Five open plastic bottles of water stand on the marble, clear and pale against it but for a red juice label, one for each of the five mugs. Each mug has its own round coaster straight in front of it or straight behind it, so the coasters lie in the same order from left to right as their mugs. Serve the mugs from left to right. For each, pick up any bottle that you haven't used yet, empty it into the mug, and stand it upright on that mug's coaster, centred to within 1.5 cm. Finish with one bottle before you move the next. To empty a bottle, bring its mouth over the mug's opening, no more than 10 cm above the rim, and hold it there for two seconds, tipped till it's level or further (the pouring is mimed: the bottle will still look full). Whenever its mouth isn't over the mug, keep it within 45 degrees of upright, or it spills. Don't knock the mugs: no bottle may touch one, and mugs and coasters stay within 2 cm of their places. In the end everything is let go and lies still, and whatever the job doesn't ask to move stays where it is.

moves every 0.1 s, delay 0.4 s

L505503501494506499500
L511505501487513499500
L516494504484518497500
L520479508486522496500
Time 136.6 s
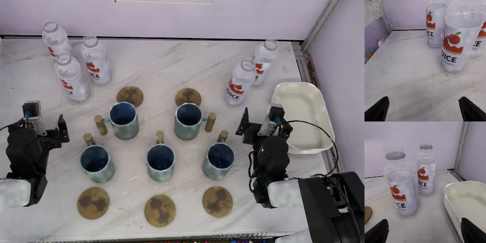C562 R567681354513517598599499487093 L410691351483536592599509515093

L523470509486524494500
L525471507484525494500
L524469514487524494500
L524463522491522495500
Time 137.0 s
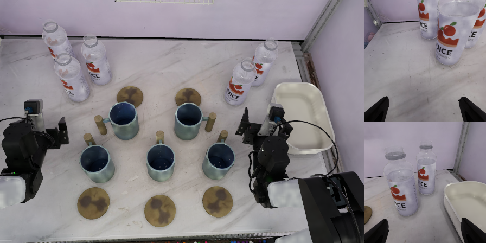C562 R567681354513517598599499487093 L412690352495546588600507502093

L520475531497514497500
L517490538500507499500
L510506523499503500500
L505506509498502500500
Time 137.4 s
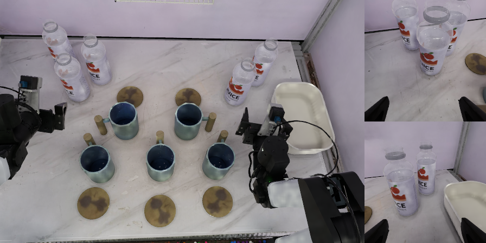C562 R567681354513517598599499487093 L417676360515553584598501481093

L500493504
L499488504503500500500
L500488504503501500500
L501488504503501500500
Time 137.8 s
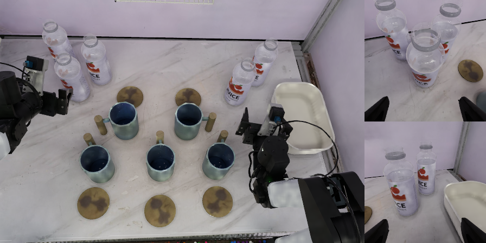C562 R567681354513517598599499487093 L420678367521556580597498476093

L501488504503501500500
L501488504503501500500
L501488504503501500500
L501489503
L501493502
L500496500
L500497500
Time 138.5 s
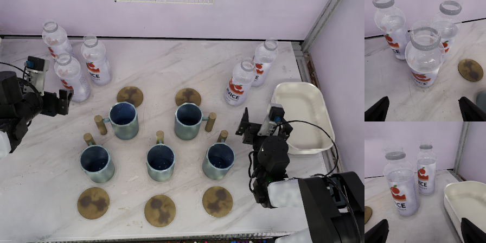C562 R567681354513517598599499487093 L420677367521555581597499476093

L500497500
L500497500
hold
hold
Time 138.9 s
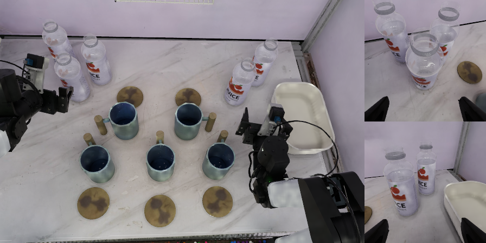C562 R567681354513517598599499487093 L420675368521554581597499475093

hold
hold
hold
L504503515501499500500
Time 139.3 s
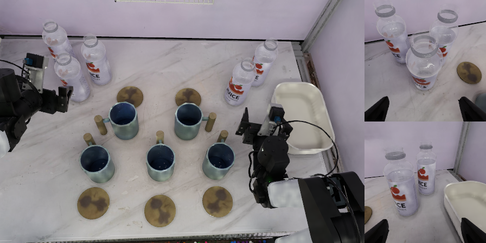C562 R567681354513517598599499487093 L420675368521554582597499475093

L508506529503498500500
L510514541502497500500
L512526545
L510528539
L507523533499497499500
L505517526
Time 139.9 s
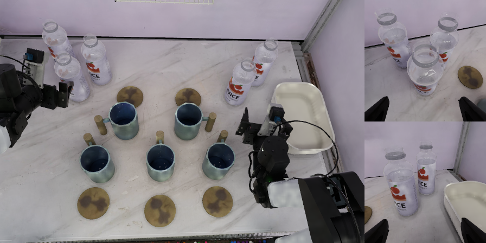C562 R567681354513517598599499487093 L422674374521551583597500475093

L504513521
L500513512500498500500
L497514504498499500500
L497513501
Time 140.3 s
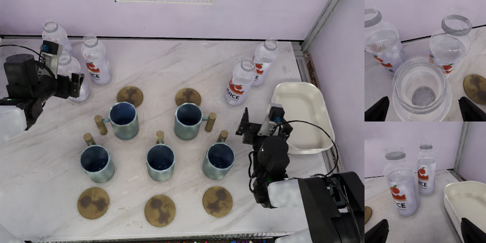C562 R567681354513517598599499487093 L425680385521553582597500475093

L497512501
L499512501
L499512501
L499512501
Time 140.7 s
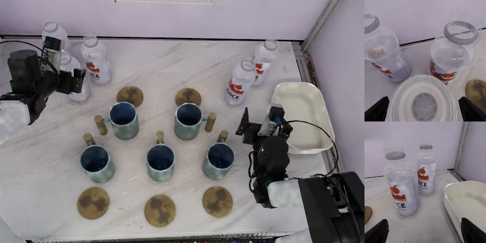C562 R567681354513517598599499487093 L425680387521552582597500475093

L499512501
L500512501
L500510501
L500506501
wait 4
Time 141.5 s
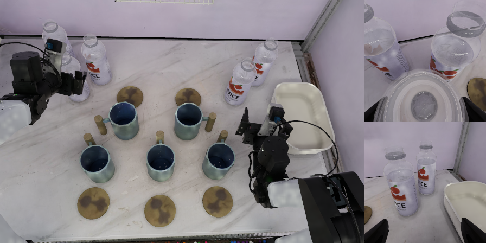C562 R567681354513517598599499487093 L425684387521554581597499475093

hold
hold
hold
hold
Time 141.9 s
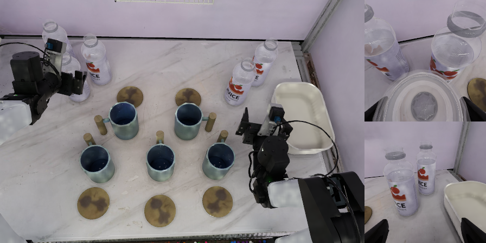C562 R567681354513517598599499487093 L425683387521554582597500475093

L499501499500500500460
L499501499500500500460
L500501499500500500460
L500501499500500500460
L500501499500500500460
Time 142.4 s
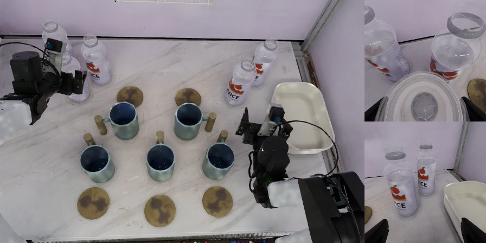C562 R567681354513517598599499487093 L425683387521553582597500475074

L500501499500500500460
L500486498
L499470498
L499459498501499500490
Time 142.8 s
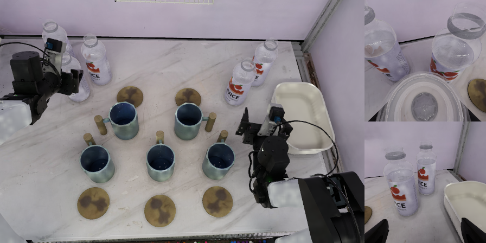C562 R567681354513517598599499487093 L425683387521553582597500475070

L499448499503499500490
L500457500504500500490
L500471501504500500490
L500482500
L501485500
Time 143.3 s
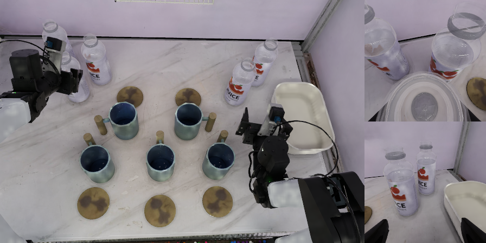C562 R567681354513517598599499487093 L425681387521556580597499476070

L500484500
L500484500
L500484500
L501484500
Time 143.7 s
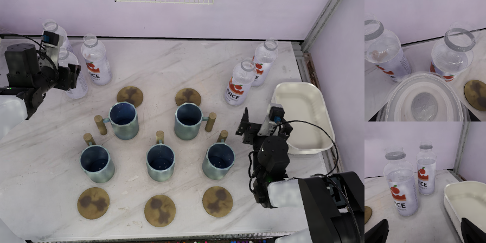C562 R567681354513517598599499487093 L425677387521555581597499476070

L500484501
L500483501
L500483502503500500490
L500486502
L500492502
hold
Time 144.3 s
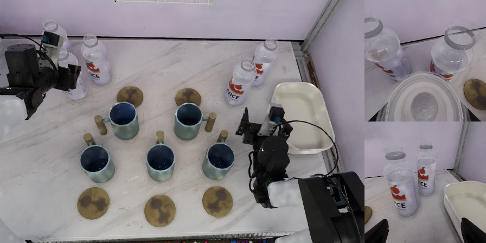C562 R567681354513517598599499487093 L425677387521556580597499476070

L500504500
L500504500
L500504500
L500504500
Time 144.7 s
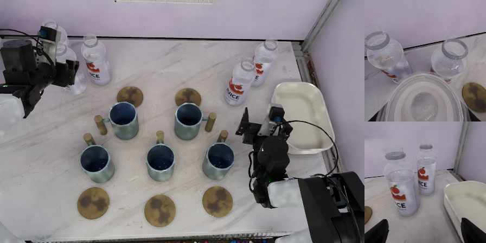C562 R567681354513517598599499487093 L425672387521553582597500476070

L500503500
L500503500
L500503500
L500503500
L500503500
L502511480494503506490
L503519460489506513490
L503520435485509519490
L505516420484512522490
L506511412485514524490
L504512409485514525490
L501518408484514526490
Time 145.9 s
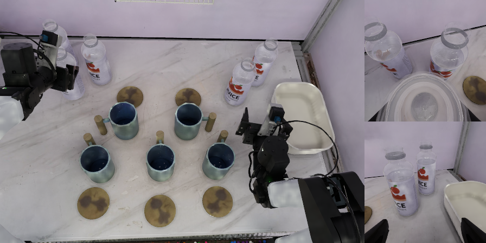C562 R567681354513517598599499487093 L425676379518561577596505473070

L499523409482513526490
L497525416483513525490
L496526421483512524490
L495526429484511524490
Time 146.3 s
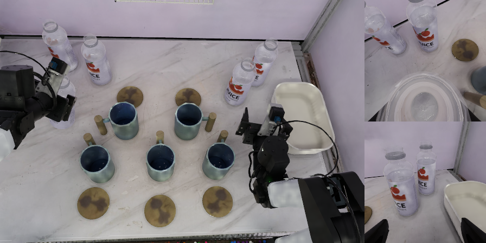C562 R567681354513517598599499487093 L428674354514572568589522460070

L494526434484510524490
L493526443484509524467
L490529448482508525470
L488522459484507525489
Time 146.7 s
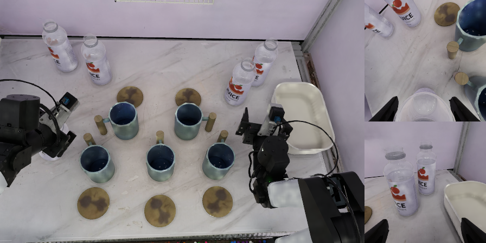C562 R567681354513517598599499487093 L430675332506579561577535446033

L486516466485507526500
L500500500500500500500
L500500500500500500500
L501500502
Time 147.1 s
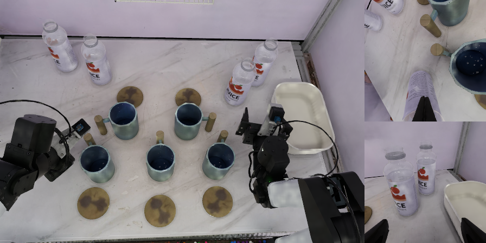C562 R567681354513517598599499487093 L432677320497585553563543435000

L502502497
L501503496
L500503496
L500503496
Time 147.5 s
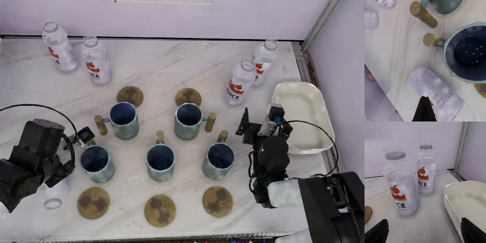C562 R567681354513517598599499487093 L431677318494585552560545434000

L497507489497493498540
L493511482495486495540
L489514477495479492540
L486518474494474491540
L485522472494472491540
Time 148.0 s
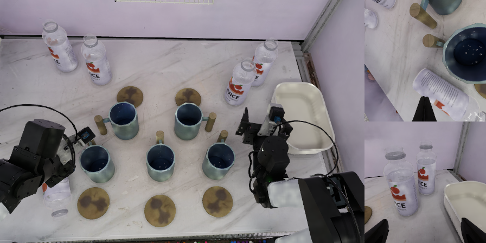C562 R567681354513517598599499487093 L432677318494585552561545434014

L486522473494471490527
L485521473495470490511
L485520474496469490500
L485520474496469490500
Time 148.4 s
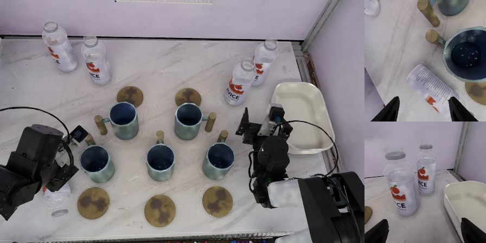C562 R567681354513517598599499487093 L431678314494586551577537448082

L484521475496469490500
L484521475496469490500
L485521476496469490500
L486520476496470491500
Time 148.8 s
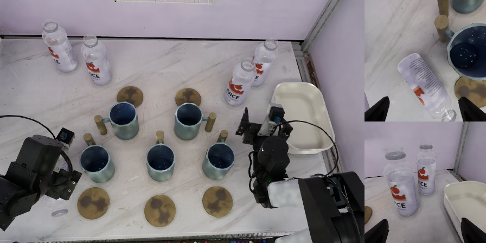C562 R567681354513517598599499487093 L429680308492587549593525472092

L486521476496470491500
L486521477496473493500
L486520478496475494500
L488518481496480496500
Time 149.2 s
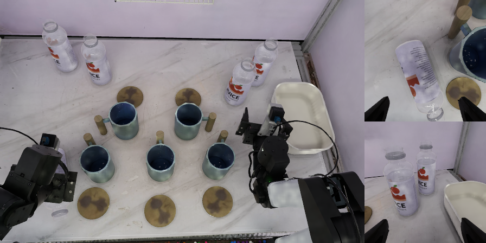C562 R567681354513517598599499487093 L427683303490587548599511499092

L488516483496484498500
L491512489496490500500
L494508494497495501500
L494507495496498503500
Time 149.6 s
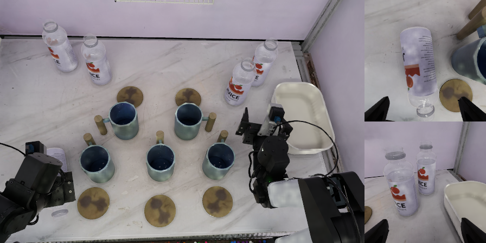C562 R567681354513517598599499487093 L426686300490588546598500522092

L494507495497499503500
L494507495497499503500
L495506495497499503500
L495507495496499503500
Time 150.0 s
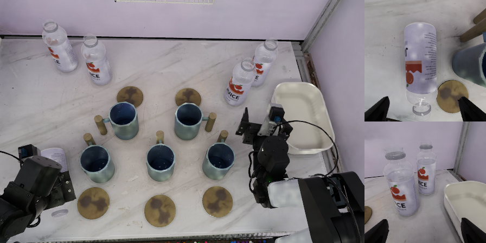C562 R567681354513517598599499487093 L426686299490588546596496529092

L494507495497499503500
L495506495497499503500
L495506495497499503500
L495506496497499503500
L496505496498499502500
L497503497
L499501499
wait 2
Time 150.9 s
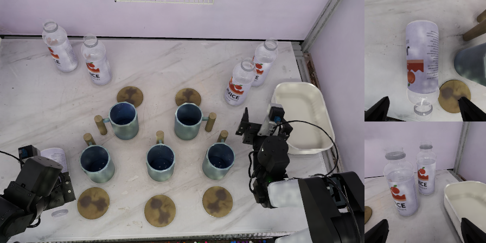C562 R567681354513517598599499487093 L425688298488589544596498529092

hold
L503511507503500498500
L506523513506500497500
L506535512506500497500
L505537512506500497500
L505529511505500497500
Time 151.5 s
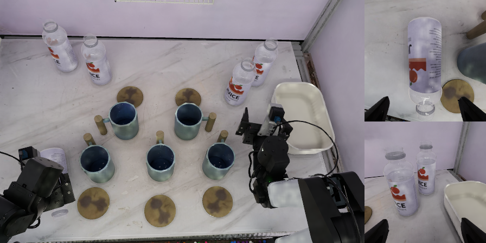C562 R567681354513517598599499487093 L425689298487589543596499530092

L504523510504500498500
L504514509504501498500
L503511507503501498500
L503504506503501498500
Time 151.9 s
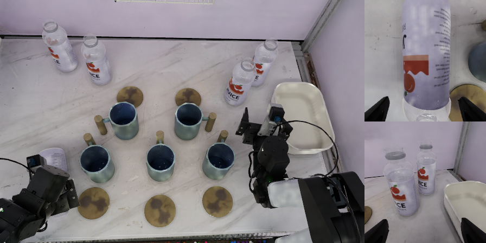C562 R567681354513517598599499487093 L424703297486590542595500530092

L504498506502501499500
L505495506502502499500
L504496505
L504495506
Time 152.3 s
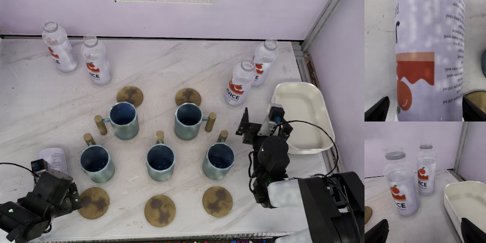C562 R567681354513517598599499487093 L424708297486589543595500531092

L504495506
L504495506
L504495506
L504495506502501498500
L504495506502501498500
L503496505
L503497503
L502499501
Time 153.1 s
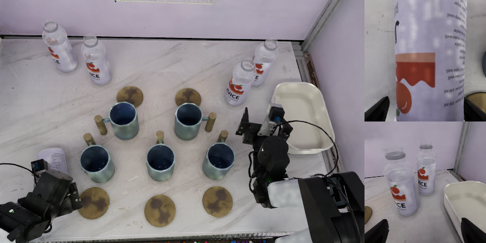C562 R567681354513517598599499487093 L424708297486589543595500531092

hold
hold
hold
hold
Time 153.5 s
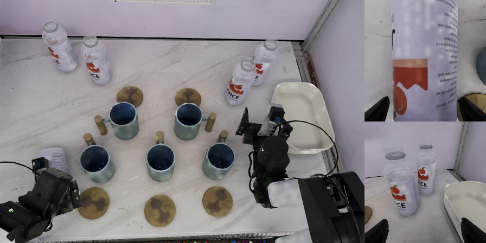C562 R567681354513517598599499487093 L425707298488589545596499530092

L500500499500500500460
L500500499500500500460
L500500500500500501460
L500501499500500501460
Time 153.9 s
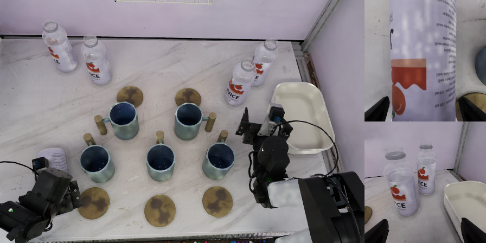C562 R567681354513517598599499487093 L425707298488589544596498530092

L499501499500500501460
L499500500501499500460
L496488494498499502490
L494477488495499503490
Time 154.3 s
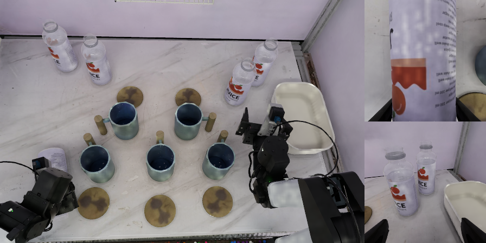C562 R567681354513517598599499487093 L425707298488589544596498529070

L496458486493496498490
L499446485493493493490
L503450487491488486490
L505460488488484480490
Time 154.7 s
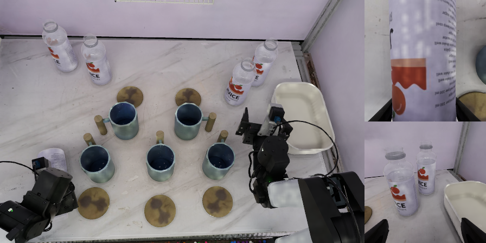C562 R567681354513517598599499487093 L425705297488590542596499530070

L506475489486483477490
L509481490486483476490
L512487491487484475490
L514486493488484474490
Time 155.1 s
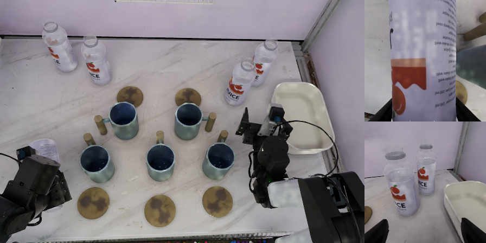C562 R567681354513517598599499487093 L426685298495591542591487539070

L513488495489484473490
L514487497489484473490
L514489498489484473490
L514489498489484473490
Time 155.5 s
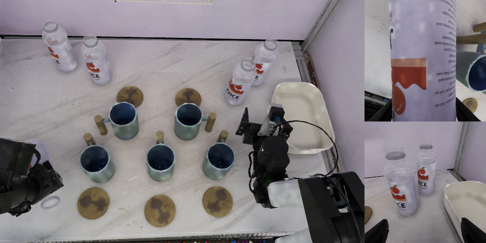C562 R567681354513517598599499487093 L427680297509595531577474558070

L513489498490484473490
L513489499490484472490
L513489500490484472490
L513488501490484471490
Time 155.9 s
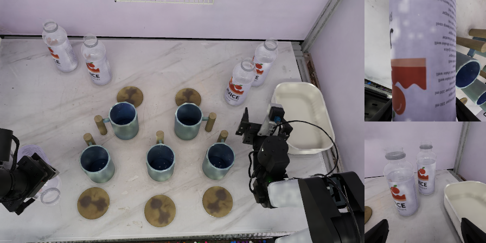C562 R567681354513517598599499487093 L428677298525593525557465574070

L513488500490483471490
L513487500489483471490
L513488500489483470490
L512489500488483469490
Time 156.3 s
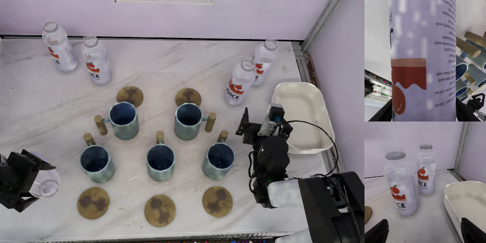C562 R567681354513517598599499487093 L428675300542588523532462587070

L511489500488482469490
L511489499488482469490
L510490499488482469490
L509491499488482469490
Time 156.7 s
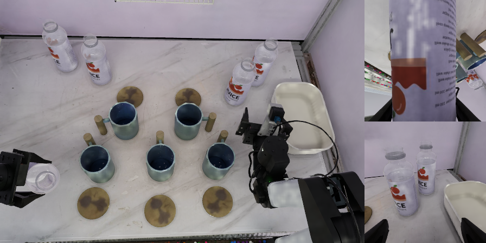C562 R567681354513517598599499487093 L428674301557578525506465594070

L508492499487482469490
L507491500488481469490
L507491500488482470490
L506491499488483471490
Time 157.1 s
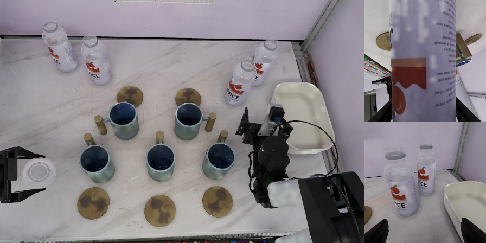C562 R567681354513517598599499487093 L427672304568567531482474595070

L507492498489486474490
L506492497491487477490
L508492497494492484490
L509493497497496490490
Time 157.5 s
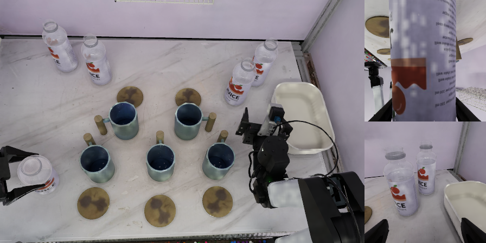C562 R567681354513517598599499487093 L425672305574555538462488592070

L510493497498498491490
L509493497498498492490
L509493497498498492490
L509493497498498492490
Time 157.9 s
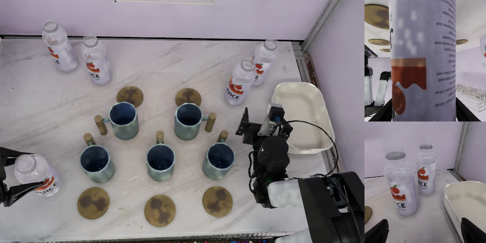C562 R567681354513517598599499487093 L424673306575551542454494589070

L509493497498498492490
L509493497498498492490
L509493496498498492490
L508494496498499493490
L506496496498499495490
L503497498499500497490
L502499499
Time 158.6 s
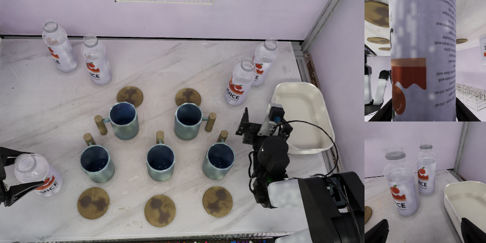C562 R567681354513517598599499487093 L424672306576549543453495588070

hold
hold
hold
hold
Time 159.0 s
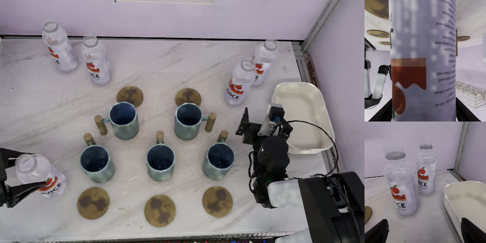C562 R567681354513517598599499487093 L426671305578546543452499588070

L495505507501501509490
L491509513501501518490
L489511522503502527490
L485510529505501533490
L485507537507500536490
L484505541508498537490
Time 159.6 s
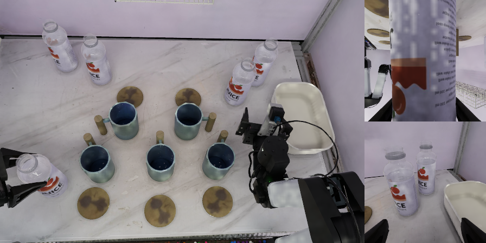C562 R567681354513517598599499487093 L427671305578548541454498589070

L487503542510497537490
L488500544512496536490
L490497542513495534490
L491494542513495532490
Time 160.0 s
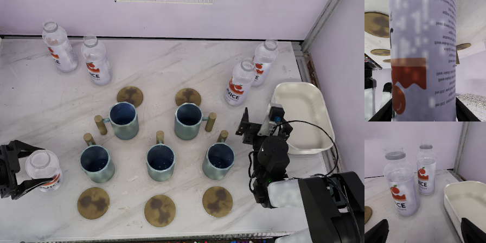C562 R567681354513517598599499487093 L429674310565567536465485592070

L490492540514494530490
L490490538515494528490
L488489536515494527490
L487486534515494527490
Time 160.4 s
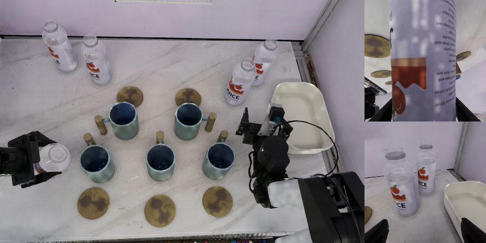C562 R567681354513517598599499487093 L433678315546582533477475594070

L485483533515494527490
L483482532515494527490
L482480530516494528490
L481478529516494528490
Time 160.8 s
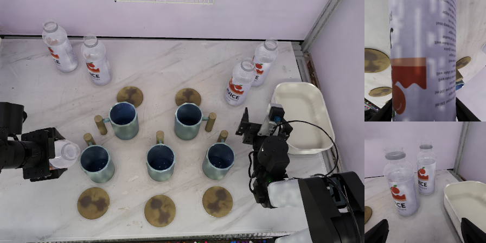C562 R567681354513517598599499487093 L435679318528589535487467594070

L482475527517495529490
L482474526517495529490
L483473523517495530490
L484472522516496530490
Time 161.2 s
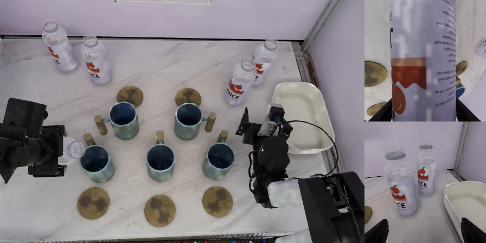C562 R567681354513517598599499487093 L435678320509591539498461592070

L485471520517496531490
L486469520517497532490
L488470518517497531490
L489470518517498529490
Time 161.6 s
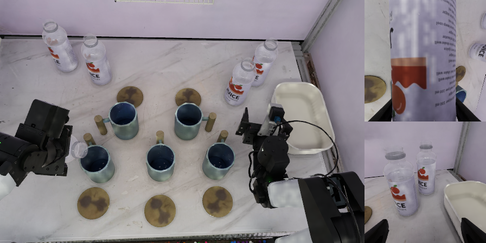C562 R567681354513517598599499487093 L434675321489589545512457589070

L491473517516498525490
L493474517515498520490
L493479515513497514490
L492483514511497508490
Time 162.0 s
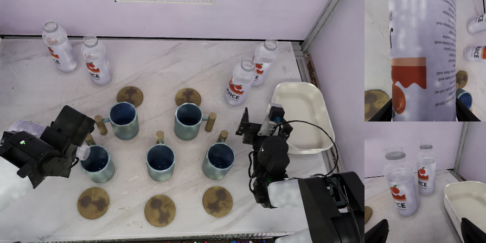C562 R567681354513517598599499487093 L435673321471581550529458586070

L492483514510496505490
L492484515510496505490
L493484514510497505490
L494484515511497505490
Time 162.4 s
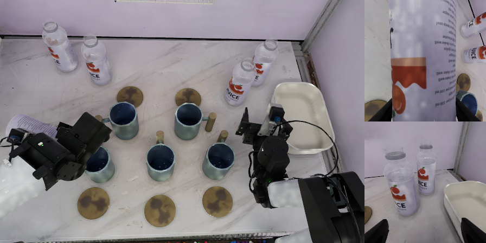C562 R567681354513517598599499487093 L435672321463577552536460584070

L494484515511497505490
L493484515511497505490
L494484514510497504490
L495486512508498504490
L496488509507498503490
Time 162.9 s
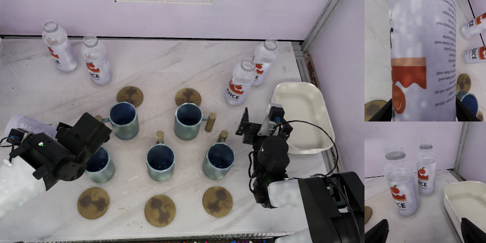C562 R567681354513517598599499487093 L434672321462576552536460584070

L496492506505498503490
L497496503502499502490
L499499501
hold
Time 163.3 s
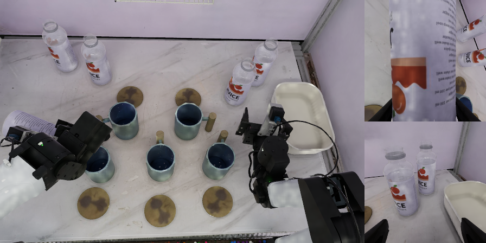C562 R567681354513517598599499487093 L434669324460572557536455582070

hold
hold
hold
hold
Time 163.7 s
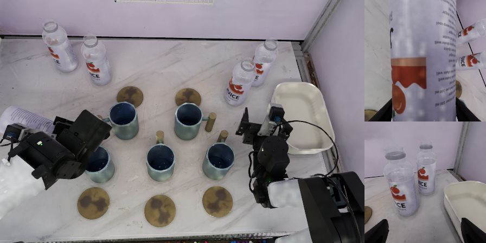C562 R567681354513517598599499487093 L433668325458570558536454581070

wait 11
L504504500497501492490
L507508500494501484490
L509510500492500476490
L511509500492500471490
L512507499493500469490
L513506498493500468490
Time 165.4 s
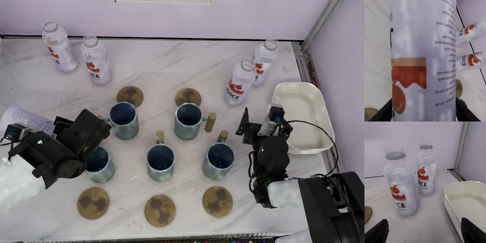C562 R567681354513517598599499487093 L433670325461573555533455583070

L513506496493501469490
L513507495493501470490
L513507492493501471490
L513508490492501472490
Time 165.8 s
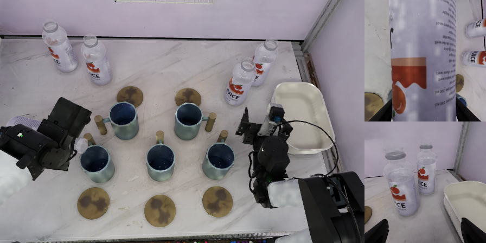C562 R567681354513517598599499487093 L433673324479586546517456588070

L514509487492501473490
L514510484491502474490
L514508480491502474490
L514505479491502475490
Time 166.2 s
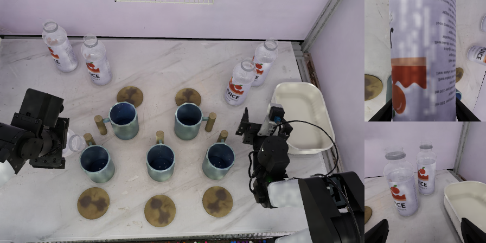C562 R567681354513517598599499487093 L433675324501592540502460592070

L515502475491502475490
L516501472491502475490
L516497466491502474490
L516494462491502473490
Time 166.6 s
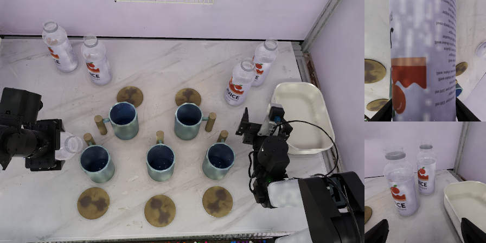C562 R567681354513517598599499487093 L434677321521592533491469595070

L519489459493502472490
L522487457493502472490
L526486457494502471490
L529485459494502470490
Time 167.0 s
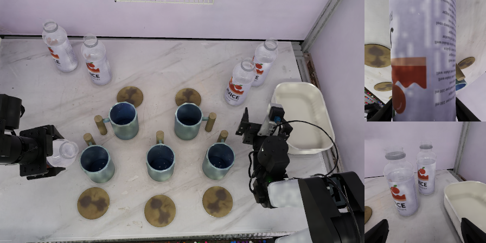C562 R567681354513517598599499487093 L435676314539588527483478596070

L529487463495502471490
L529488467496503472490
L529489474497503473490
L529489479498503473490
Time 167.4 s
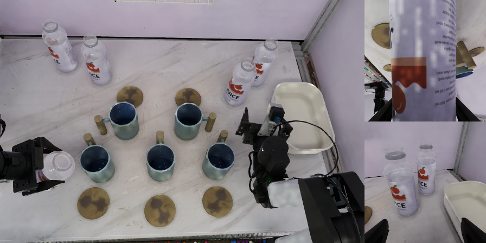C562 R567681354513517598599499487093 L438672305557578525478484596070

L529489483499504473490
L528489485499504473490
L525491487499504475490
L523492489498504478490
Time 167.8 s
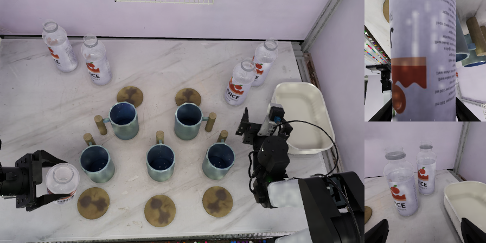C562 R567681354513517598599499487093 L444670298571566523478491597070

L515493493499502484490
L509494497499500490490
L507495497499500492490
L507495497498500492490
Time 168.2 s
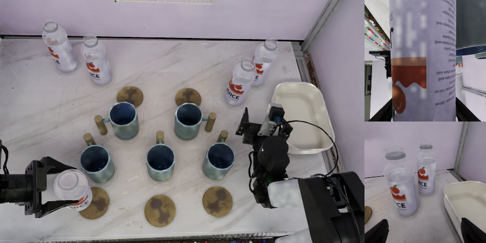C562 R567681354513517598599499487093 L449670295582554520480495598070

L507495496498500492490
L507495496498500492490
L507495496498500492490
L507495496498500492490
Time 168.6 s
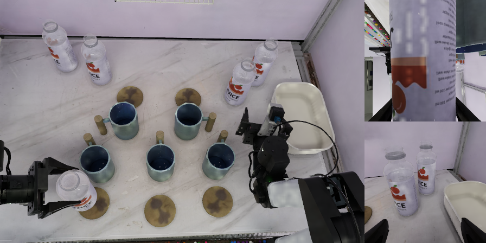C562 R567681354513517598599499487093 L450670295583552520480495598070

L506496496498499493490
L505496497498500494490
L503496498499500496490
L502497499
L501499499
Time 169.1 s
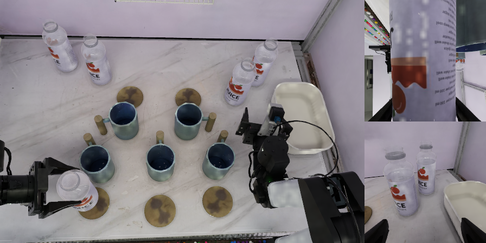C562 R567681354513517598599499487093 L451669294585549519480496598070

hold
hold
hold
hold
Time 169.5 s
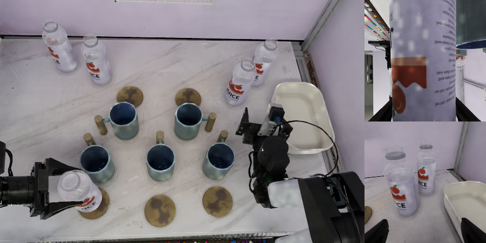C562 R567681354513517598599499487093 L451668294587546519480497598070

L499514501501499501490
L497528504503499502490
L496534504503499502490
L495531506504499502490
L496524506504500502490
L496519505503500502490
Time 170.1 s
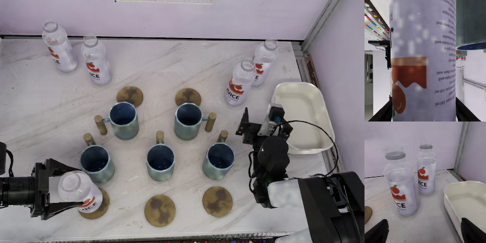C562 R567681354513517598599499487093 L452672293587546519480499598070

L496512505503500502490
L496509505503500503490
L496509504503500503524
L496509503502500504524
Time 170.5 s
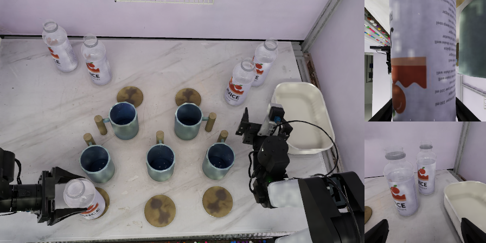C562 R567681354513517598599499487093 L452680293587545518479501598070

L496509503502500504522
L496507503502500504500
L496506502501500504500
L497505501501500503500
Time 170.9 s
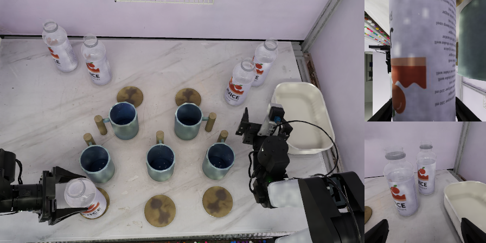C562 R567681354513517598599499487093 L452680293588544519479500598092

L493500493498502504500
L489495485496504505500
L485489483495505503500
L485482484497506501500
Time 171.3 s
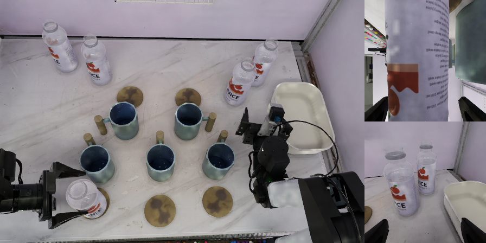C562 R567681354513517598599499487093 L451682294587546519479498598092

L485479484498506499500
L486477483499507498500
L482478487502507498500
L478480490505508499500
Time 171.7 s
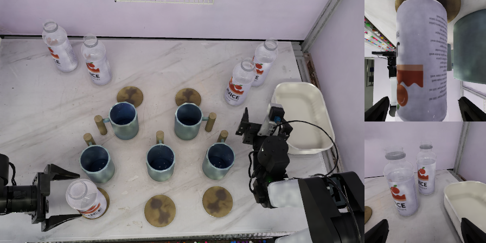C562 R567681354513517598599499487093 L446681292585549518480500598092

L470490500511511505500
L465499508516514510500
L471501515520516515500
L479500519521515517500
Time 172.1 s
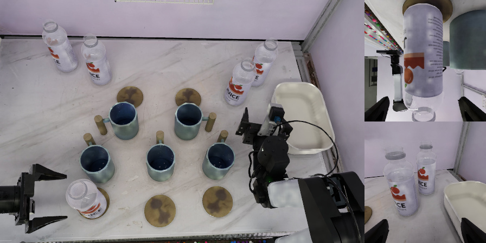C562 R567681354513517598599499487093 L438677291585549518481497598092

L488497522522514519500
L493495526522514520500
L496492529523514521500
L496491533524513521500
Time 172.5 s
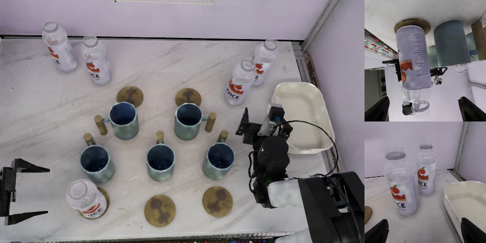C562 R567681354513517598599499487093 L428678295581556518493479597092

L496491537524513521500
L495492540524513521500
L493492545524513521500
L491491549525513521500
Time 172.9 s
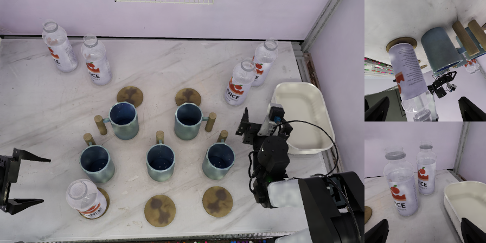C562 R567681354513517598599499487093 L427678302571568519516458590092

L488490553526513521500
L487490556527514521500
L485489558528514521500
L484487560529515522500
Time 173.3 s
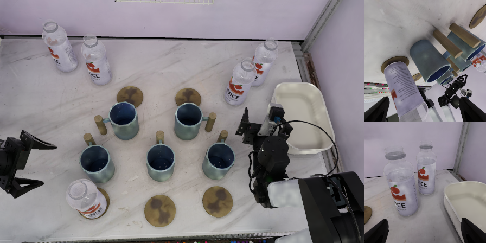C562 R567681354513517598599499487093 L427677313560576524538446575092

L484485562529515522500
L483484564529515522500
L484482565530514522500
L483481565530514523500
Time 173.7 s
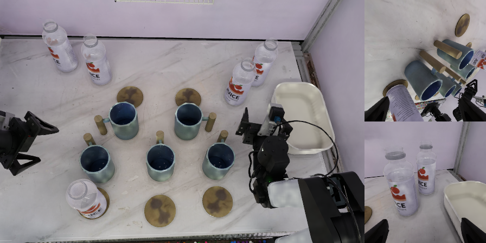C562 R567681354513517598599499487093 L423677326550580533558441557092

L484478565531514523500
L484476567531514523500
L485474567531513523500
L486473567532513523500
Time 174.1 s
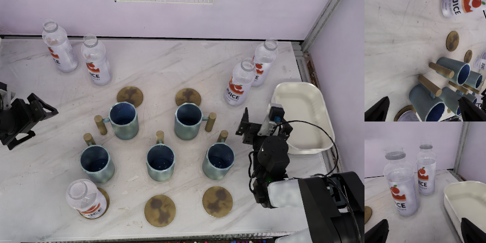C562 R567681354513517598599499487093 L418676342540580544575444535092

L487471567532513524500
L487469567532513524500
L488468567532513524500
L490468566532513524500
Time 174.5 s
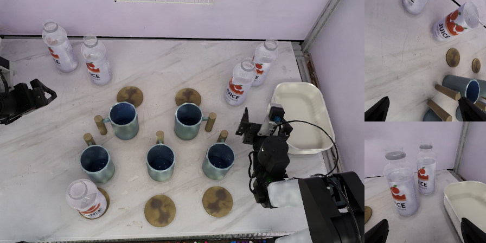C562 R567681354513517598599499487093 L413675357531576557588455513092

L492469566531513523500
L494470566531513523500
L496474566528511520500
L498479565525509518500
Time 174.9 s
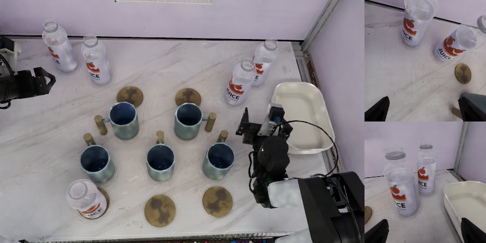C562 R567681354513517598599499487093 L409673373524568569596473493092

L504487558519506512500
L508493550513504507500
L505494531508502503500
L500493517506501501500
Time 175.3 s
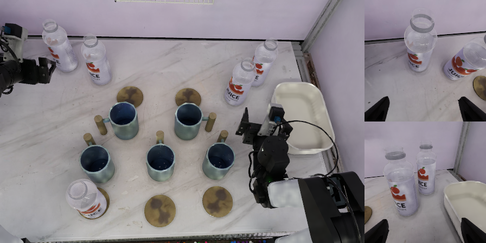C562 R567681354513517598599499487093 L406674389521559578598493479092

L497487510506501501500
L498485509506501501500
L500485509506501501500
L500485509506501500500
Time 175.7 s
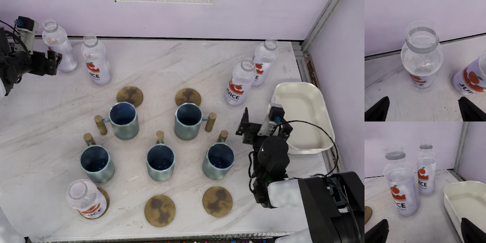C562 R567681354513517598599499487093 L407679398521558578597497476092

L501485510506501500500
L500485510506501500500
L500485509506501500500
L500488508506501500500
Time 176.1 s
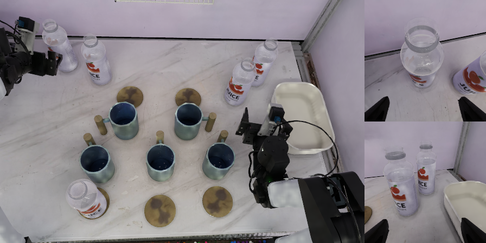C562 R567681354513517598599499487093 L407679398521558578597497476092

L501493505504500500500
L501497503
hold
hold
L501502500
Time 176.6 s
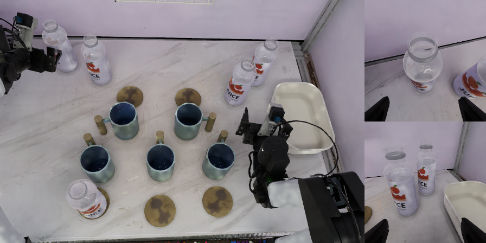C562 R567681354513517598599499487093 L407675400522554581597499475092

L500502499
L500502499
L500502499
hold
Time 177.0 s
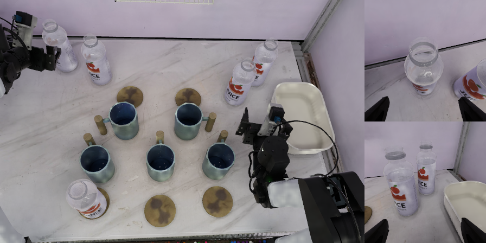C562 R567681354513517598599499487093 L407675401522553582597499475092

L499502499
L499502499
hold
L504509510498500500500
L508516521
L510521531497499500500
L514523532497499500500
L514517527
L510512522
L506507516
L504504513
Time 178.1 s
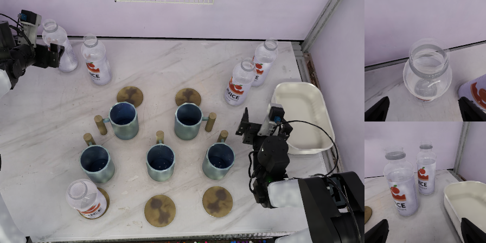C562 R567681354513517598599499487093 L408681409521554581597498475092

L501500506500500501500
L499497502
L498497499
L499497499
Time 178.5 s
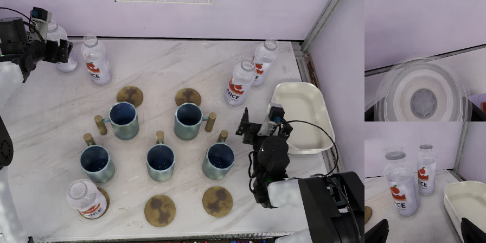C562 R567681354513517598599499487093 L410685416521554581597498476092

L500497499
L500497499
L500497499
L500497499
L500496499
L500496500
L500496500
L500497500
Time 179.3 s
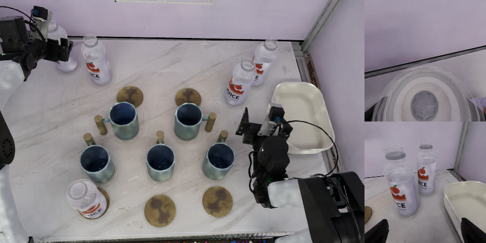C562 R567681354513517598599499487093 L410685416521555581597498476092

L500498500
L500498500
L501498500
L500498500
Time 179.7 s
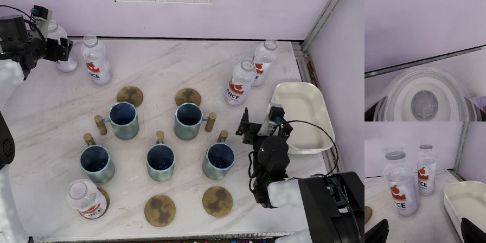C562 R567681354513517598599499487093 L410684416521555581597499476092

L500498500
L500498500
L501498500
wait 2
L500498500
L500498500501500500460
L500498500501500500460
L500498500501500500460
L500498500501500500460
L500498500501500500460
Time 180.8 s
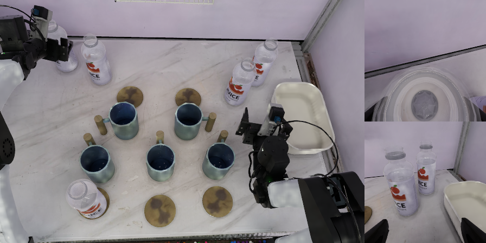C562 R567681354513517598599499487093 L410684416521555581597499475074

L500498500501500500460
L500482499
L500466498501500499490
L500455499502500499490
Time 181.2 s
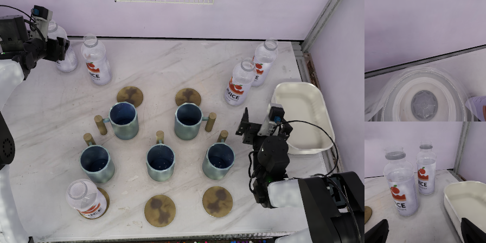C562 R567681354513517598599499487093 L410684416521555581597499475070

L500443500504500499490
L501457501504500500490
L501477500
L501492499
hold
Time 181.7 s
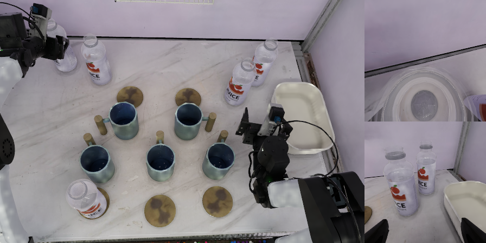C562 R567681354513517598599499487093 L410680416521556580597499475070

hold
hold
hold
L500498499
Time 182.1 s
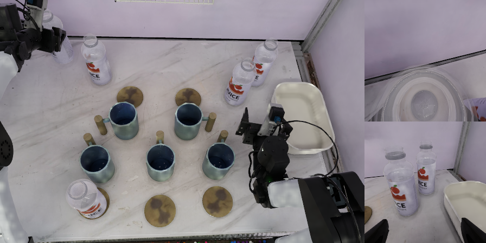C562 R567681354513517598599499487093 L410675417521554582597500475070

L500497500
L500497500
L500497500
L500497500
L501497500
L501497500
L500497500
L504496487499507505490
L509494474498514511490
L516496458497520516490
L519497449497523519490
L522503445497524521490
L523508444497523521490
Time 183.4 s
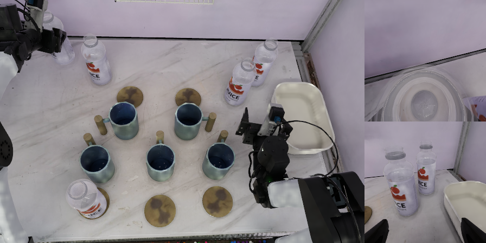C562 R567681354513517598599499487093 L411674414523556580596501471070

L527513447497522521490
L531516450497522520490
L535516454499522520490
L536517457500521521490
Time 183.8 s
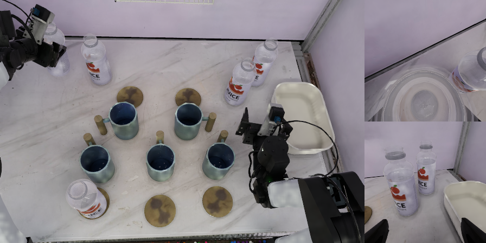C562 R567681354513517598599499487093 L416671397528562573587516453070

L540517459501521522490
L543517461503521524490
L543517464504520525490
L540517466505519526490
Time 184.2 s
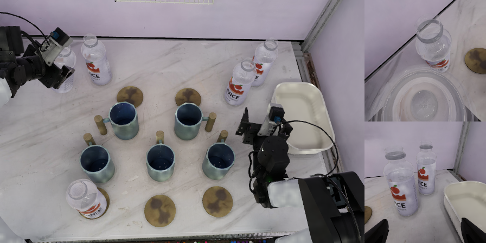C562 R567681354513517598599499487093 L427672381532568566571529436070

L530513476507515525490
L520511483508512524490
L508507492509508524490
L501503498509506524490
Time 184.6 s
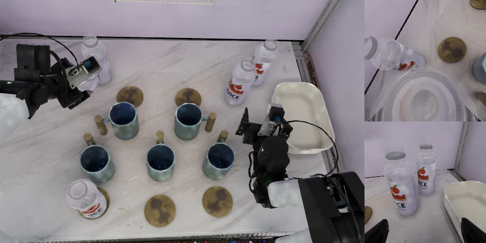C562 R567681354513517598599499487093 L444675368532573560547543423070

L496500502510504524490
L493498504510503524490
L491498504510502525490
L491497505511502525490
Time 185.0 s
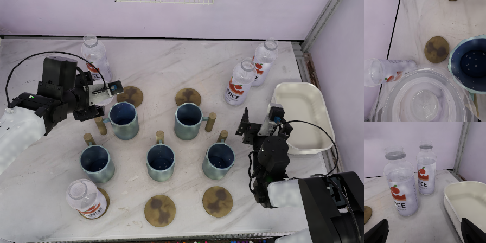C562 R567681354513517598599499487093 L451676362525575561526556421070

L491496505511501527490
L491495506512501528490
L490492507513500529490
L490490508513500530490
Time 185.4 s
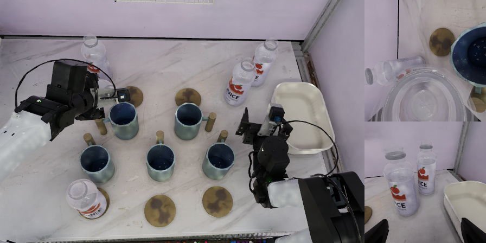C562 R567681354513517598599499487093 L451673362513573567510567426070

L490489507513499531490
L490488507513498532490
L492492506512498531490
L492494505511498530490
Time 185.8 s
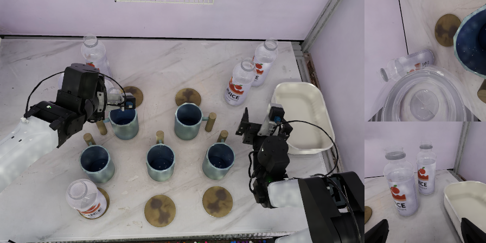C562 R567681354513517598599499487093 L450671363498567574490574433070

L494498504508498525490
L496502503506498521490
L496504503503498514490
L496507502501498508490
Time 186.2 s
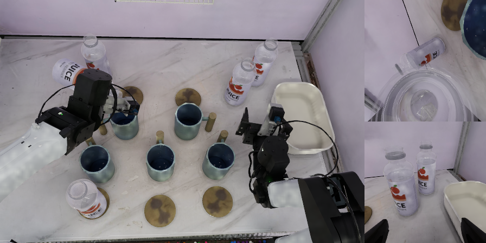C562 R567681354513517598599499487093 L450666364484556582469576443070

L496509502500497505490
L496510502499497504490
L496510502500497504490
L496510502500497504490
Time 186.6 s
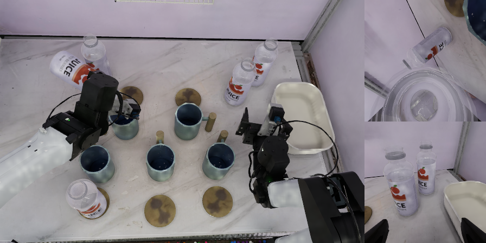C562 R567681354513517598599499487093 L450664364479549584459574447070

L496510502499497504490
L497509502499498504490
L499508502499499503490
L500506501
L500503501
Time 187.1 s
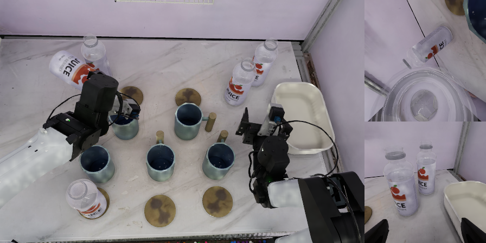C562 R567681354513517598599499487093 L450665364478549584459574447070

hold
hold
hold
hold
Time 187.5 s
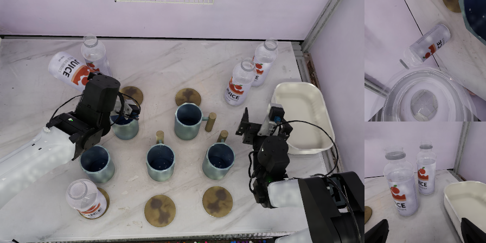C562 R567681354513517598599499487093 L449666364476549584458573446070

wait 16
L501507499496500492490
L502513499492501485490
L502518498488501477490
L501517498486500473490
L503514498486499471490
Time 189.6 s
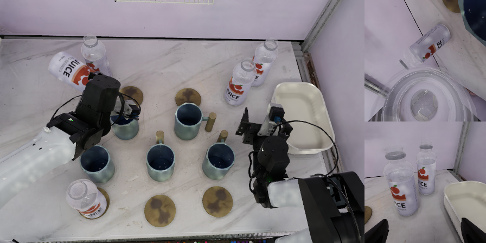C562 R567681354513517598599499487093 L450667364477549584458573446070

L507509499486499470490
L509505500487499470490
L509503500487499471490
L509502499488499473490
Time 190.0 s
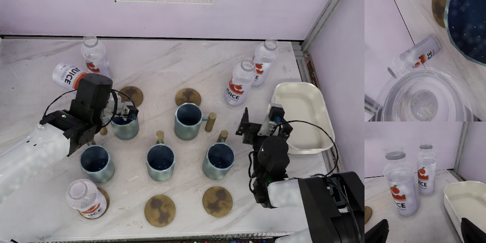C562 R567681354513517598599499487093 L448674363488563577474573436070

L510501498488499474490
L511499498489499475490
L511498498489499476490
L511496499489499476490
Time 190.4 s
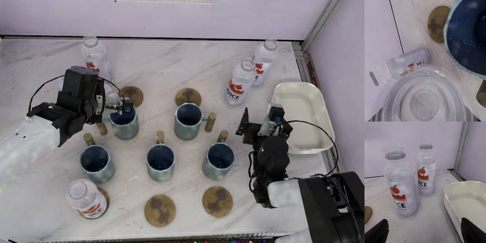C562 R567681354513517598599499487093 L448678363504573569495569428070

L512495499489499476490
L512492500488499476490
L513489501488498476490
L514483504488497476490
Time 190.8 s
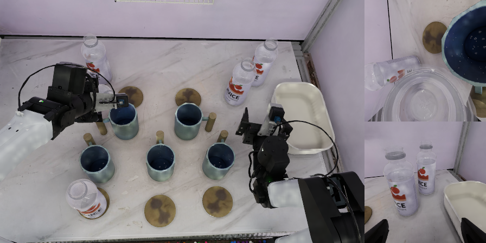C562 R567681354513517598599499487093 L449680363519577561511560421070

L515478506488496475490
L517471509488496474490
L518467511487495473490
L522462513487494472490
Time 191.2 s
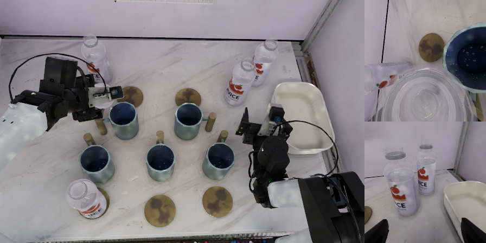C562 R567681354513517598599499487093 L451680364532578554525548416070

L525458514487493471490
L529456514486494471490
L532455515486495471490
L534454515487496472490
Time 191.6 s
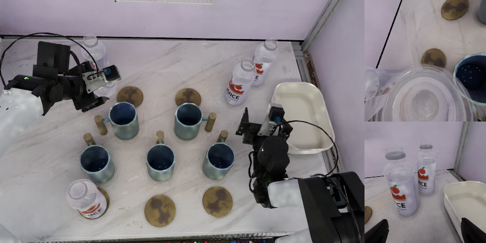C562 R567681354513517598599499487093 L454673369546573551540534415070

L535455514487496473490
L530460511489497478490
L528463509492499481490
L515475504495500488490
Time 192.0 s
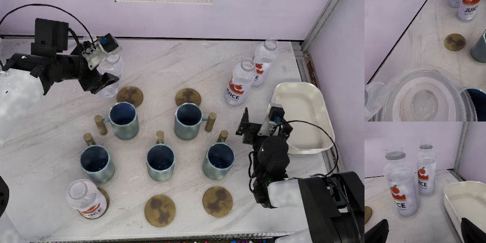C562 R567681354513517598599499487093 L462661378559564549553515417070

L504485502498500494490
L501491499499500497490
L501492499
L502492498
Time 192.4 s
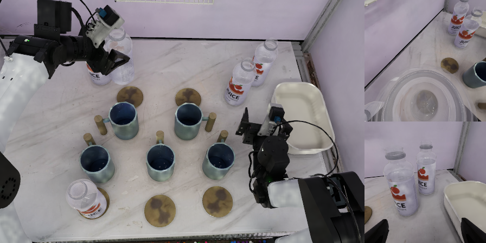C562 R567681354513517598599499487093 L468651383567555549558501419070

L501492499
L501492499
L501492499
L502492498
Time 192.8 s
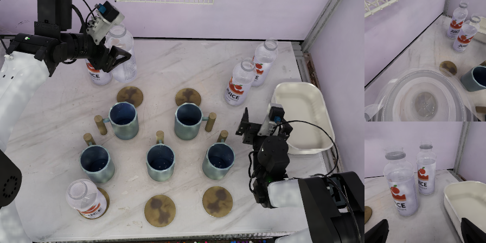C562 R567681354513517598599499487093 L468651383567555549559500419070

L502493498
L502495498
L501497499
L501498499
hold
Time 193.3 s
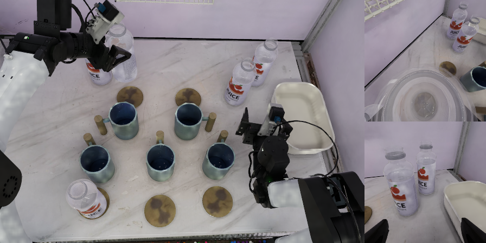C562 R567681354513517598599499487093 L469650383568554549559500419070

hold
hold
L500506505504500500490
L500512510509500499490
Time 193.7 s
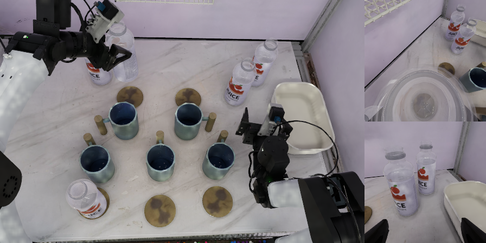C562 R567681354513517598599499487093 L469649383569554549558499419070

L500536510508500499490
L500556507506500499490
L499560504504500500490
L499557504504500500490
L499547505504500500490
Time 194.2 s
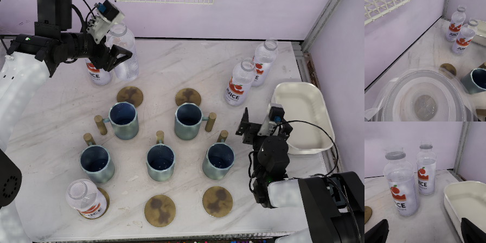C562 R567681354513517598599499487093 L469655384569552549558500419070

L498543503502500500490
L498534501
L497528500501500500490
L498518500
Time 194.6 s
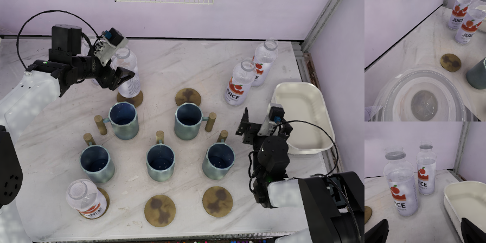C562 R567681354513517598599499487093 L469674383569554548558498419070

L498512501
L498508500501500501524
L498508499501501501524
L498509499501500501522
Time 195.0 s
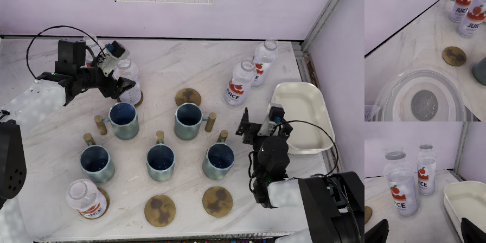C562 R567681354513517598599499487093 L469683383569554548558498419070

L498510498
L497511497
L497510497
L494496493496500502500
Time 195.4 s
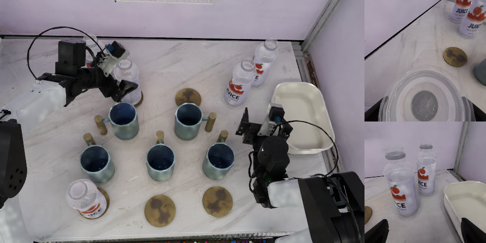C562 R567681354513517598599499487093 L469682384570553549558499418092

L492482488493500502500
L484471478493502502500
L477456472496503501500
L464444469501502499500
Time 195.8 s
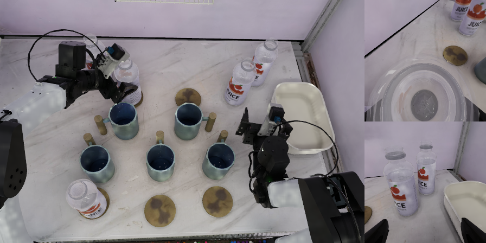C562 R567681354513517598599499487093 L469684383569554548558499418092

L455442468504501498500
L444461480503498498500
L439480493501495499500
L437500511499492499500
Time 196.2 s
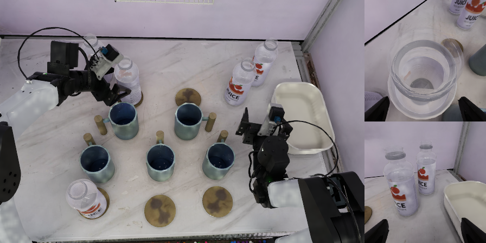C562 R567681354513517598599499487093 L461678377568558545558495418092

L439509521499490499500
L454513532499490499500
L467515538500491500500
L495510534501495500500
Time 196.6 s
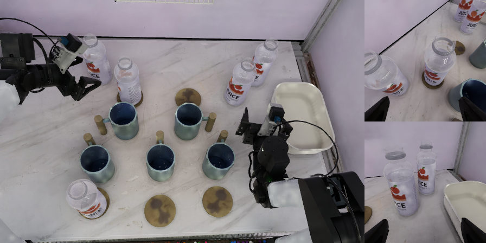C562 R567681354513517598599499487093 L439669376564555554565499424092

L517505529502499500500
L518496516
L511490507502501500500
L501488503
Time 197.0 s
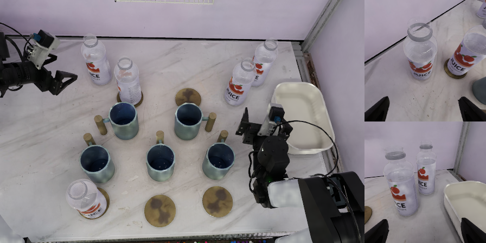C562 R567681354513517598599499487093 L425677386559555559572498431092

L498489502
L498488502
L499488502
L500488502
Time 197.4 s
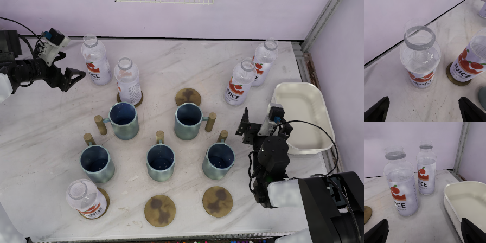C562 R567681354513517598599499487093 L430678388560555558570498429092

L500488502
L500489502
L500491501
L500495499
L500497499
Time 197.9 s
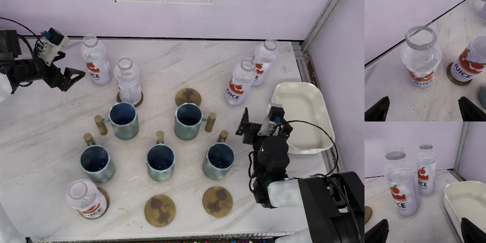C562 R567681354513517598599499487093 L429678389560555558571498429092

L500497499
L500496499
L500496500
L500496500
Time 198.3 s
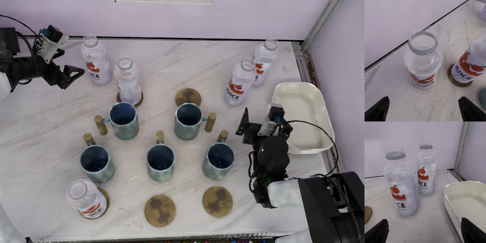C562 R567681354513517598599499487093 L429676389560555559571498429092

L500496500
L500497500
hold
hold
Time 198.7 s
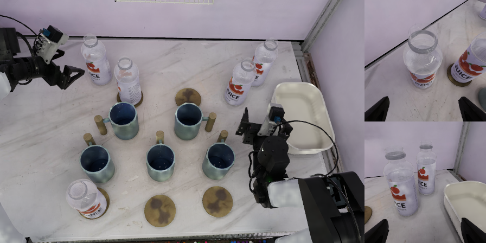C562 R567681354513517598599499487093 L429676389559555559571498430092

hold
hold
L509505513501499499500
L519510525502497499500
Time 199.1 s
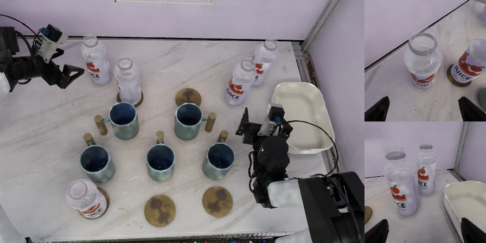C562 R567681354513517598599499487093 L429675389559555559571499430092

L527517534502498499500
L535530537
L531539531496500499500
L523539525495499500500
L516531519497499500500
L512525515
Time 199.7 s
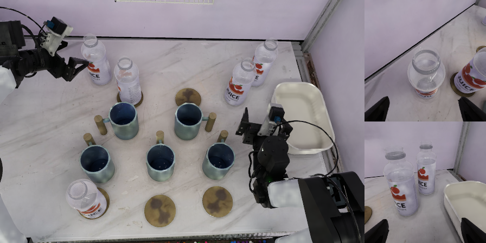C562 R567681354513517598599499487093 L436673397559551562572502430092

L506521508
L501519504498501501500
L500519503
L500519503
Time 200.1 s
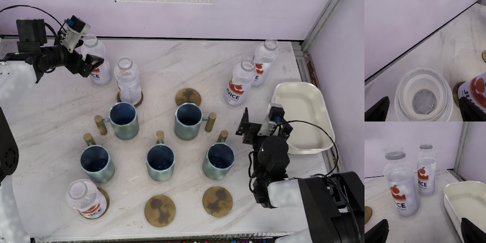C562 R567681354513517598599499487093 L442679402559553561572500431092

L500521501497501500500
L500524500496501500500
L500524500496501500500
L501522500496501500500
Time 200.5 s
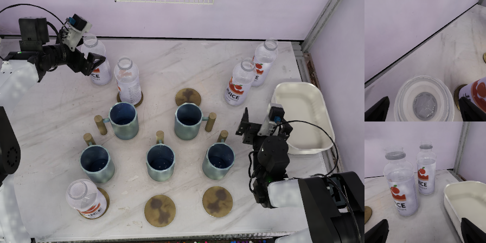C562 R567681354513517598599499487093 L442678403559552562572501431092

L501516500
L501506499
hold
L501497500
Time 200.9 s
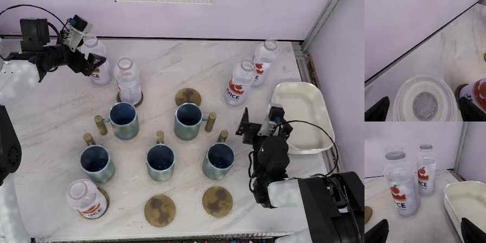C562 R567681354513517598599499487093 L442682403559554560572499431092

L501497499
L501497500
L500497500
L500497500
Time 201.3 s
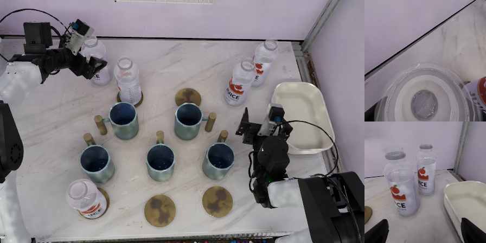C562 R567681354513517598599499487093 L442684403559554559572498430092

L500497500
L500498500
L500498500
L500498500
L500498500501500500460
L500498500501500500460
L500498500501500500460
L500498500501500500460
L500498500501500500460
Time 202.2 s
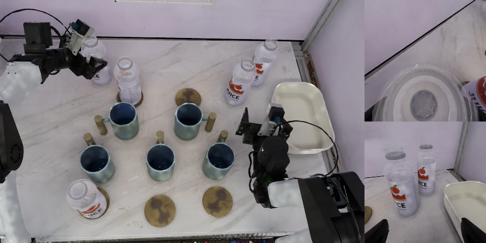C562 R567681354513517598599499487093 L442684403560554559571498430074

L500498500501500500460
L501483499
L501467498
L501455499
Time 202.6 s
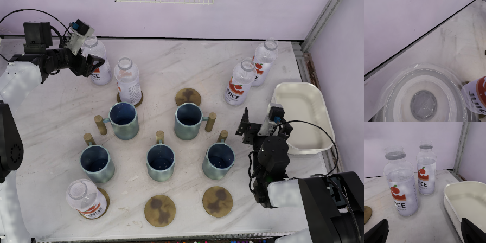C562 R567681354513517598599499487093 L442684403560554559571498430069

L500444500503500500490
L499457501504500500490
L498477499502499500490
L499491498
L500497498
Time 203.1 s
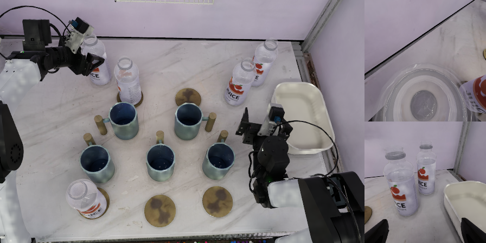C562 R567681354513517598599499487093 L442680404560555558571497430069

L499496498
L499496499
L499496499
L499496499
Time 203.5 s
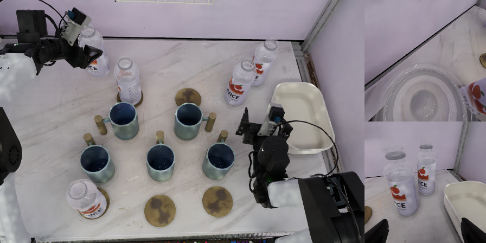C562 R567681354513517598599499487093 L442675404560554560571498430069

L499496499
L499495500
L499495500
L499494500
L499494501
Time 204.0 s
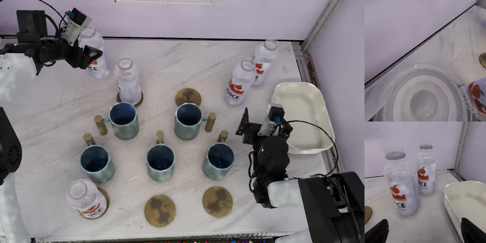C562 R567681354513517598599499487093 L442675403560554559571498430069

L500494501
L500495501
L500495501
L500497501
L500498501
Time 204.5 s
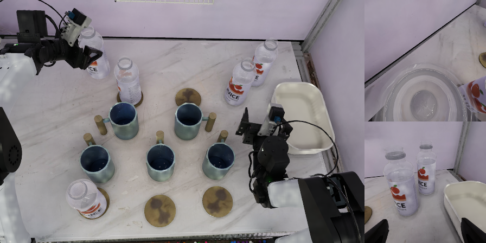C562 R567681354513517598599499487093 L442675403560555559571498430069

hold
hold
L500493485497501502490
L500488469493501503490
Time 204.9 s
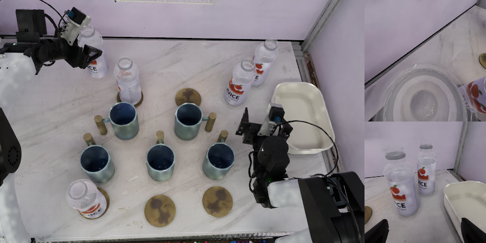C562 R567681354513517598599499487093 L442674403559554559572498430069

L502477450490500503490
L504472437488500503490
L509474434487501503490
L514480434486501502490
L518491435484501502490
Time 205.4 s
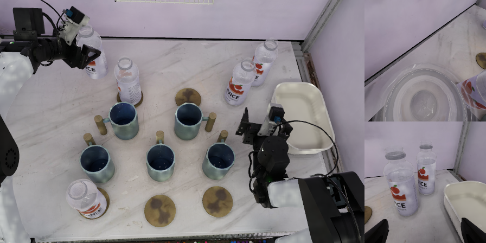C562 R567681354513517598599499487093 L442669397558557558573496431069

L521499435482500501490
L524503436482499501490
L526504436482499501490
L528507435482499501490
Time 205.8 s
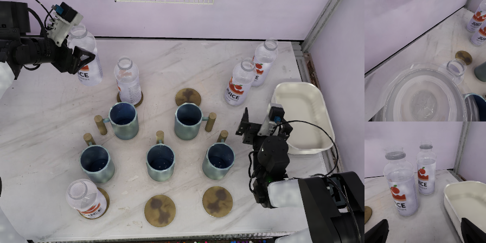C562 R567681354513517598599499487093 L445652378557560556572495431069

L530510434482499502490
L532518432481500502490
L534523431480500502490
L533530435480501502490
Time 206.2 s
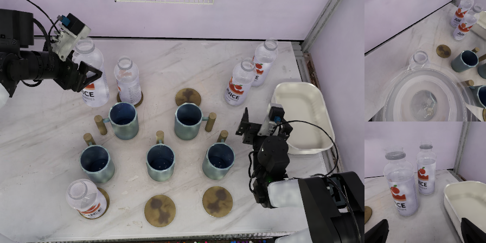C562 R567681354513517598599499487093 L454645359558565549571488431069

L533534438481501503490
L530541446482501503490
L528545452483502504490
L526554457482502504490
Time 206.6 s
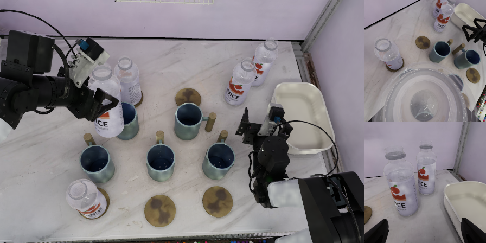C562 R567681354513517598599499487093 L467644336560570538568480430069

L527559460482502504490
L527565460480503504490
L527566460478504504490
L524557465475503504490
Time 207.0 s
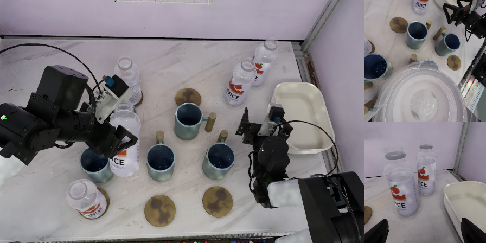C562 R567681354513517598599499487093 L478654318561576524565470430069

L522552467472502504490
L517538473471500504490
L512526476470499504490
L508516481469498503490
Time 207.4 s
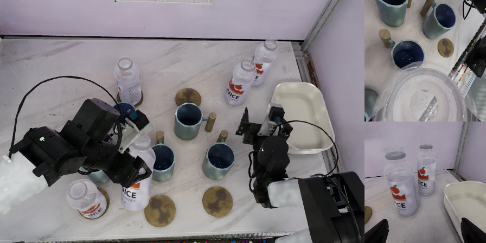C562 R567681354513517598599499487093 L486670305559581506563459433069

L506507483469498502490
L505503483469497501490
L502502482468497502490
L502501482466497502490
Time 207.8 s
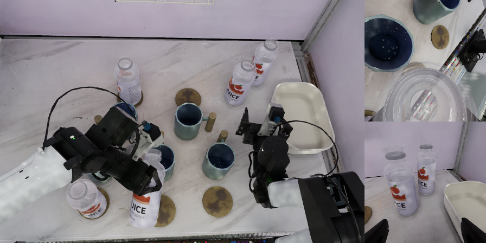C562 R567681354513517598599499487093 L491677300558581488564446445069

L502499482464497502490
L502497484463496501490
L503495485462496501490
L503492486460495500490
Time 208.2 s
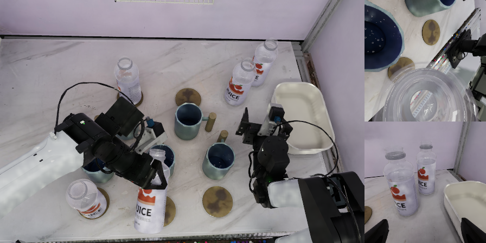C562 R567681354513517598599499487093 L493674299560575473564434460069

L504490488459495500490
L503491490460495500490
L504492491461494500490
L503495492466495500490
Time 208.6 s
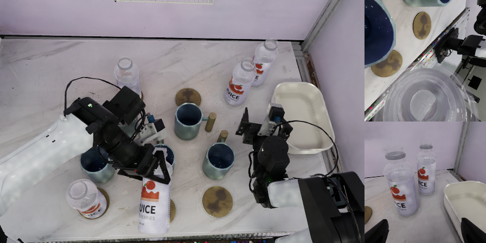C562 R567681354513517598599499487093 L495670299564565459563425480069

L503497494470496501490
L502500493479498502490
L501503491486500502490
L499505489488500502490
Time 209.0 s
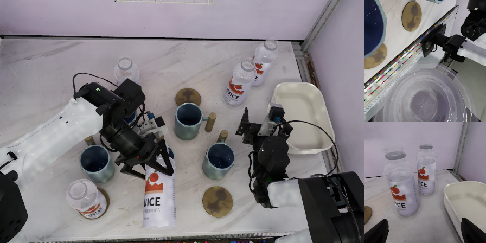C562 R567681354513517598599499487093 L497667300568551448561421503069

L499505489488500502490
L498505490488500502490
L498505490488500502490
L498505491488500503490
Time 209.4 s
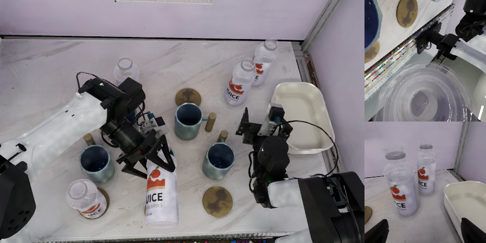C562 R567681354513517598599499487093 L497666301569547446560421508069

L498505490488500503490
L498506491489500503490
L499506493491500502490
L499506495494500502490
L499504497496500501490
L499501498
hold
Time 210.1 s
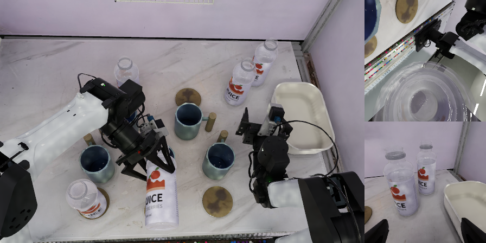C562 R567681354513517598599499487093 L497666299569544443561422514069

hold
hold
hold
hold
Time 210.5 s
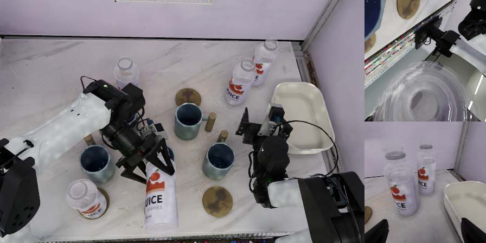C562 R567681354513517598599499487093 L497667298569542441562423517069

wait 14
L500505503510502499490
L501510505519504498490
L500513507528505497490
L500509508534506495490
L501505510537506494490
L501505513538506494490
L502506514537505494490
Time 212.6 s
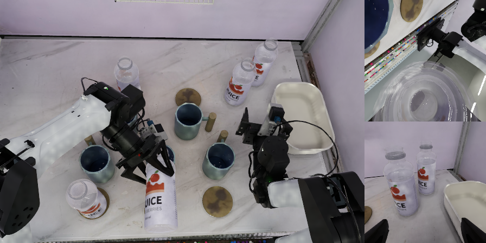C562 R567681354513517598599499487093 L496671299568547443562422509069

L502506514536504495490
L504504514535504495490
L505501516535504495490
L506499517534503494490
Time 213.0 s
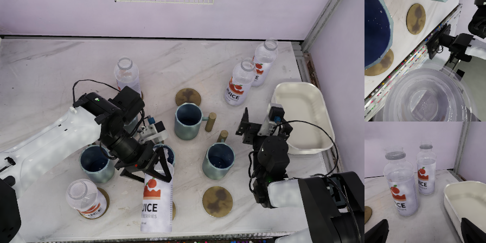C562 R567681354513517598599499487093 L495673299567560456559421482069

L506498517533503494490
L507497517532502494490
L508495518532502494490
L509492517532502494490
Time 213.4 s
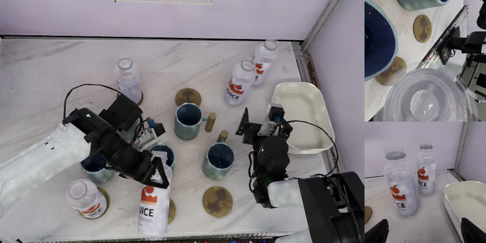C562 R567681354513517598599499487093 L494677299566569469556428460069

L509490517532501493490
L510485516532501492490
L510482514532501492490
L511476513534500491490
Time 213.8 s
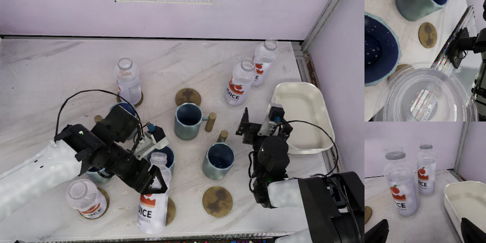C562 R567681354513517598599499487093 L494679299566573482553438443069

L512473512535500490490
L512470509536500489490
L512468508537500488490
L512467506538500487490
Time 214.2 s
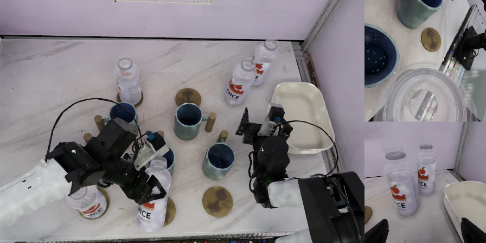C562 R567681354513517598599499487093 L494679298567574495549451428069

L512465506538500487490
L512464506536500487490
L512464506534500486490
L510468505529500487490
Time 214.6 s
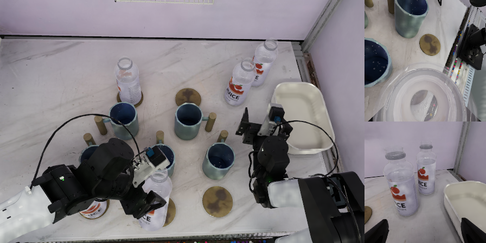C562 R567681354513517598599499487093 L494677293571570510543469415069

L509471505524499488490
L509475508516498490490
L509479510510497492490
L508479512507496492490
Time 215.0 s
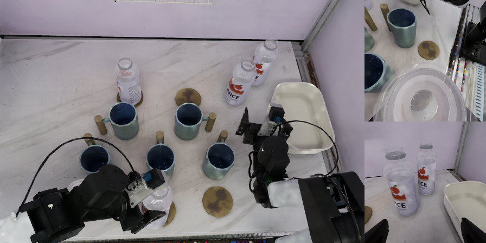C562 R567681354513517598599499487093 L495675288575563521535489407069

L509479512507496492490
L509478512507496492490
L509478512507496491490
L509478512507496492490
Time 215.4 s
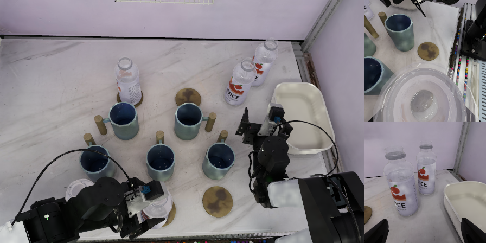C562 R567681354513517598599499487093 L495675287576561523533494406069

L509479512507496492490
L508479511507497492490
L508481509506498492490
L507484506504499493490
L505487503503500495490
L503492501501500497490
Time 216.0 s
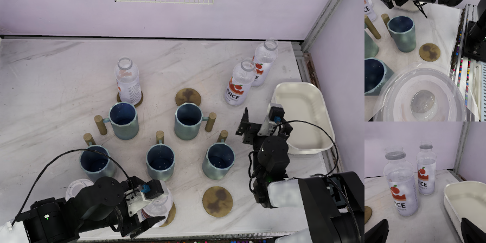C562 R567681354513517598599499487093 L495674289576559526535496406069

L501495500
L501497500
L500498499
hold
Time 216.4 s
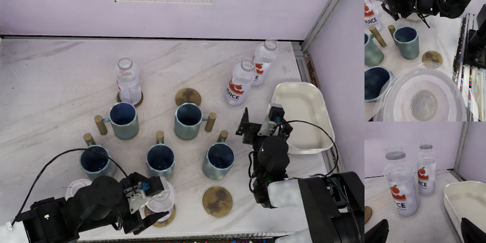C562 R567681354513517598599499487093 L497671290579555529536498407069

hold
hold
hold
hold
L503509502501500498490
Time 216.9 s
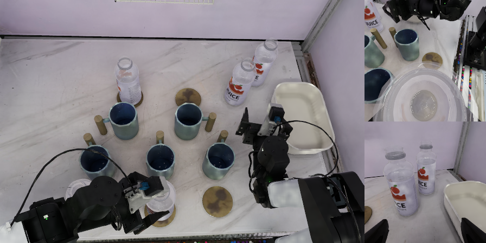C562 R567681354513517598599499487093 L497670290579554529536498407069

L505519503502500496490
L503531502502500498490
L498543499499500501490
L496539498498500503490
L495532499499500503490
L497521499
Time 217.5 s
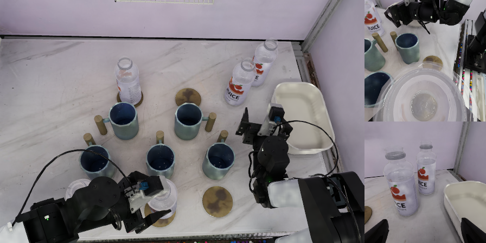C562 R567681354513517598599499487093 L498672291581550530536499407069

L497516499
L497513499499500501524
L496513499499500502524
L496515499499500503522
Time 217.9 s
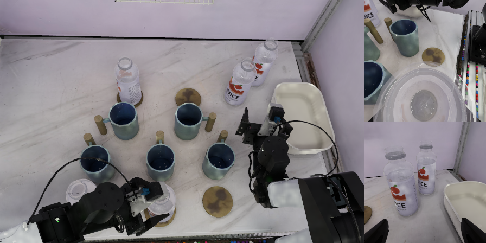C562 R567681354513517598599499487093 L497681290580553529536498407069

L494517497498500504500
L495515497498500504500
L496509498499500503500
L488500495497500507500
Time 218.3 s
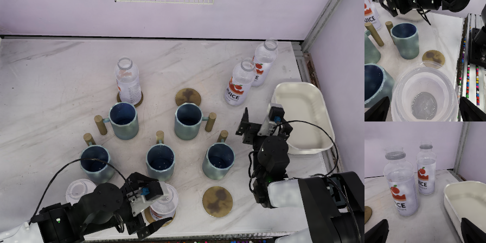C562 R567681354513517598599499487093 L498680291581550530536498407092

L477496492494500511500
L471481488494501511500
L471465487496501508500
L469451486497501506500
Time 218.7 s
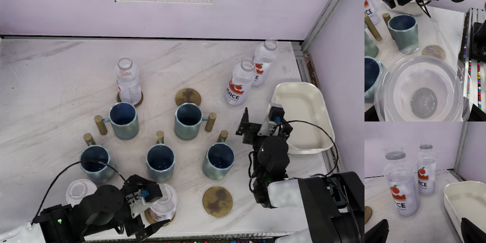C562 R567681354513517598599499487093 L497684290579554529536498407092

L466445485497501506500
R496506503494493498500 L458443501499494503500
R492511505487486497500 L451444515502487500500
R491509507483480496500 L447462531503479499500
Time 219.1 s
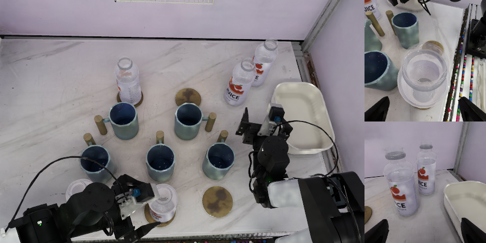C562 R567681354513517598599499487093 L490673287577558528536497407092

R489503507482476497500 L448474537504476497500
R488500505482474497500 L451488541504474497500
R487502501480472498500 L452493543505473497500
R488502497479472498500 L452498543506473497500
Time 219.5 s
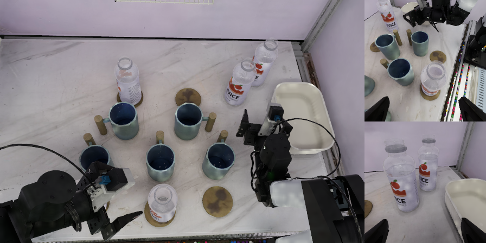C562 R567682355507524597600496494093 L477652293575552541549499413092

R488501495479472499500 L451500544507472496500
R488499494480472500500 L449502544508471495500
R489497494481472501500 L447501543509471495500
R489494504485476501500 L444504540509471495500
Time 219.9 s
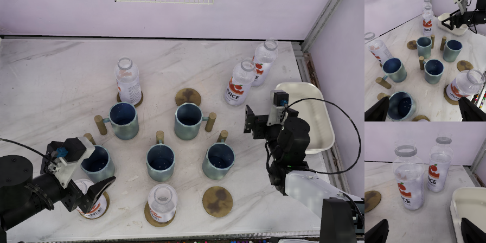C562 R568678359488537592599494515093 L460649307559547565574501432092

R489494514488479501500 L442506538510470495500
R484502523492487501500 L441514532510470495500
R482506528497493501500 L439520527510470496500
R487509515498497501500 L441523518509472497500
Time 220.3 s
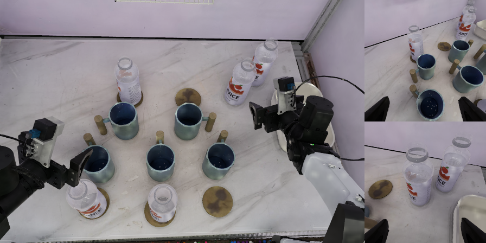C562 R569672362470548582593496537093 L441654320536543583591502460092

R493507505498498500500 L444521513509474497500
L455517506507479498500
R501497501 L463515503506483499500
R500497501 L481502502505491499500
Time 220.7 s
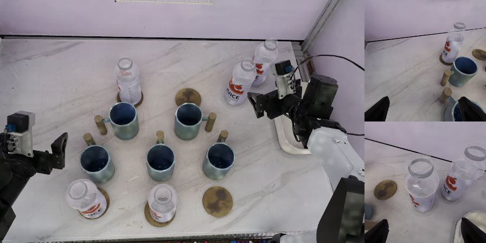C562 R565674369461553575588498547093 L422666328508540591600501491092

R500497501 L495493502505498500500
R501497501 L501487502505500500500
R501497501 L501489502504500500500
R501497501 L500490501503500500500
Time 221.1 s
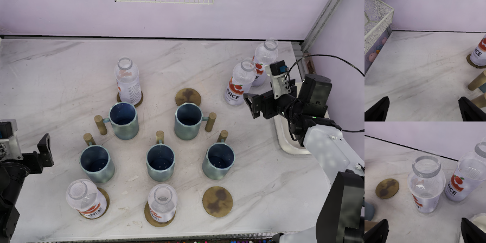C562 R564674369461553575588498547093 L409675328491539592600500509092

R500497501 L500491501503500500500
R500498501 L500492501503500499500
L500492501
L500493501
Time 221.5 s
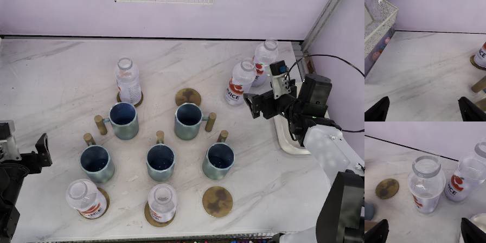C562 R564674369461553575588498547093 L409675328491538592600500509092

L500494501
L500495501
L500496501
L501497501
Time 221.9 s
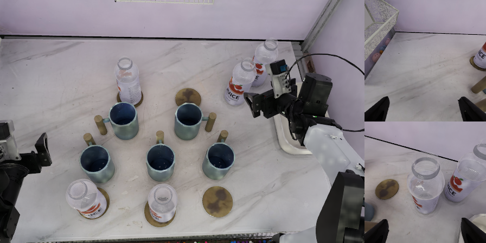C562 R564674369461553575588498547093 L409674328491537593600500510092

L501497501
L500497501
L500497501
L500497501
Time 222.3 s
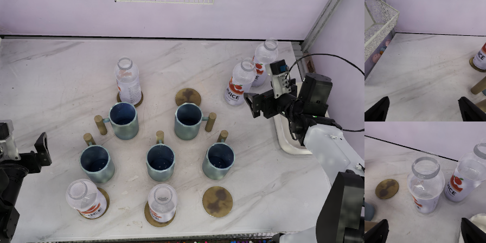C562 R564674369461553575588498547093 L409673328491536593600499510092

L501498501
hold
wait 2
R495501516502501500500
R490503531504503500500
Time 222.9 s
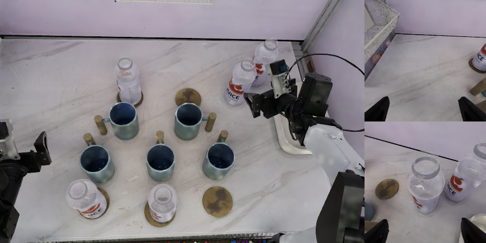C562 R564674369461553575588498547093 L409673329491535593600499510092

R484510542503502500500
R480517544
R484518537
R487515531501502501500
R490511523
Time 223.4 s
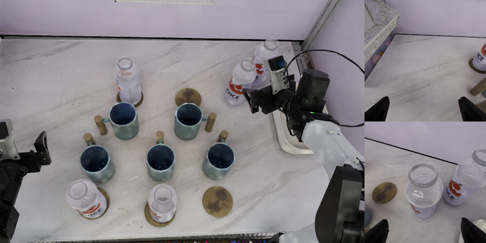C562 R562674376462552576588497547093 L409673329491535593600499510092

R491509519501501501500
R496507509500500501500
R500507502499500501500
R501506499
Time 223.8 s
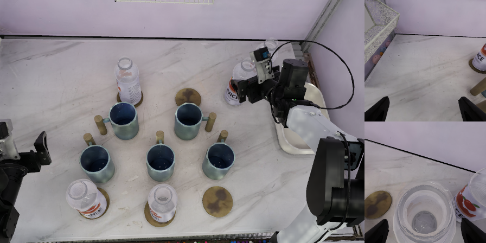C562 R557680386462553576589497546093 L409673329491535593600499510092

R501506499
R499506499
R499506499
R499506499
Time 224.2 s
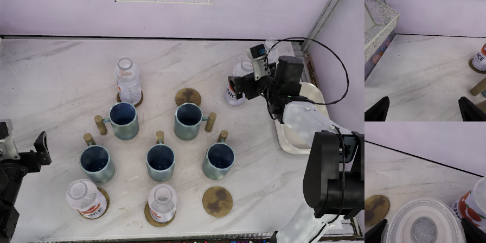C562 R556680388462552576589497546093 L409673329491535593600499510092

R499506499
R499506499
R499506499
R499506499
R499505499
R499504499
R499502499
R499502499
R500502498
R500503498
R500502498
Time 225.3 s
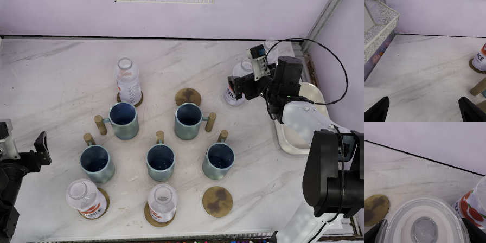C562 R556681388462552576589497546093 L409673329491535593600499510092

hold
hold
hold
R500499500500500500460
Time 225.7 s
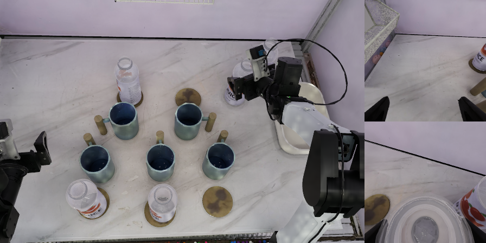C562 R556682387461553576588498547093 L409673329491535593600499510092

R500499500500500500460
R500499500500500500460
R500500500500500500460
R500500500500500500460
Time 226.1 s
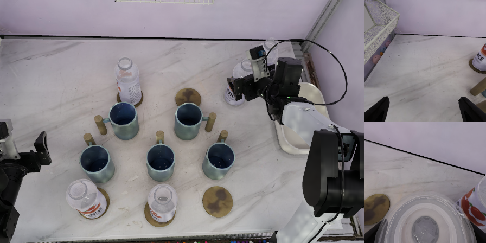C562 R556682387461553576588498547075 L409673329491535593600499510092

R500500500500500500460
R500484499
R500469499
R500457499501499500490
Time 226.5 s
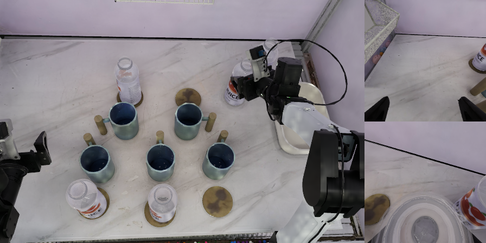C562 R556682387461553576588498547069 L409673329491535593600499510092

R500446500503499500490
R500456502505499500490
R500472503505500500490
R501483502504500500490
R501486501503500500490
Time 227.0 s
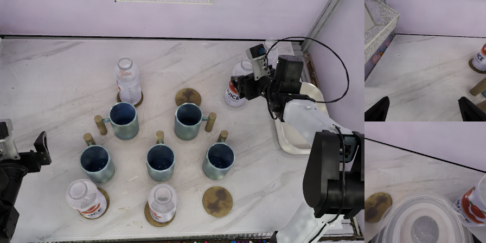C562 R556679387461556573588500547069 L409673329491535593600499510092

R501486501503500499490
R501486502503500500490
R501485502503500499490
R501484502504500499490
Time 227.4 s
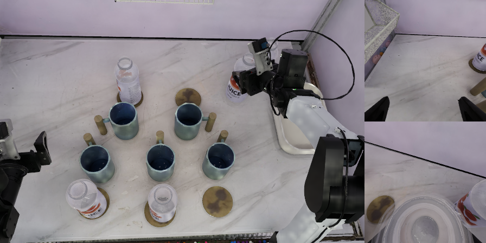C562 R555675387461555574588500547069 L409673329491535593600499510092

R501485502504500499490
R501484503504500499490
R501485503504500500490
R501486503504500500490
R501490502
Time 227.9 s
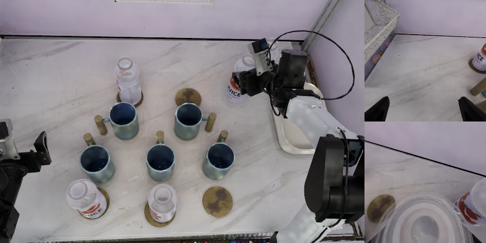C562 R555676387461555573588500547069 L409673329491535593600499510092

R500495502
R500498502
R499500501
R499500501
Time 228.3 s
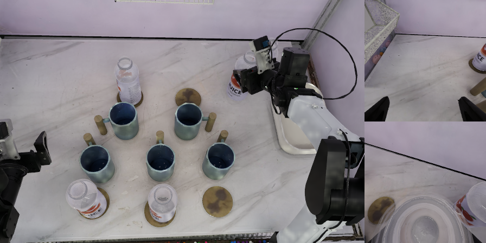C562 R556672387461553575588499547069 L409673329491535593600499510092

hold
hold
hold
hold
R499502500
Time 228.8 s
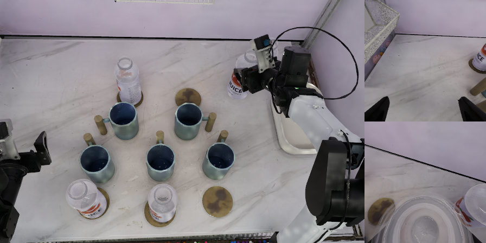C562 R556671387461553576588498547069 L409673329491535593600499510092

R500503500
R500503499
R491504496500493495490
R482505492500486490490
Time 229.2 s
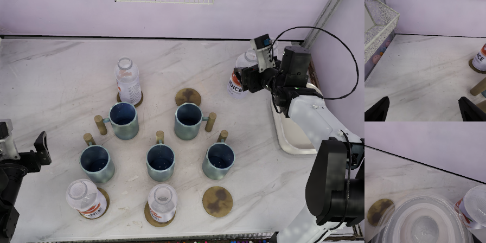C562 R556671387461552576588498547069 L409673329491535593600499510092

R475505488501480485490
R470505484501477483490
R467506481502475481490
R468507479502475480490
R470507477503475479490
R471505477504476479490
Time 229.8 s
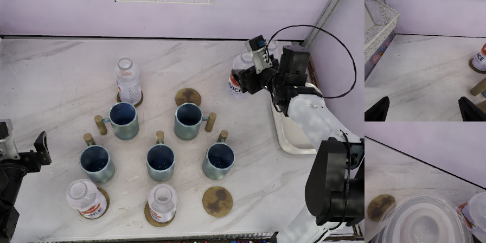C562 R551671386456554572580487558069 L409673329491535593600499510092

R472507476504476478490
R473509475505477478490
R475511475506478477490
R478513475506480476490
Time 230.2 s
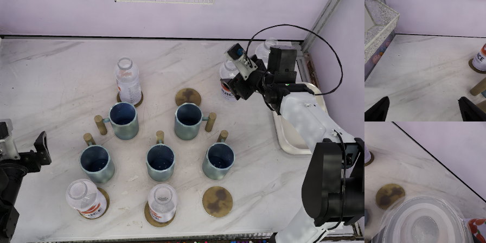C562 R542673381451560563560471575069 L409673329491535593600499510092

R482513476507483476490
R486515477507486476490
R492515480507489477490
R496512484507492478490
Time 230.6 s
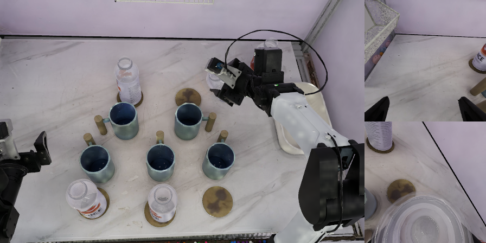C562 R533674375448564557534455582069 L409673329491535593600499510092

R500508489508494478490
R503505492509496478490
R505502494510497478490
R507501496511498478490
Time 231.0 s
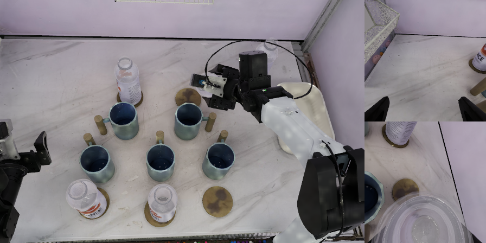C562 R527675371452567557512441580069 L409673329491535593600499510092

R508499498512498478490
R509498499513499477490
R509496500514499476490
R510494501515500475490
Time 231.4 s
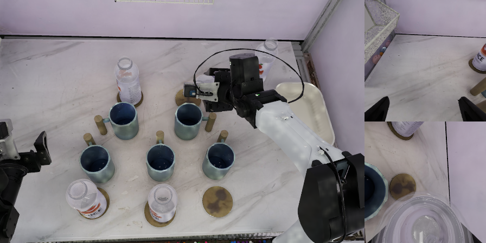C562 R526673370461568562496431573069 L409673329491535593600499510092

R510491501517500473490
R511490501518501473490
R510488500518501472490
R510487501518502472490
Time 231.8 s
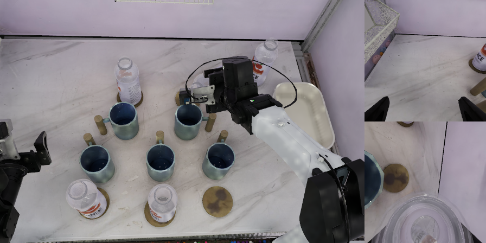C562 R526671370471565570480424562069 L409673329491535593600499510092

R510487500517502473490
R509488499516503474490
R508491497513503478490
R507494496510503482490
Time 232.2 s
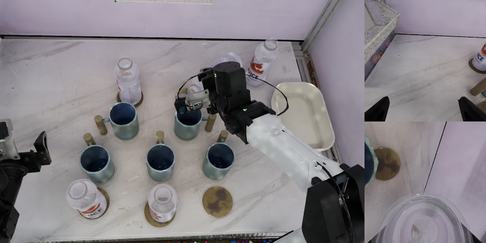C562 R526667371482557580460421547069 L409673329491535593600499510092

R508500496505503488490
R509504497501503493490
R509505498499503496490
R508506497499503497490
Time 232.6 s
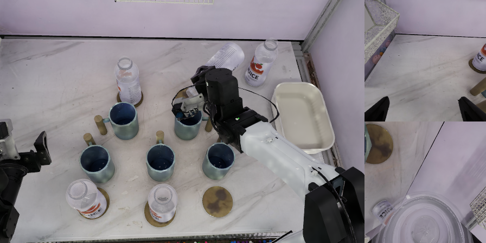C562 R525664370490548587445424535069 L409673329491535593600499510092

R508506497499503497490
R507506497499502497490
R507506497499502497490
R506506496499502497490
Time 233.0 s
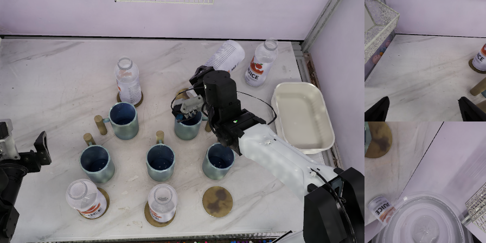C562 R525664370491546588442426533069 L409673329491535593600499510092

R506505497499502497490
R505503498500502498490
R504500499
R503500499
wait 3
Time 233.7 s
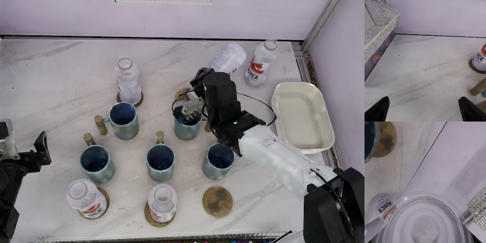C562 R527665370494547588441427535069 L409673329491535593600499510092

hold
hold
hold
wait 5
R499509499493500506490
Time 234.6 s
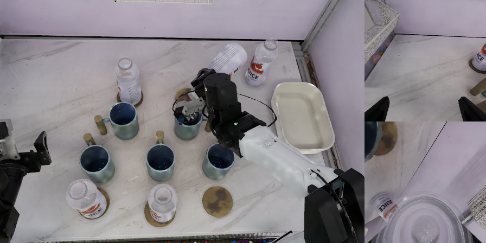C562 R527665370494547588441427535069 L409673329491535593600499510092

R498517498486499512490
R498523496480499518490
R495524496476499522490
R492523496475499524490
R490525494474498524490
R490527493473498523490
R490526492473498523490
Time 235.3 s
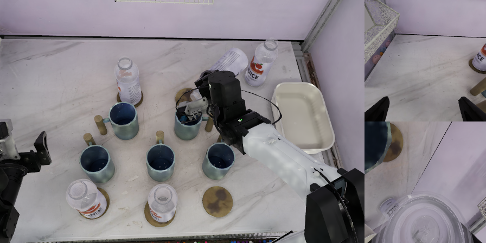C562 R529668369489556582450425544069 L409673329491535593600499510092

R489523492475499522490
R489520491476499521490
R488518490476500520490
R488516491476500520490
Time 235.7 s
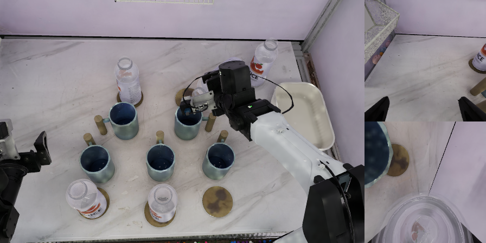C562 R529672369477567570466427559069 L409673329491535593600499510092

R488514491477500520490
R488514490477500520490
R487512490476500520490
R486510490476501520490
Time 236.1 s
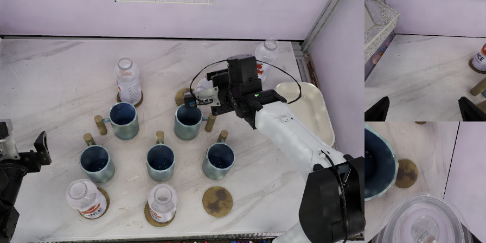C562 R529675369466573559480433572069 L409673329491535593600499510092

R485504492475502521490
R485499493475502521490
R484492496474503523490
R484487497473504524490
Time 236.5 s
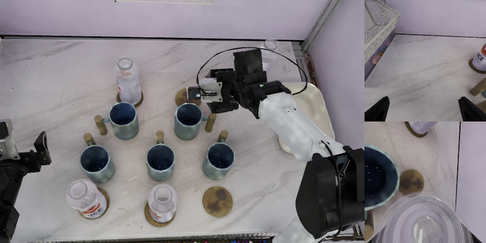C562 R528676369455575548492443582069 L409673329491535593600499510092

R482480499471506526490
R480476501470507527490
R479471504469507528490
R479468505469507528490
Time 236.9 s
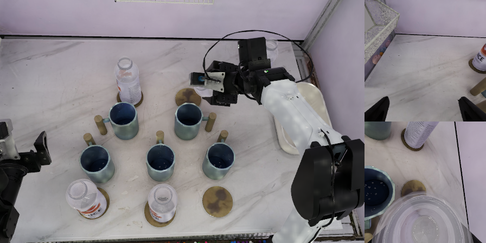C562 R525671371444573540505455589069 L409673329491535593600499510092

R480469505471506527490
R482470504473505525490
R485477502476503521490
R487483502480502518490
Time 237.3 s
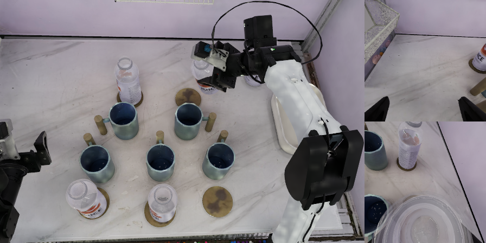C562 R521658378432565534521473594069 L409673329491535593600499510092

R489494498485500512490
R490503495490499506490
R491508494491498504490
R493509494492497504490
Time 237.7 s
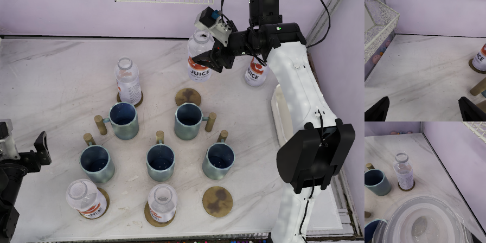C562 R518646384423555532530488595069 L409673329491535593600499510092

R494509495492498504490
R494509495492498503490
R494509495492497503490
R494509495492497503490
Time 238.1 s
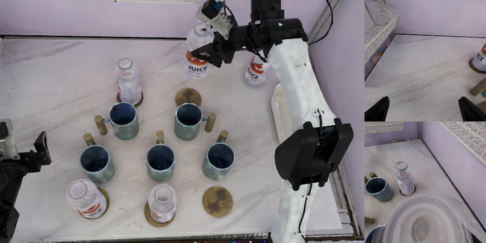C562 R517644384422553532532491594069 L409673329491535593600499510092

R494509495493497503490
R495507495494498503490
R496503496497499502490
R497501497
R498501498
R499502499
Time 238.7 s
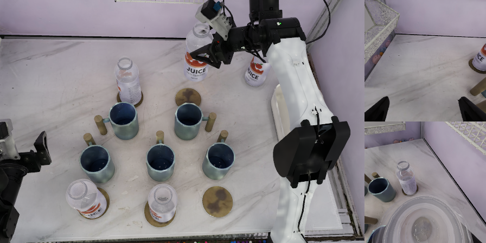C562 R516646383420554528531496595069 L409673329491535593600499510092

hold
hold
hold
R500497500
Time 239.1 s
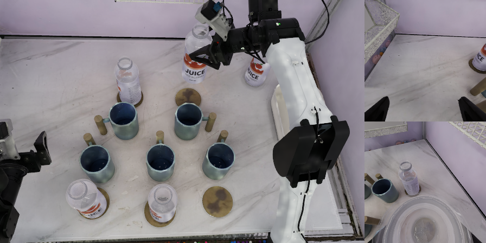C562 R516647383420553527530498595069 L409673329491535593600499510092

R500496500
R500496500
R500494500
R501494500
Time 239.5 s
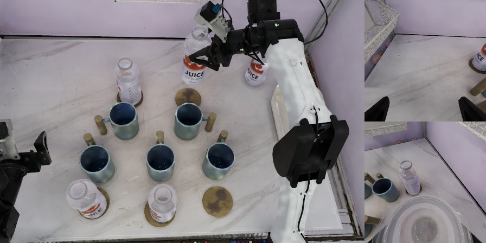C562 R516648383420553526530499595069 L409673329491535593600499510092

R500496504506500501490
R499497509511500501490
R499521509510500501490
R498542509508500501490
R498558506504500501490
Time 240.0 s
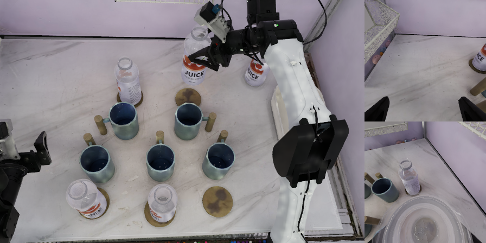C562 R515648383419553527530498595069 L409673329491535593600499510092

R497563506502500500490
R498550505502500500490
R498541505502500500490
R499535505500500500490
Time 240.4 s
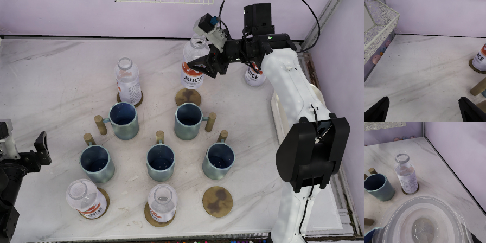C562 R515662383419552527530496595069 L409673329491535593600499510092

R500535503498501500490
R500529502497501499490
R500524501497500499490
R500518503497500499524
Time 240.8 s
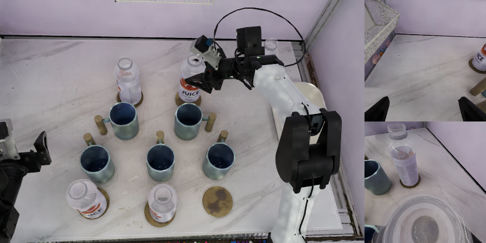C562 R515674382419552528530495595069 L409673329491535593600499510092

R500517503497500499524
R500517502497500499522
R501517502497500499500
R501515501497500499500
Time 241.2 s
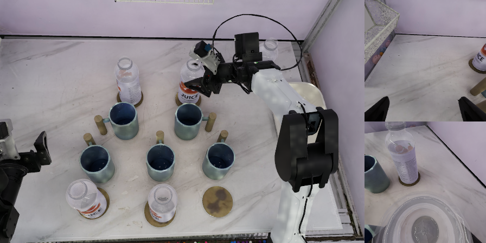C562 R515677382419552528530496595071 L409673329491535593600499510092

R501509501
R501503501
R509486493498500499500
R517472486495499498500
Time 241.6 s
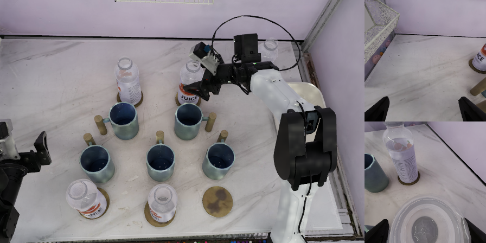C562 R515680382419553527530497595092 L409673329491535593600499510092

R533465477496498499500
R547459472
R565459473500503501500
R572462476501507501500
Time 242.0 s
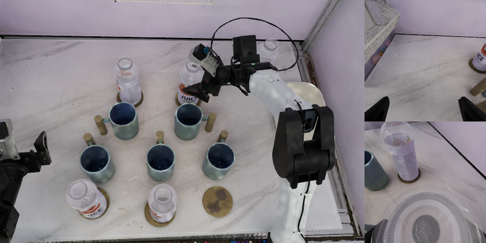C562 R515681381420554524529500596092 L409673329491535593600499510092

R577472484501513501500
R580482492500517500500
R581492502500522500500
R583497509500525500500
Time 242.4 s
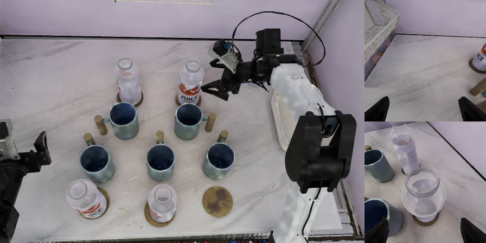C562 R534670379421554528533499594092 L409673329491535593600499510092

R583500515501528500500
R585500522502530499500
R575503528502529498500
R565508532502527498500
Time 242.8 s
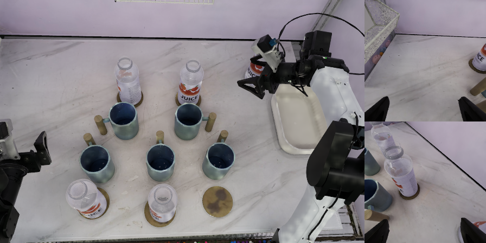C562 R561668380429554545553499585092 L409673329491535593600499510092

R533516533500519499500
R507518533500511499500
R496509519500505500500
R495500507501501500500
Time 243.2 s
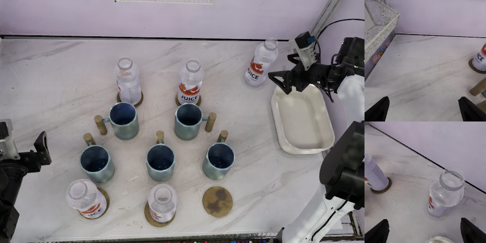C562 R585668388445553564574497567092 L409673329491535593600499510092

R502495501
R505494500
R505494500
R505495500
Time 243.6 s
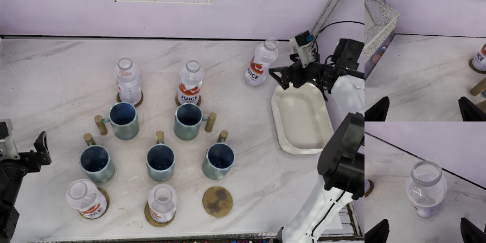C562 R584675394447554566578499563092 L409673329491535593600499510092

R505495500
R505495500
R505495500
R504495499
R503496499
R502496499
R501496499
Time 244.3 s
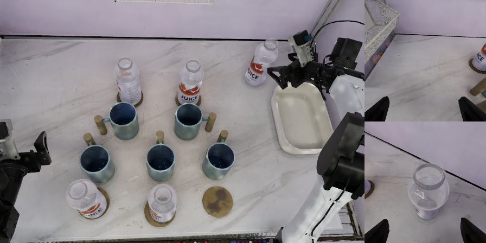C562 R584674394448553567578498563092 L409673329491535593600499510092

R500497499
R500497499
R500497499
R500498499
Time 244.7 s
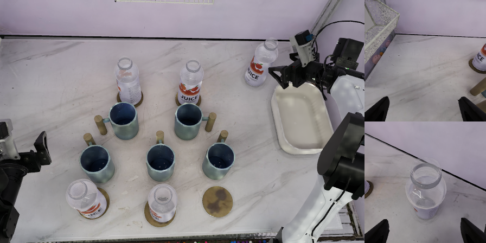C562 R585674394448553567579498562092 L409673329491535593600499510092

hold
R500502499
R500502499
R500502499
hold
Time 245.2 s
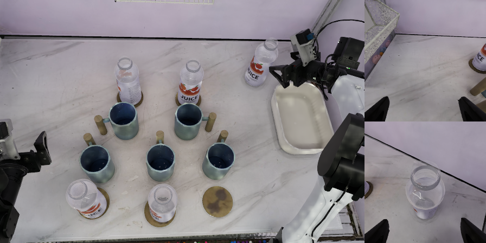C562 R585673394449553568579497562092 L409673329491535593600499510092

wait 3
R493506512500501500500
R487510524501502500500
R482516533
R477523539
R479526536
R484525530
R489519524499501501500
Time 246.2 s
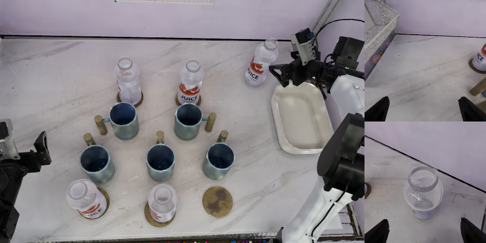C562 R583673397450552569580496560092 L409673329491535593600499510092

R491514521
R495511514500499500500
R499510507
R499510505
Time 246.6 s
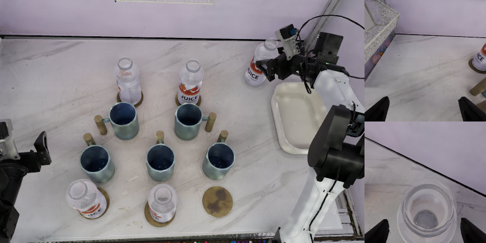C562 R577679405450553568580497560092 L409673329491535593600499510092

R499511504
R497511505
R497510505
R497510505
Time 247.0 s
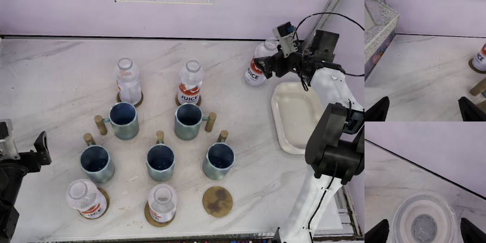C562 R577679407450553569580497560092 L409673329491535593600499510092

R497511505
R498510504
R498509502
R498504501
hold
R498498500
R498499500
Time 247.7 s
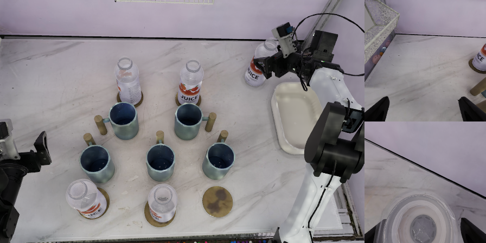C562 R577682408450553568580498560092 L409673329491535593600499510092

hold
hold
hold
hold
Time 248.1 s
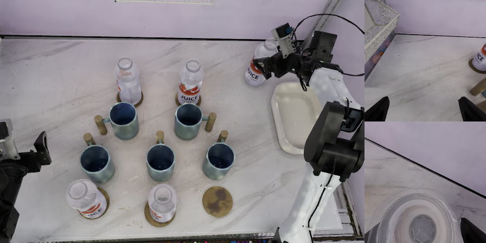C562 R577681408450553568580497560092 L409673329491535593600499510092

R499500499500499501460
R499500499499500501460
R500500500499500501460
R500500500499500500460
R500500500500500500460
R500500500500500500460
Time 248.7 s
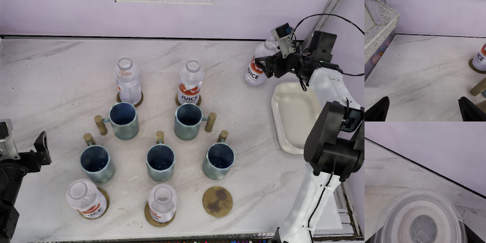C562 R576681408449553568579497561070 L409673329491535593600499510092

R499483498
R498465497500500501490
R498455498502500501490
R499447500505500500490
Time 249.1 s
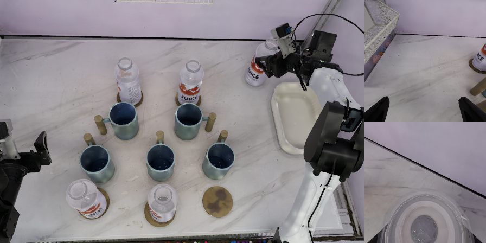C562 R576681408449553568579498561070 L409673329491535593600499510092

R499464500504500499490
R500480499502500500490
R500484498
R500484499503500499490
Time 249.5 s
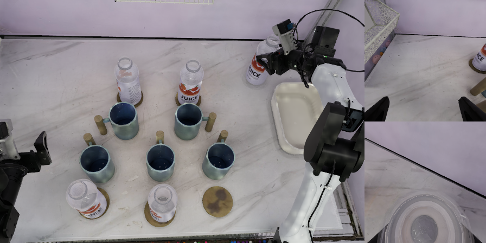C562 R576677408449554567579499561070 L409673329491535593600499510092

R500483500504500499490
R500483501504500499490
R500483501505500499490
R501482501505500499490
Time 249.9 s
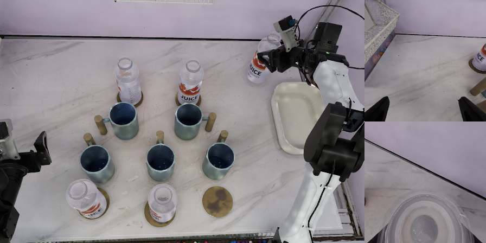C562 R576676407449555566579501561070 L409673329491535593600499510092

R501483501504500499490
R500483501504500499490
R500483501504500499490
R500484501504500499490
R500489501503500499490
R501495501
hold
R500504501
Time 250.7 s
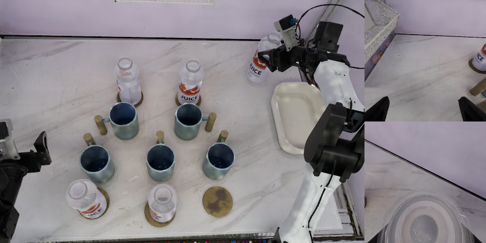C562 R576673407449554567579499561070 L409673329491535593600499510092

R500504501
R500504501
R500504501
R500503501
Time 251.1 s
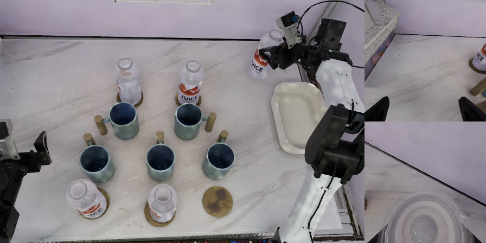C562 R576671408449553568579497561070 L409673329491535593600499510092

R500503500
R500504500
R500505500
R500504500
R489507490499499496490
R478510481498497492490
R467511461495496487490
R463503447495495484490
R469496432496495481490
R477496425495495479490
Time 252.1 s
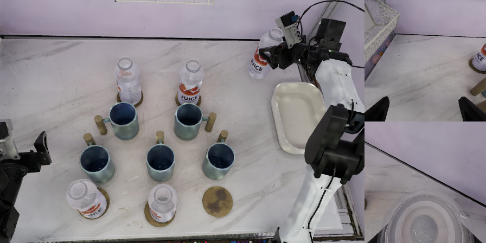C562 R574673406449555567578497562070 L409673329491535593600499510092

R486504419494496478490
R491513417492496478490
R496520413490496478490
R499522412489496477490
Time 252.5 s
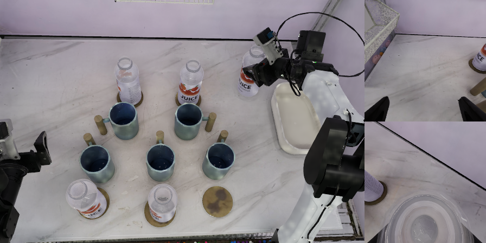C562 R561672387453565560572489569070 L409673329491535593600499510092

R502522412489496476490
R504523412489496475490
R508523417489497474490
R511524420489497474490
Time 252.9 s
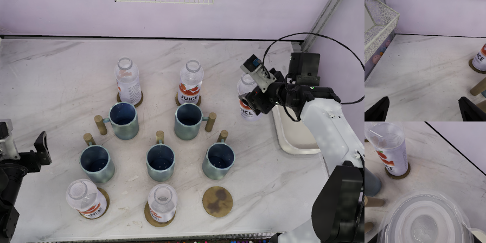C562 R556673361463575555564478574070 L409673329491535593600499510092

R514521433489498474490
R516519443490499474490
R517515458491501473490
R519513465491502473490
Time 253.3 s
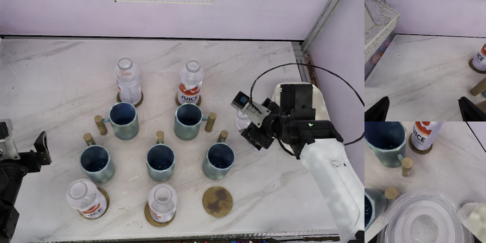C562 R554674337476583550553468579070 L409673329491535593600499510092

R522511472490502472490
R524509477491504472490
R524502482492504471490
R523496487494503470490
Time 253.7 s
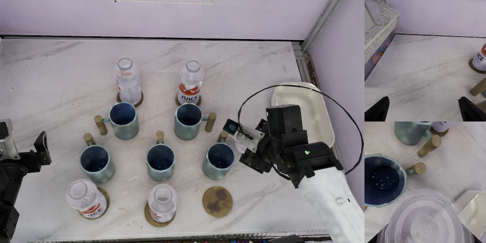C562 R554675325492588547540460582070 L409673329491535593600499510092

R523492490495502468490
R523491491495502466490
R522490493495501465490
R521488495496501464490
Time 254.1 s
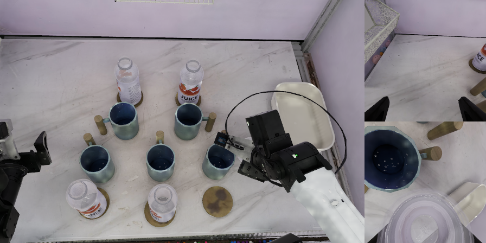C562 R555675321510590543528456585070 L409673329491535593600499510092

R520486497496500464490
R519483498497500463490
R518484500497499464490
R517484499497498465490
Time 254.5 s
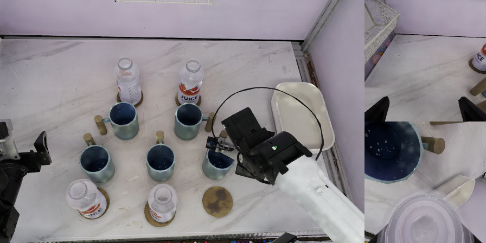C562 R555672321531585542513452587070 L409673329491535593600499510092

R516487499497498469490
R514488499497498473490
R515489498498499481490
R515490497499500488490
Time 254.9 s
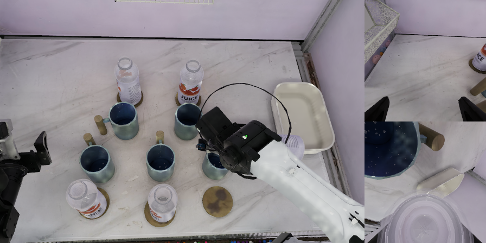C562 R553670323549576543497452588070 L409673329491535593600499510092

R516491496499501490490
R516491496499501490490
R516491495499500490490
R516492495499500490490
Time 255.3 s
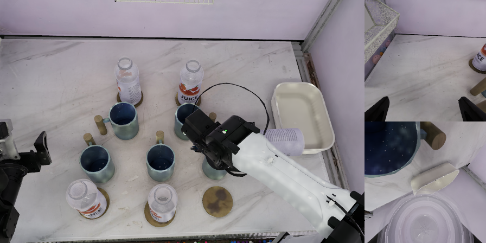C562 R552669324556570543491453588070 L409673329491535593600499510092

R516492495499500490490
R517493495499500490490
R515493495498500490490
R513495495498500492490
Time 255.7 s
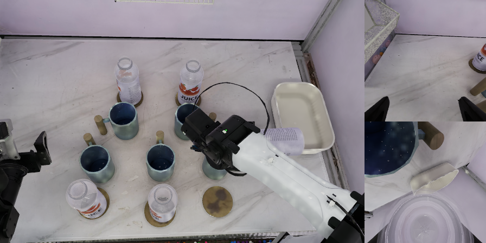C562 R552669325556570544491453588070 L409673329491535593600499510092

R510497495498500494490
R506499497499500496490
R503501498
R501502498
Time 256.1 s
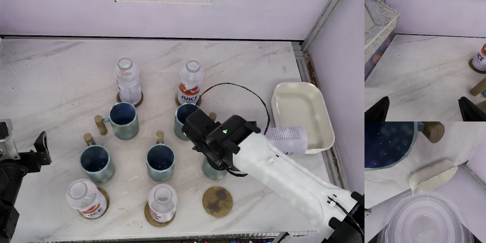C562 R555667324560567544488454588070 L409673329491535593600499510092

R500503499
R499502500
hold
hold
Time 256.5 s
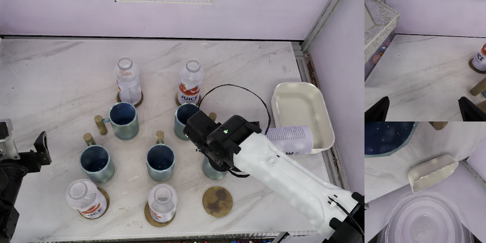C562 R556666323562565543486454588070 L409673329491535593600499510092

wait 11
R496507500499501509490
R493512500497502518490
R491515499497502527490
R489514498497502532490
R487512498498501534490
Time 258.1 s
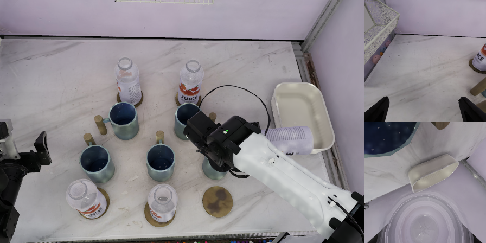C562 R556667324562566543487454588070 L409673329491535593600499510092

R484512499499500535490
R484512499499499535490
R483510499500499534490
R482507499500498533490
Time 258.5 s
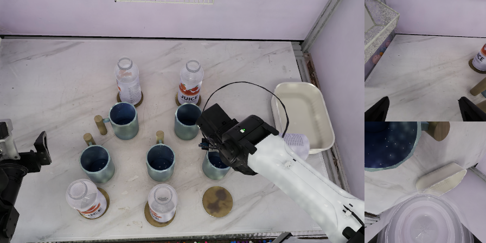C562 R556670323545581538504455589070 L409673329491535593600499510092

R480505500501498532490
R479503499502497531490
R478501498502497531490
R477499496503496530490
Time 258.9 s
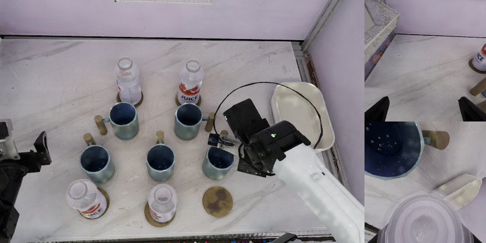C562 R556674321522591534521461590070 L409673329491535593600499510092

R476497495503496530490
R475495489502495529490
R475492485502495529490
R473488479502494529490
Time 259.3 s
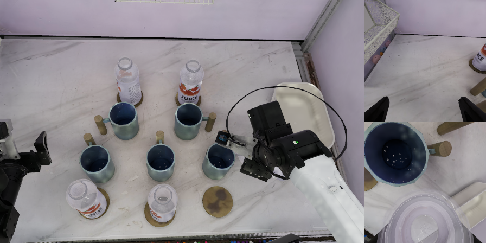C562 R555676319500595532533470589070 L409673329491535593600499510092

R473486475502494529490
R470483472503493530490
R468482470503492531490
R466481472505492531490
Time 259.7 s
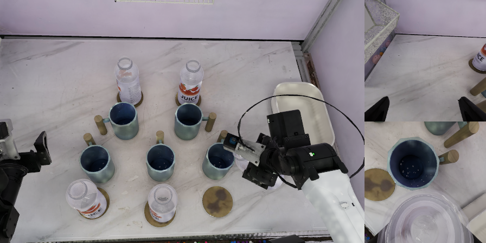C562 R553676314479592532540479589070 L409673329491535593600499510092

R466479475506492532490
R465479480507491531490
R465478484508491531490
R466478489508490530490
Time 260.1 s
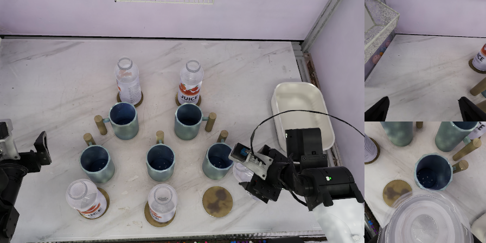C562 R548673305457584534543486589070 L409673329491535593600499510092

R469478493509490530490
R474480497508492526490
R478482497508492523490
R483485498506494515490
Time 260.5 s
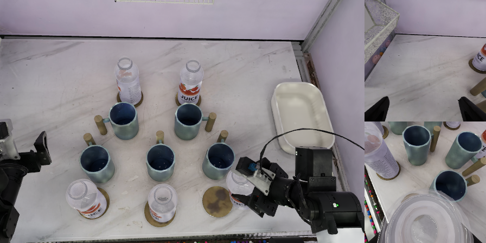C562 R542671298438570535542492590070 L409673329491535593600499510092

R488488499504495510490
R491488500504496507490
R491488500504496507490
R491488500504496507490
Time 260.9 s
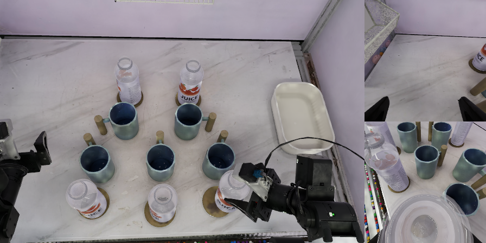C562 R538671297427559534541497591070 L409673329491535593600499510092

R491488500504496507490
R491488500504495507490
R491488500504495507490
R492489499504496506490
R494491499503497505490
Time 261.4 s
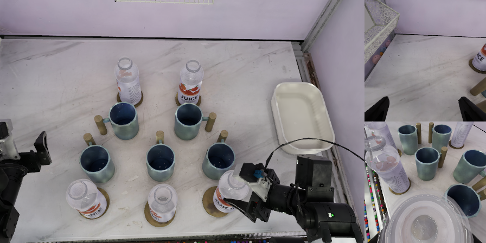C562 R538671297427559535541498591070 L409673329491535593600499510092

R496494499502498503490
R497497499
hold
hold
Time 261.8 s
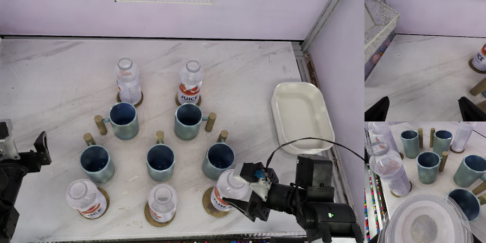C562 R536669297424555534539497592070 L409673329491535593600499510092

hold
hold
hold
hold
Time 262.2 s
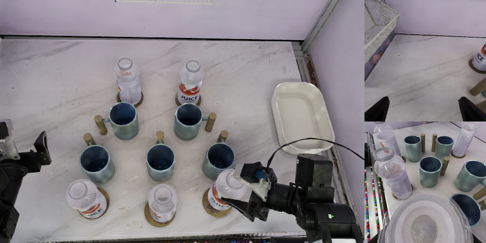C562 R536668297422553534537497593070 L409673329491535593600499510092

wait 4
R502513502502500499490
R502524504504499499490
R503530503503499499490
R502527503504499499490
R502518503504500499490
R501514502504500500490
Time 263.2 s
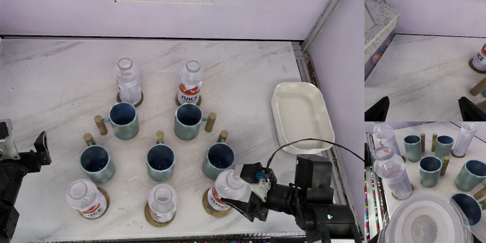C562 R536672296422553533538498593070 L409673329491535593600499510092

R501507503504500500490
R502504503
R502505502500501499524
R503505501500501499524
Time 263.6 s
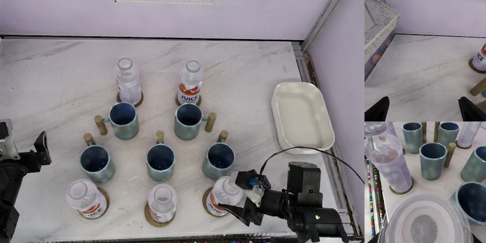C562 R536680296422553533537497593070 L409673329491535593600499510092

R503505501500501498522
R503504501
R502503501
R502503501
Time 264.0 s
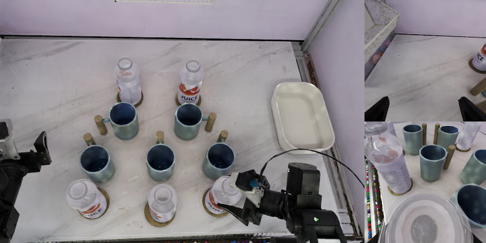C562 R535680296421552533536496593091 L409673329491535593600499510092

R502502501
R502494494494500499500
R503484487488499500500
R503466486489499501500
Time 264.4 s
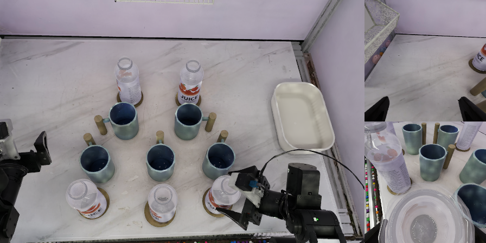C562 R536681296422552534537495593092 L409673329491535593600499510092

R502451488493498501500
R500446488497498502500
R500445488498498503500
R500452491498498504500
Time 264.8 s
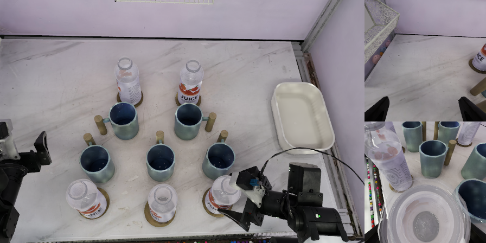C562 R537678296423556531538501592092 L409673329491535593600499510092

R499457494499498504500
R496472494500498504500
R495482495503498503500
R495489494502498503500
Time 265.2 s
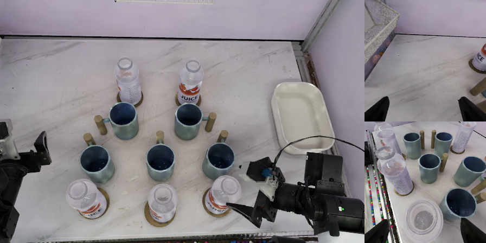C562 R540661296424556533539498592092 L409673329491535593600499510092

R495490495502498503500
R495491495501498503500
R495491495501498503500
R495491495501498503500
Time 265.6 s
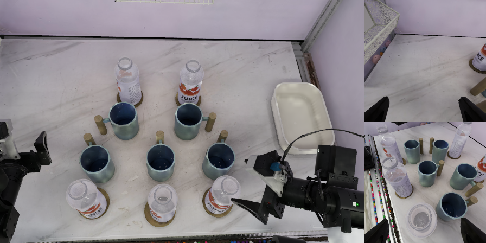C562 R540656296424556534539497592092 L409673329491535593600499510092

R495491495501499503500
R496491496501499503500
R497493497
R498495499
R499498500
hold
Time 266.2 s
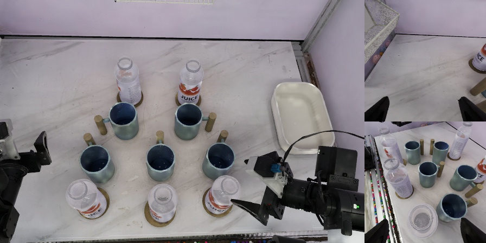C562 R539655295423555534538496592092 L409673329491535593600499510092

hold
hold
hold
hold
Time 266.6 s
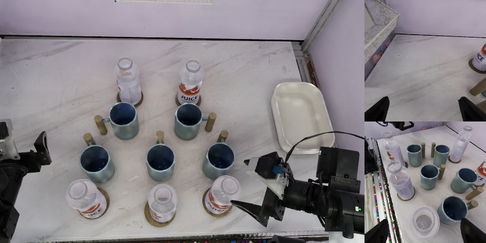C562 R539654295422553534538496593092 L409673329491535593600499510092

hold
hold
hold
hold
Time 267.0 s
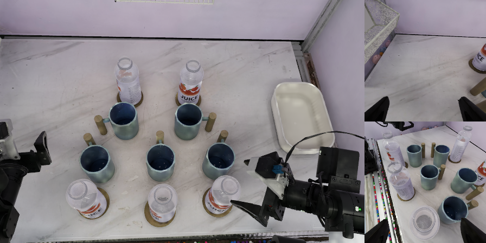C562 R539654295422553534538497593092 L409673329491535593600499510092

hold
hold
hold
hold
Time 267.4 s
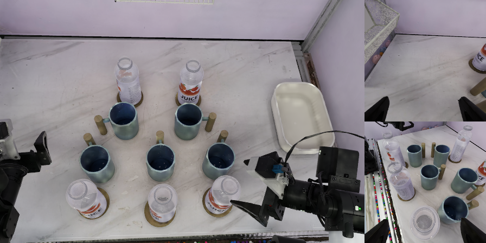C562 R539654295422553533538497593092 L409673329491535593600499510092

done
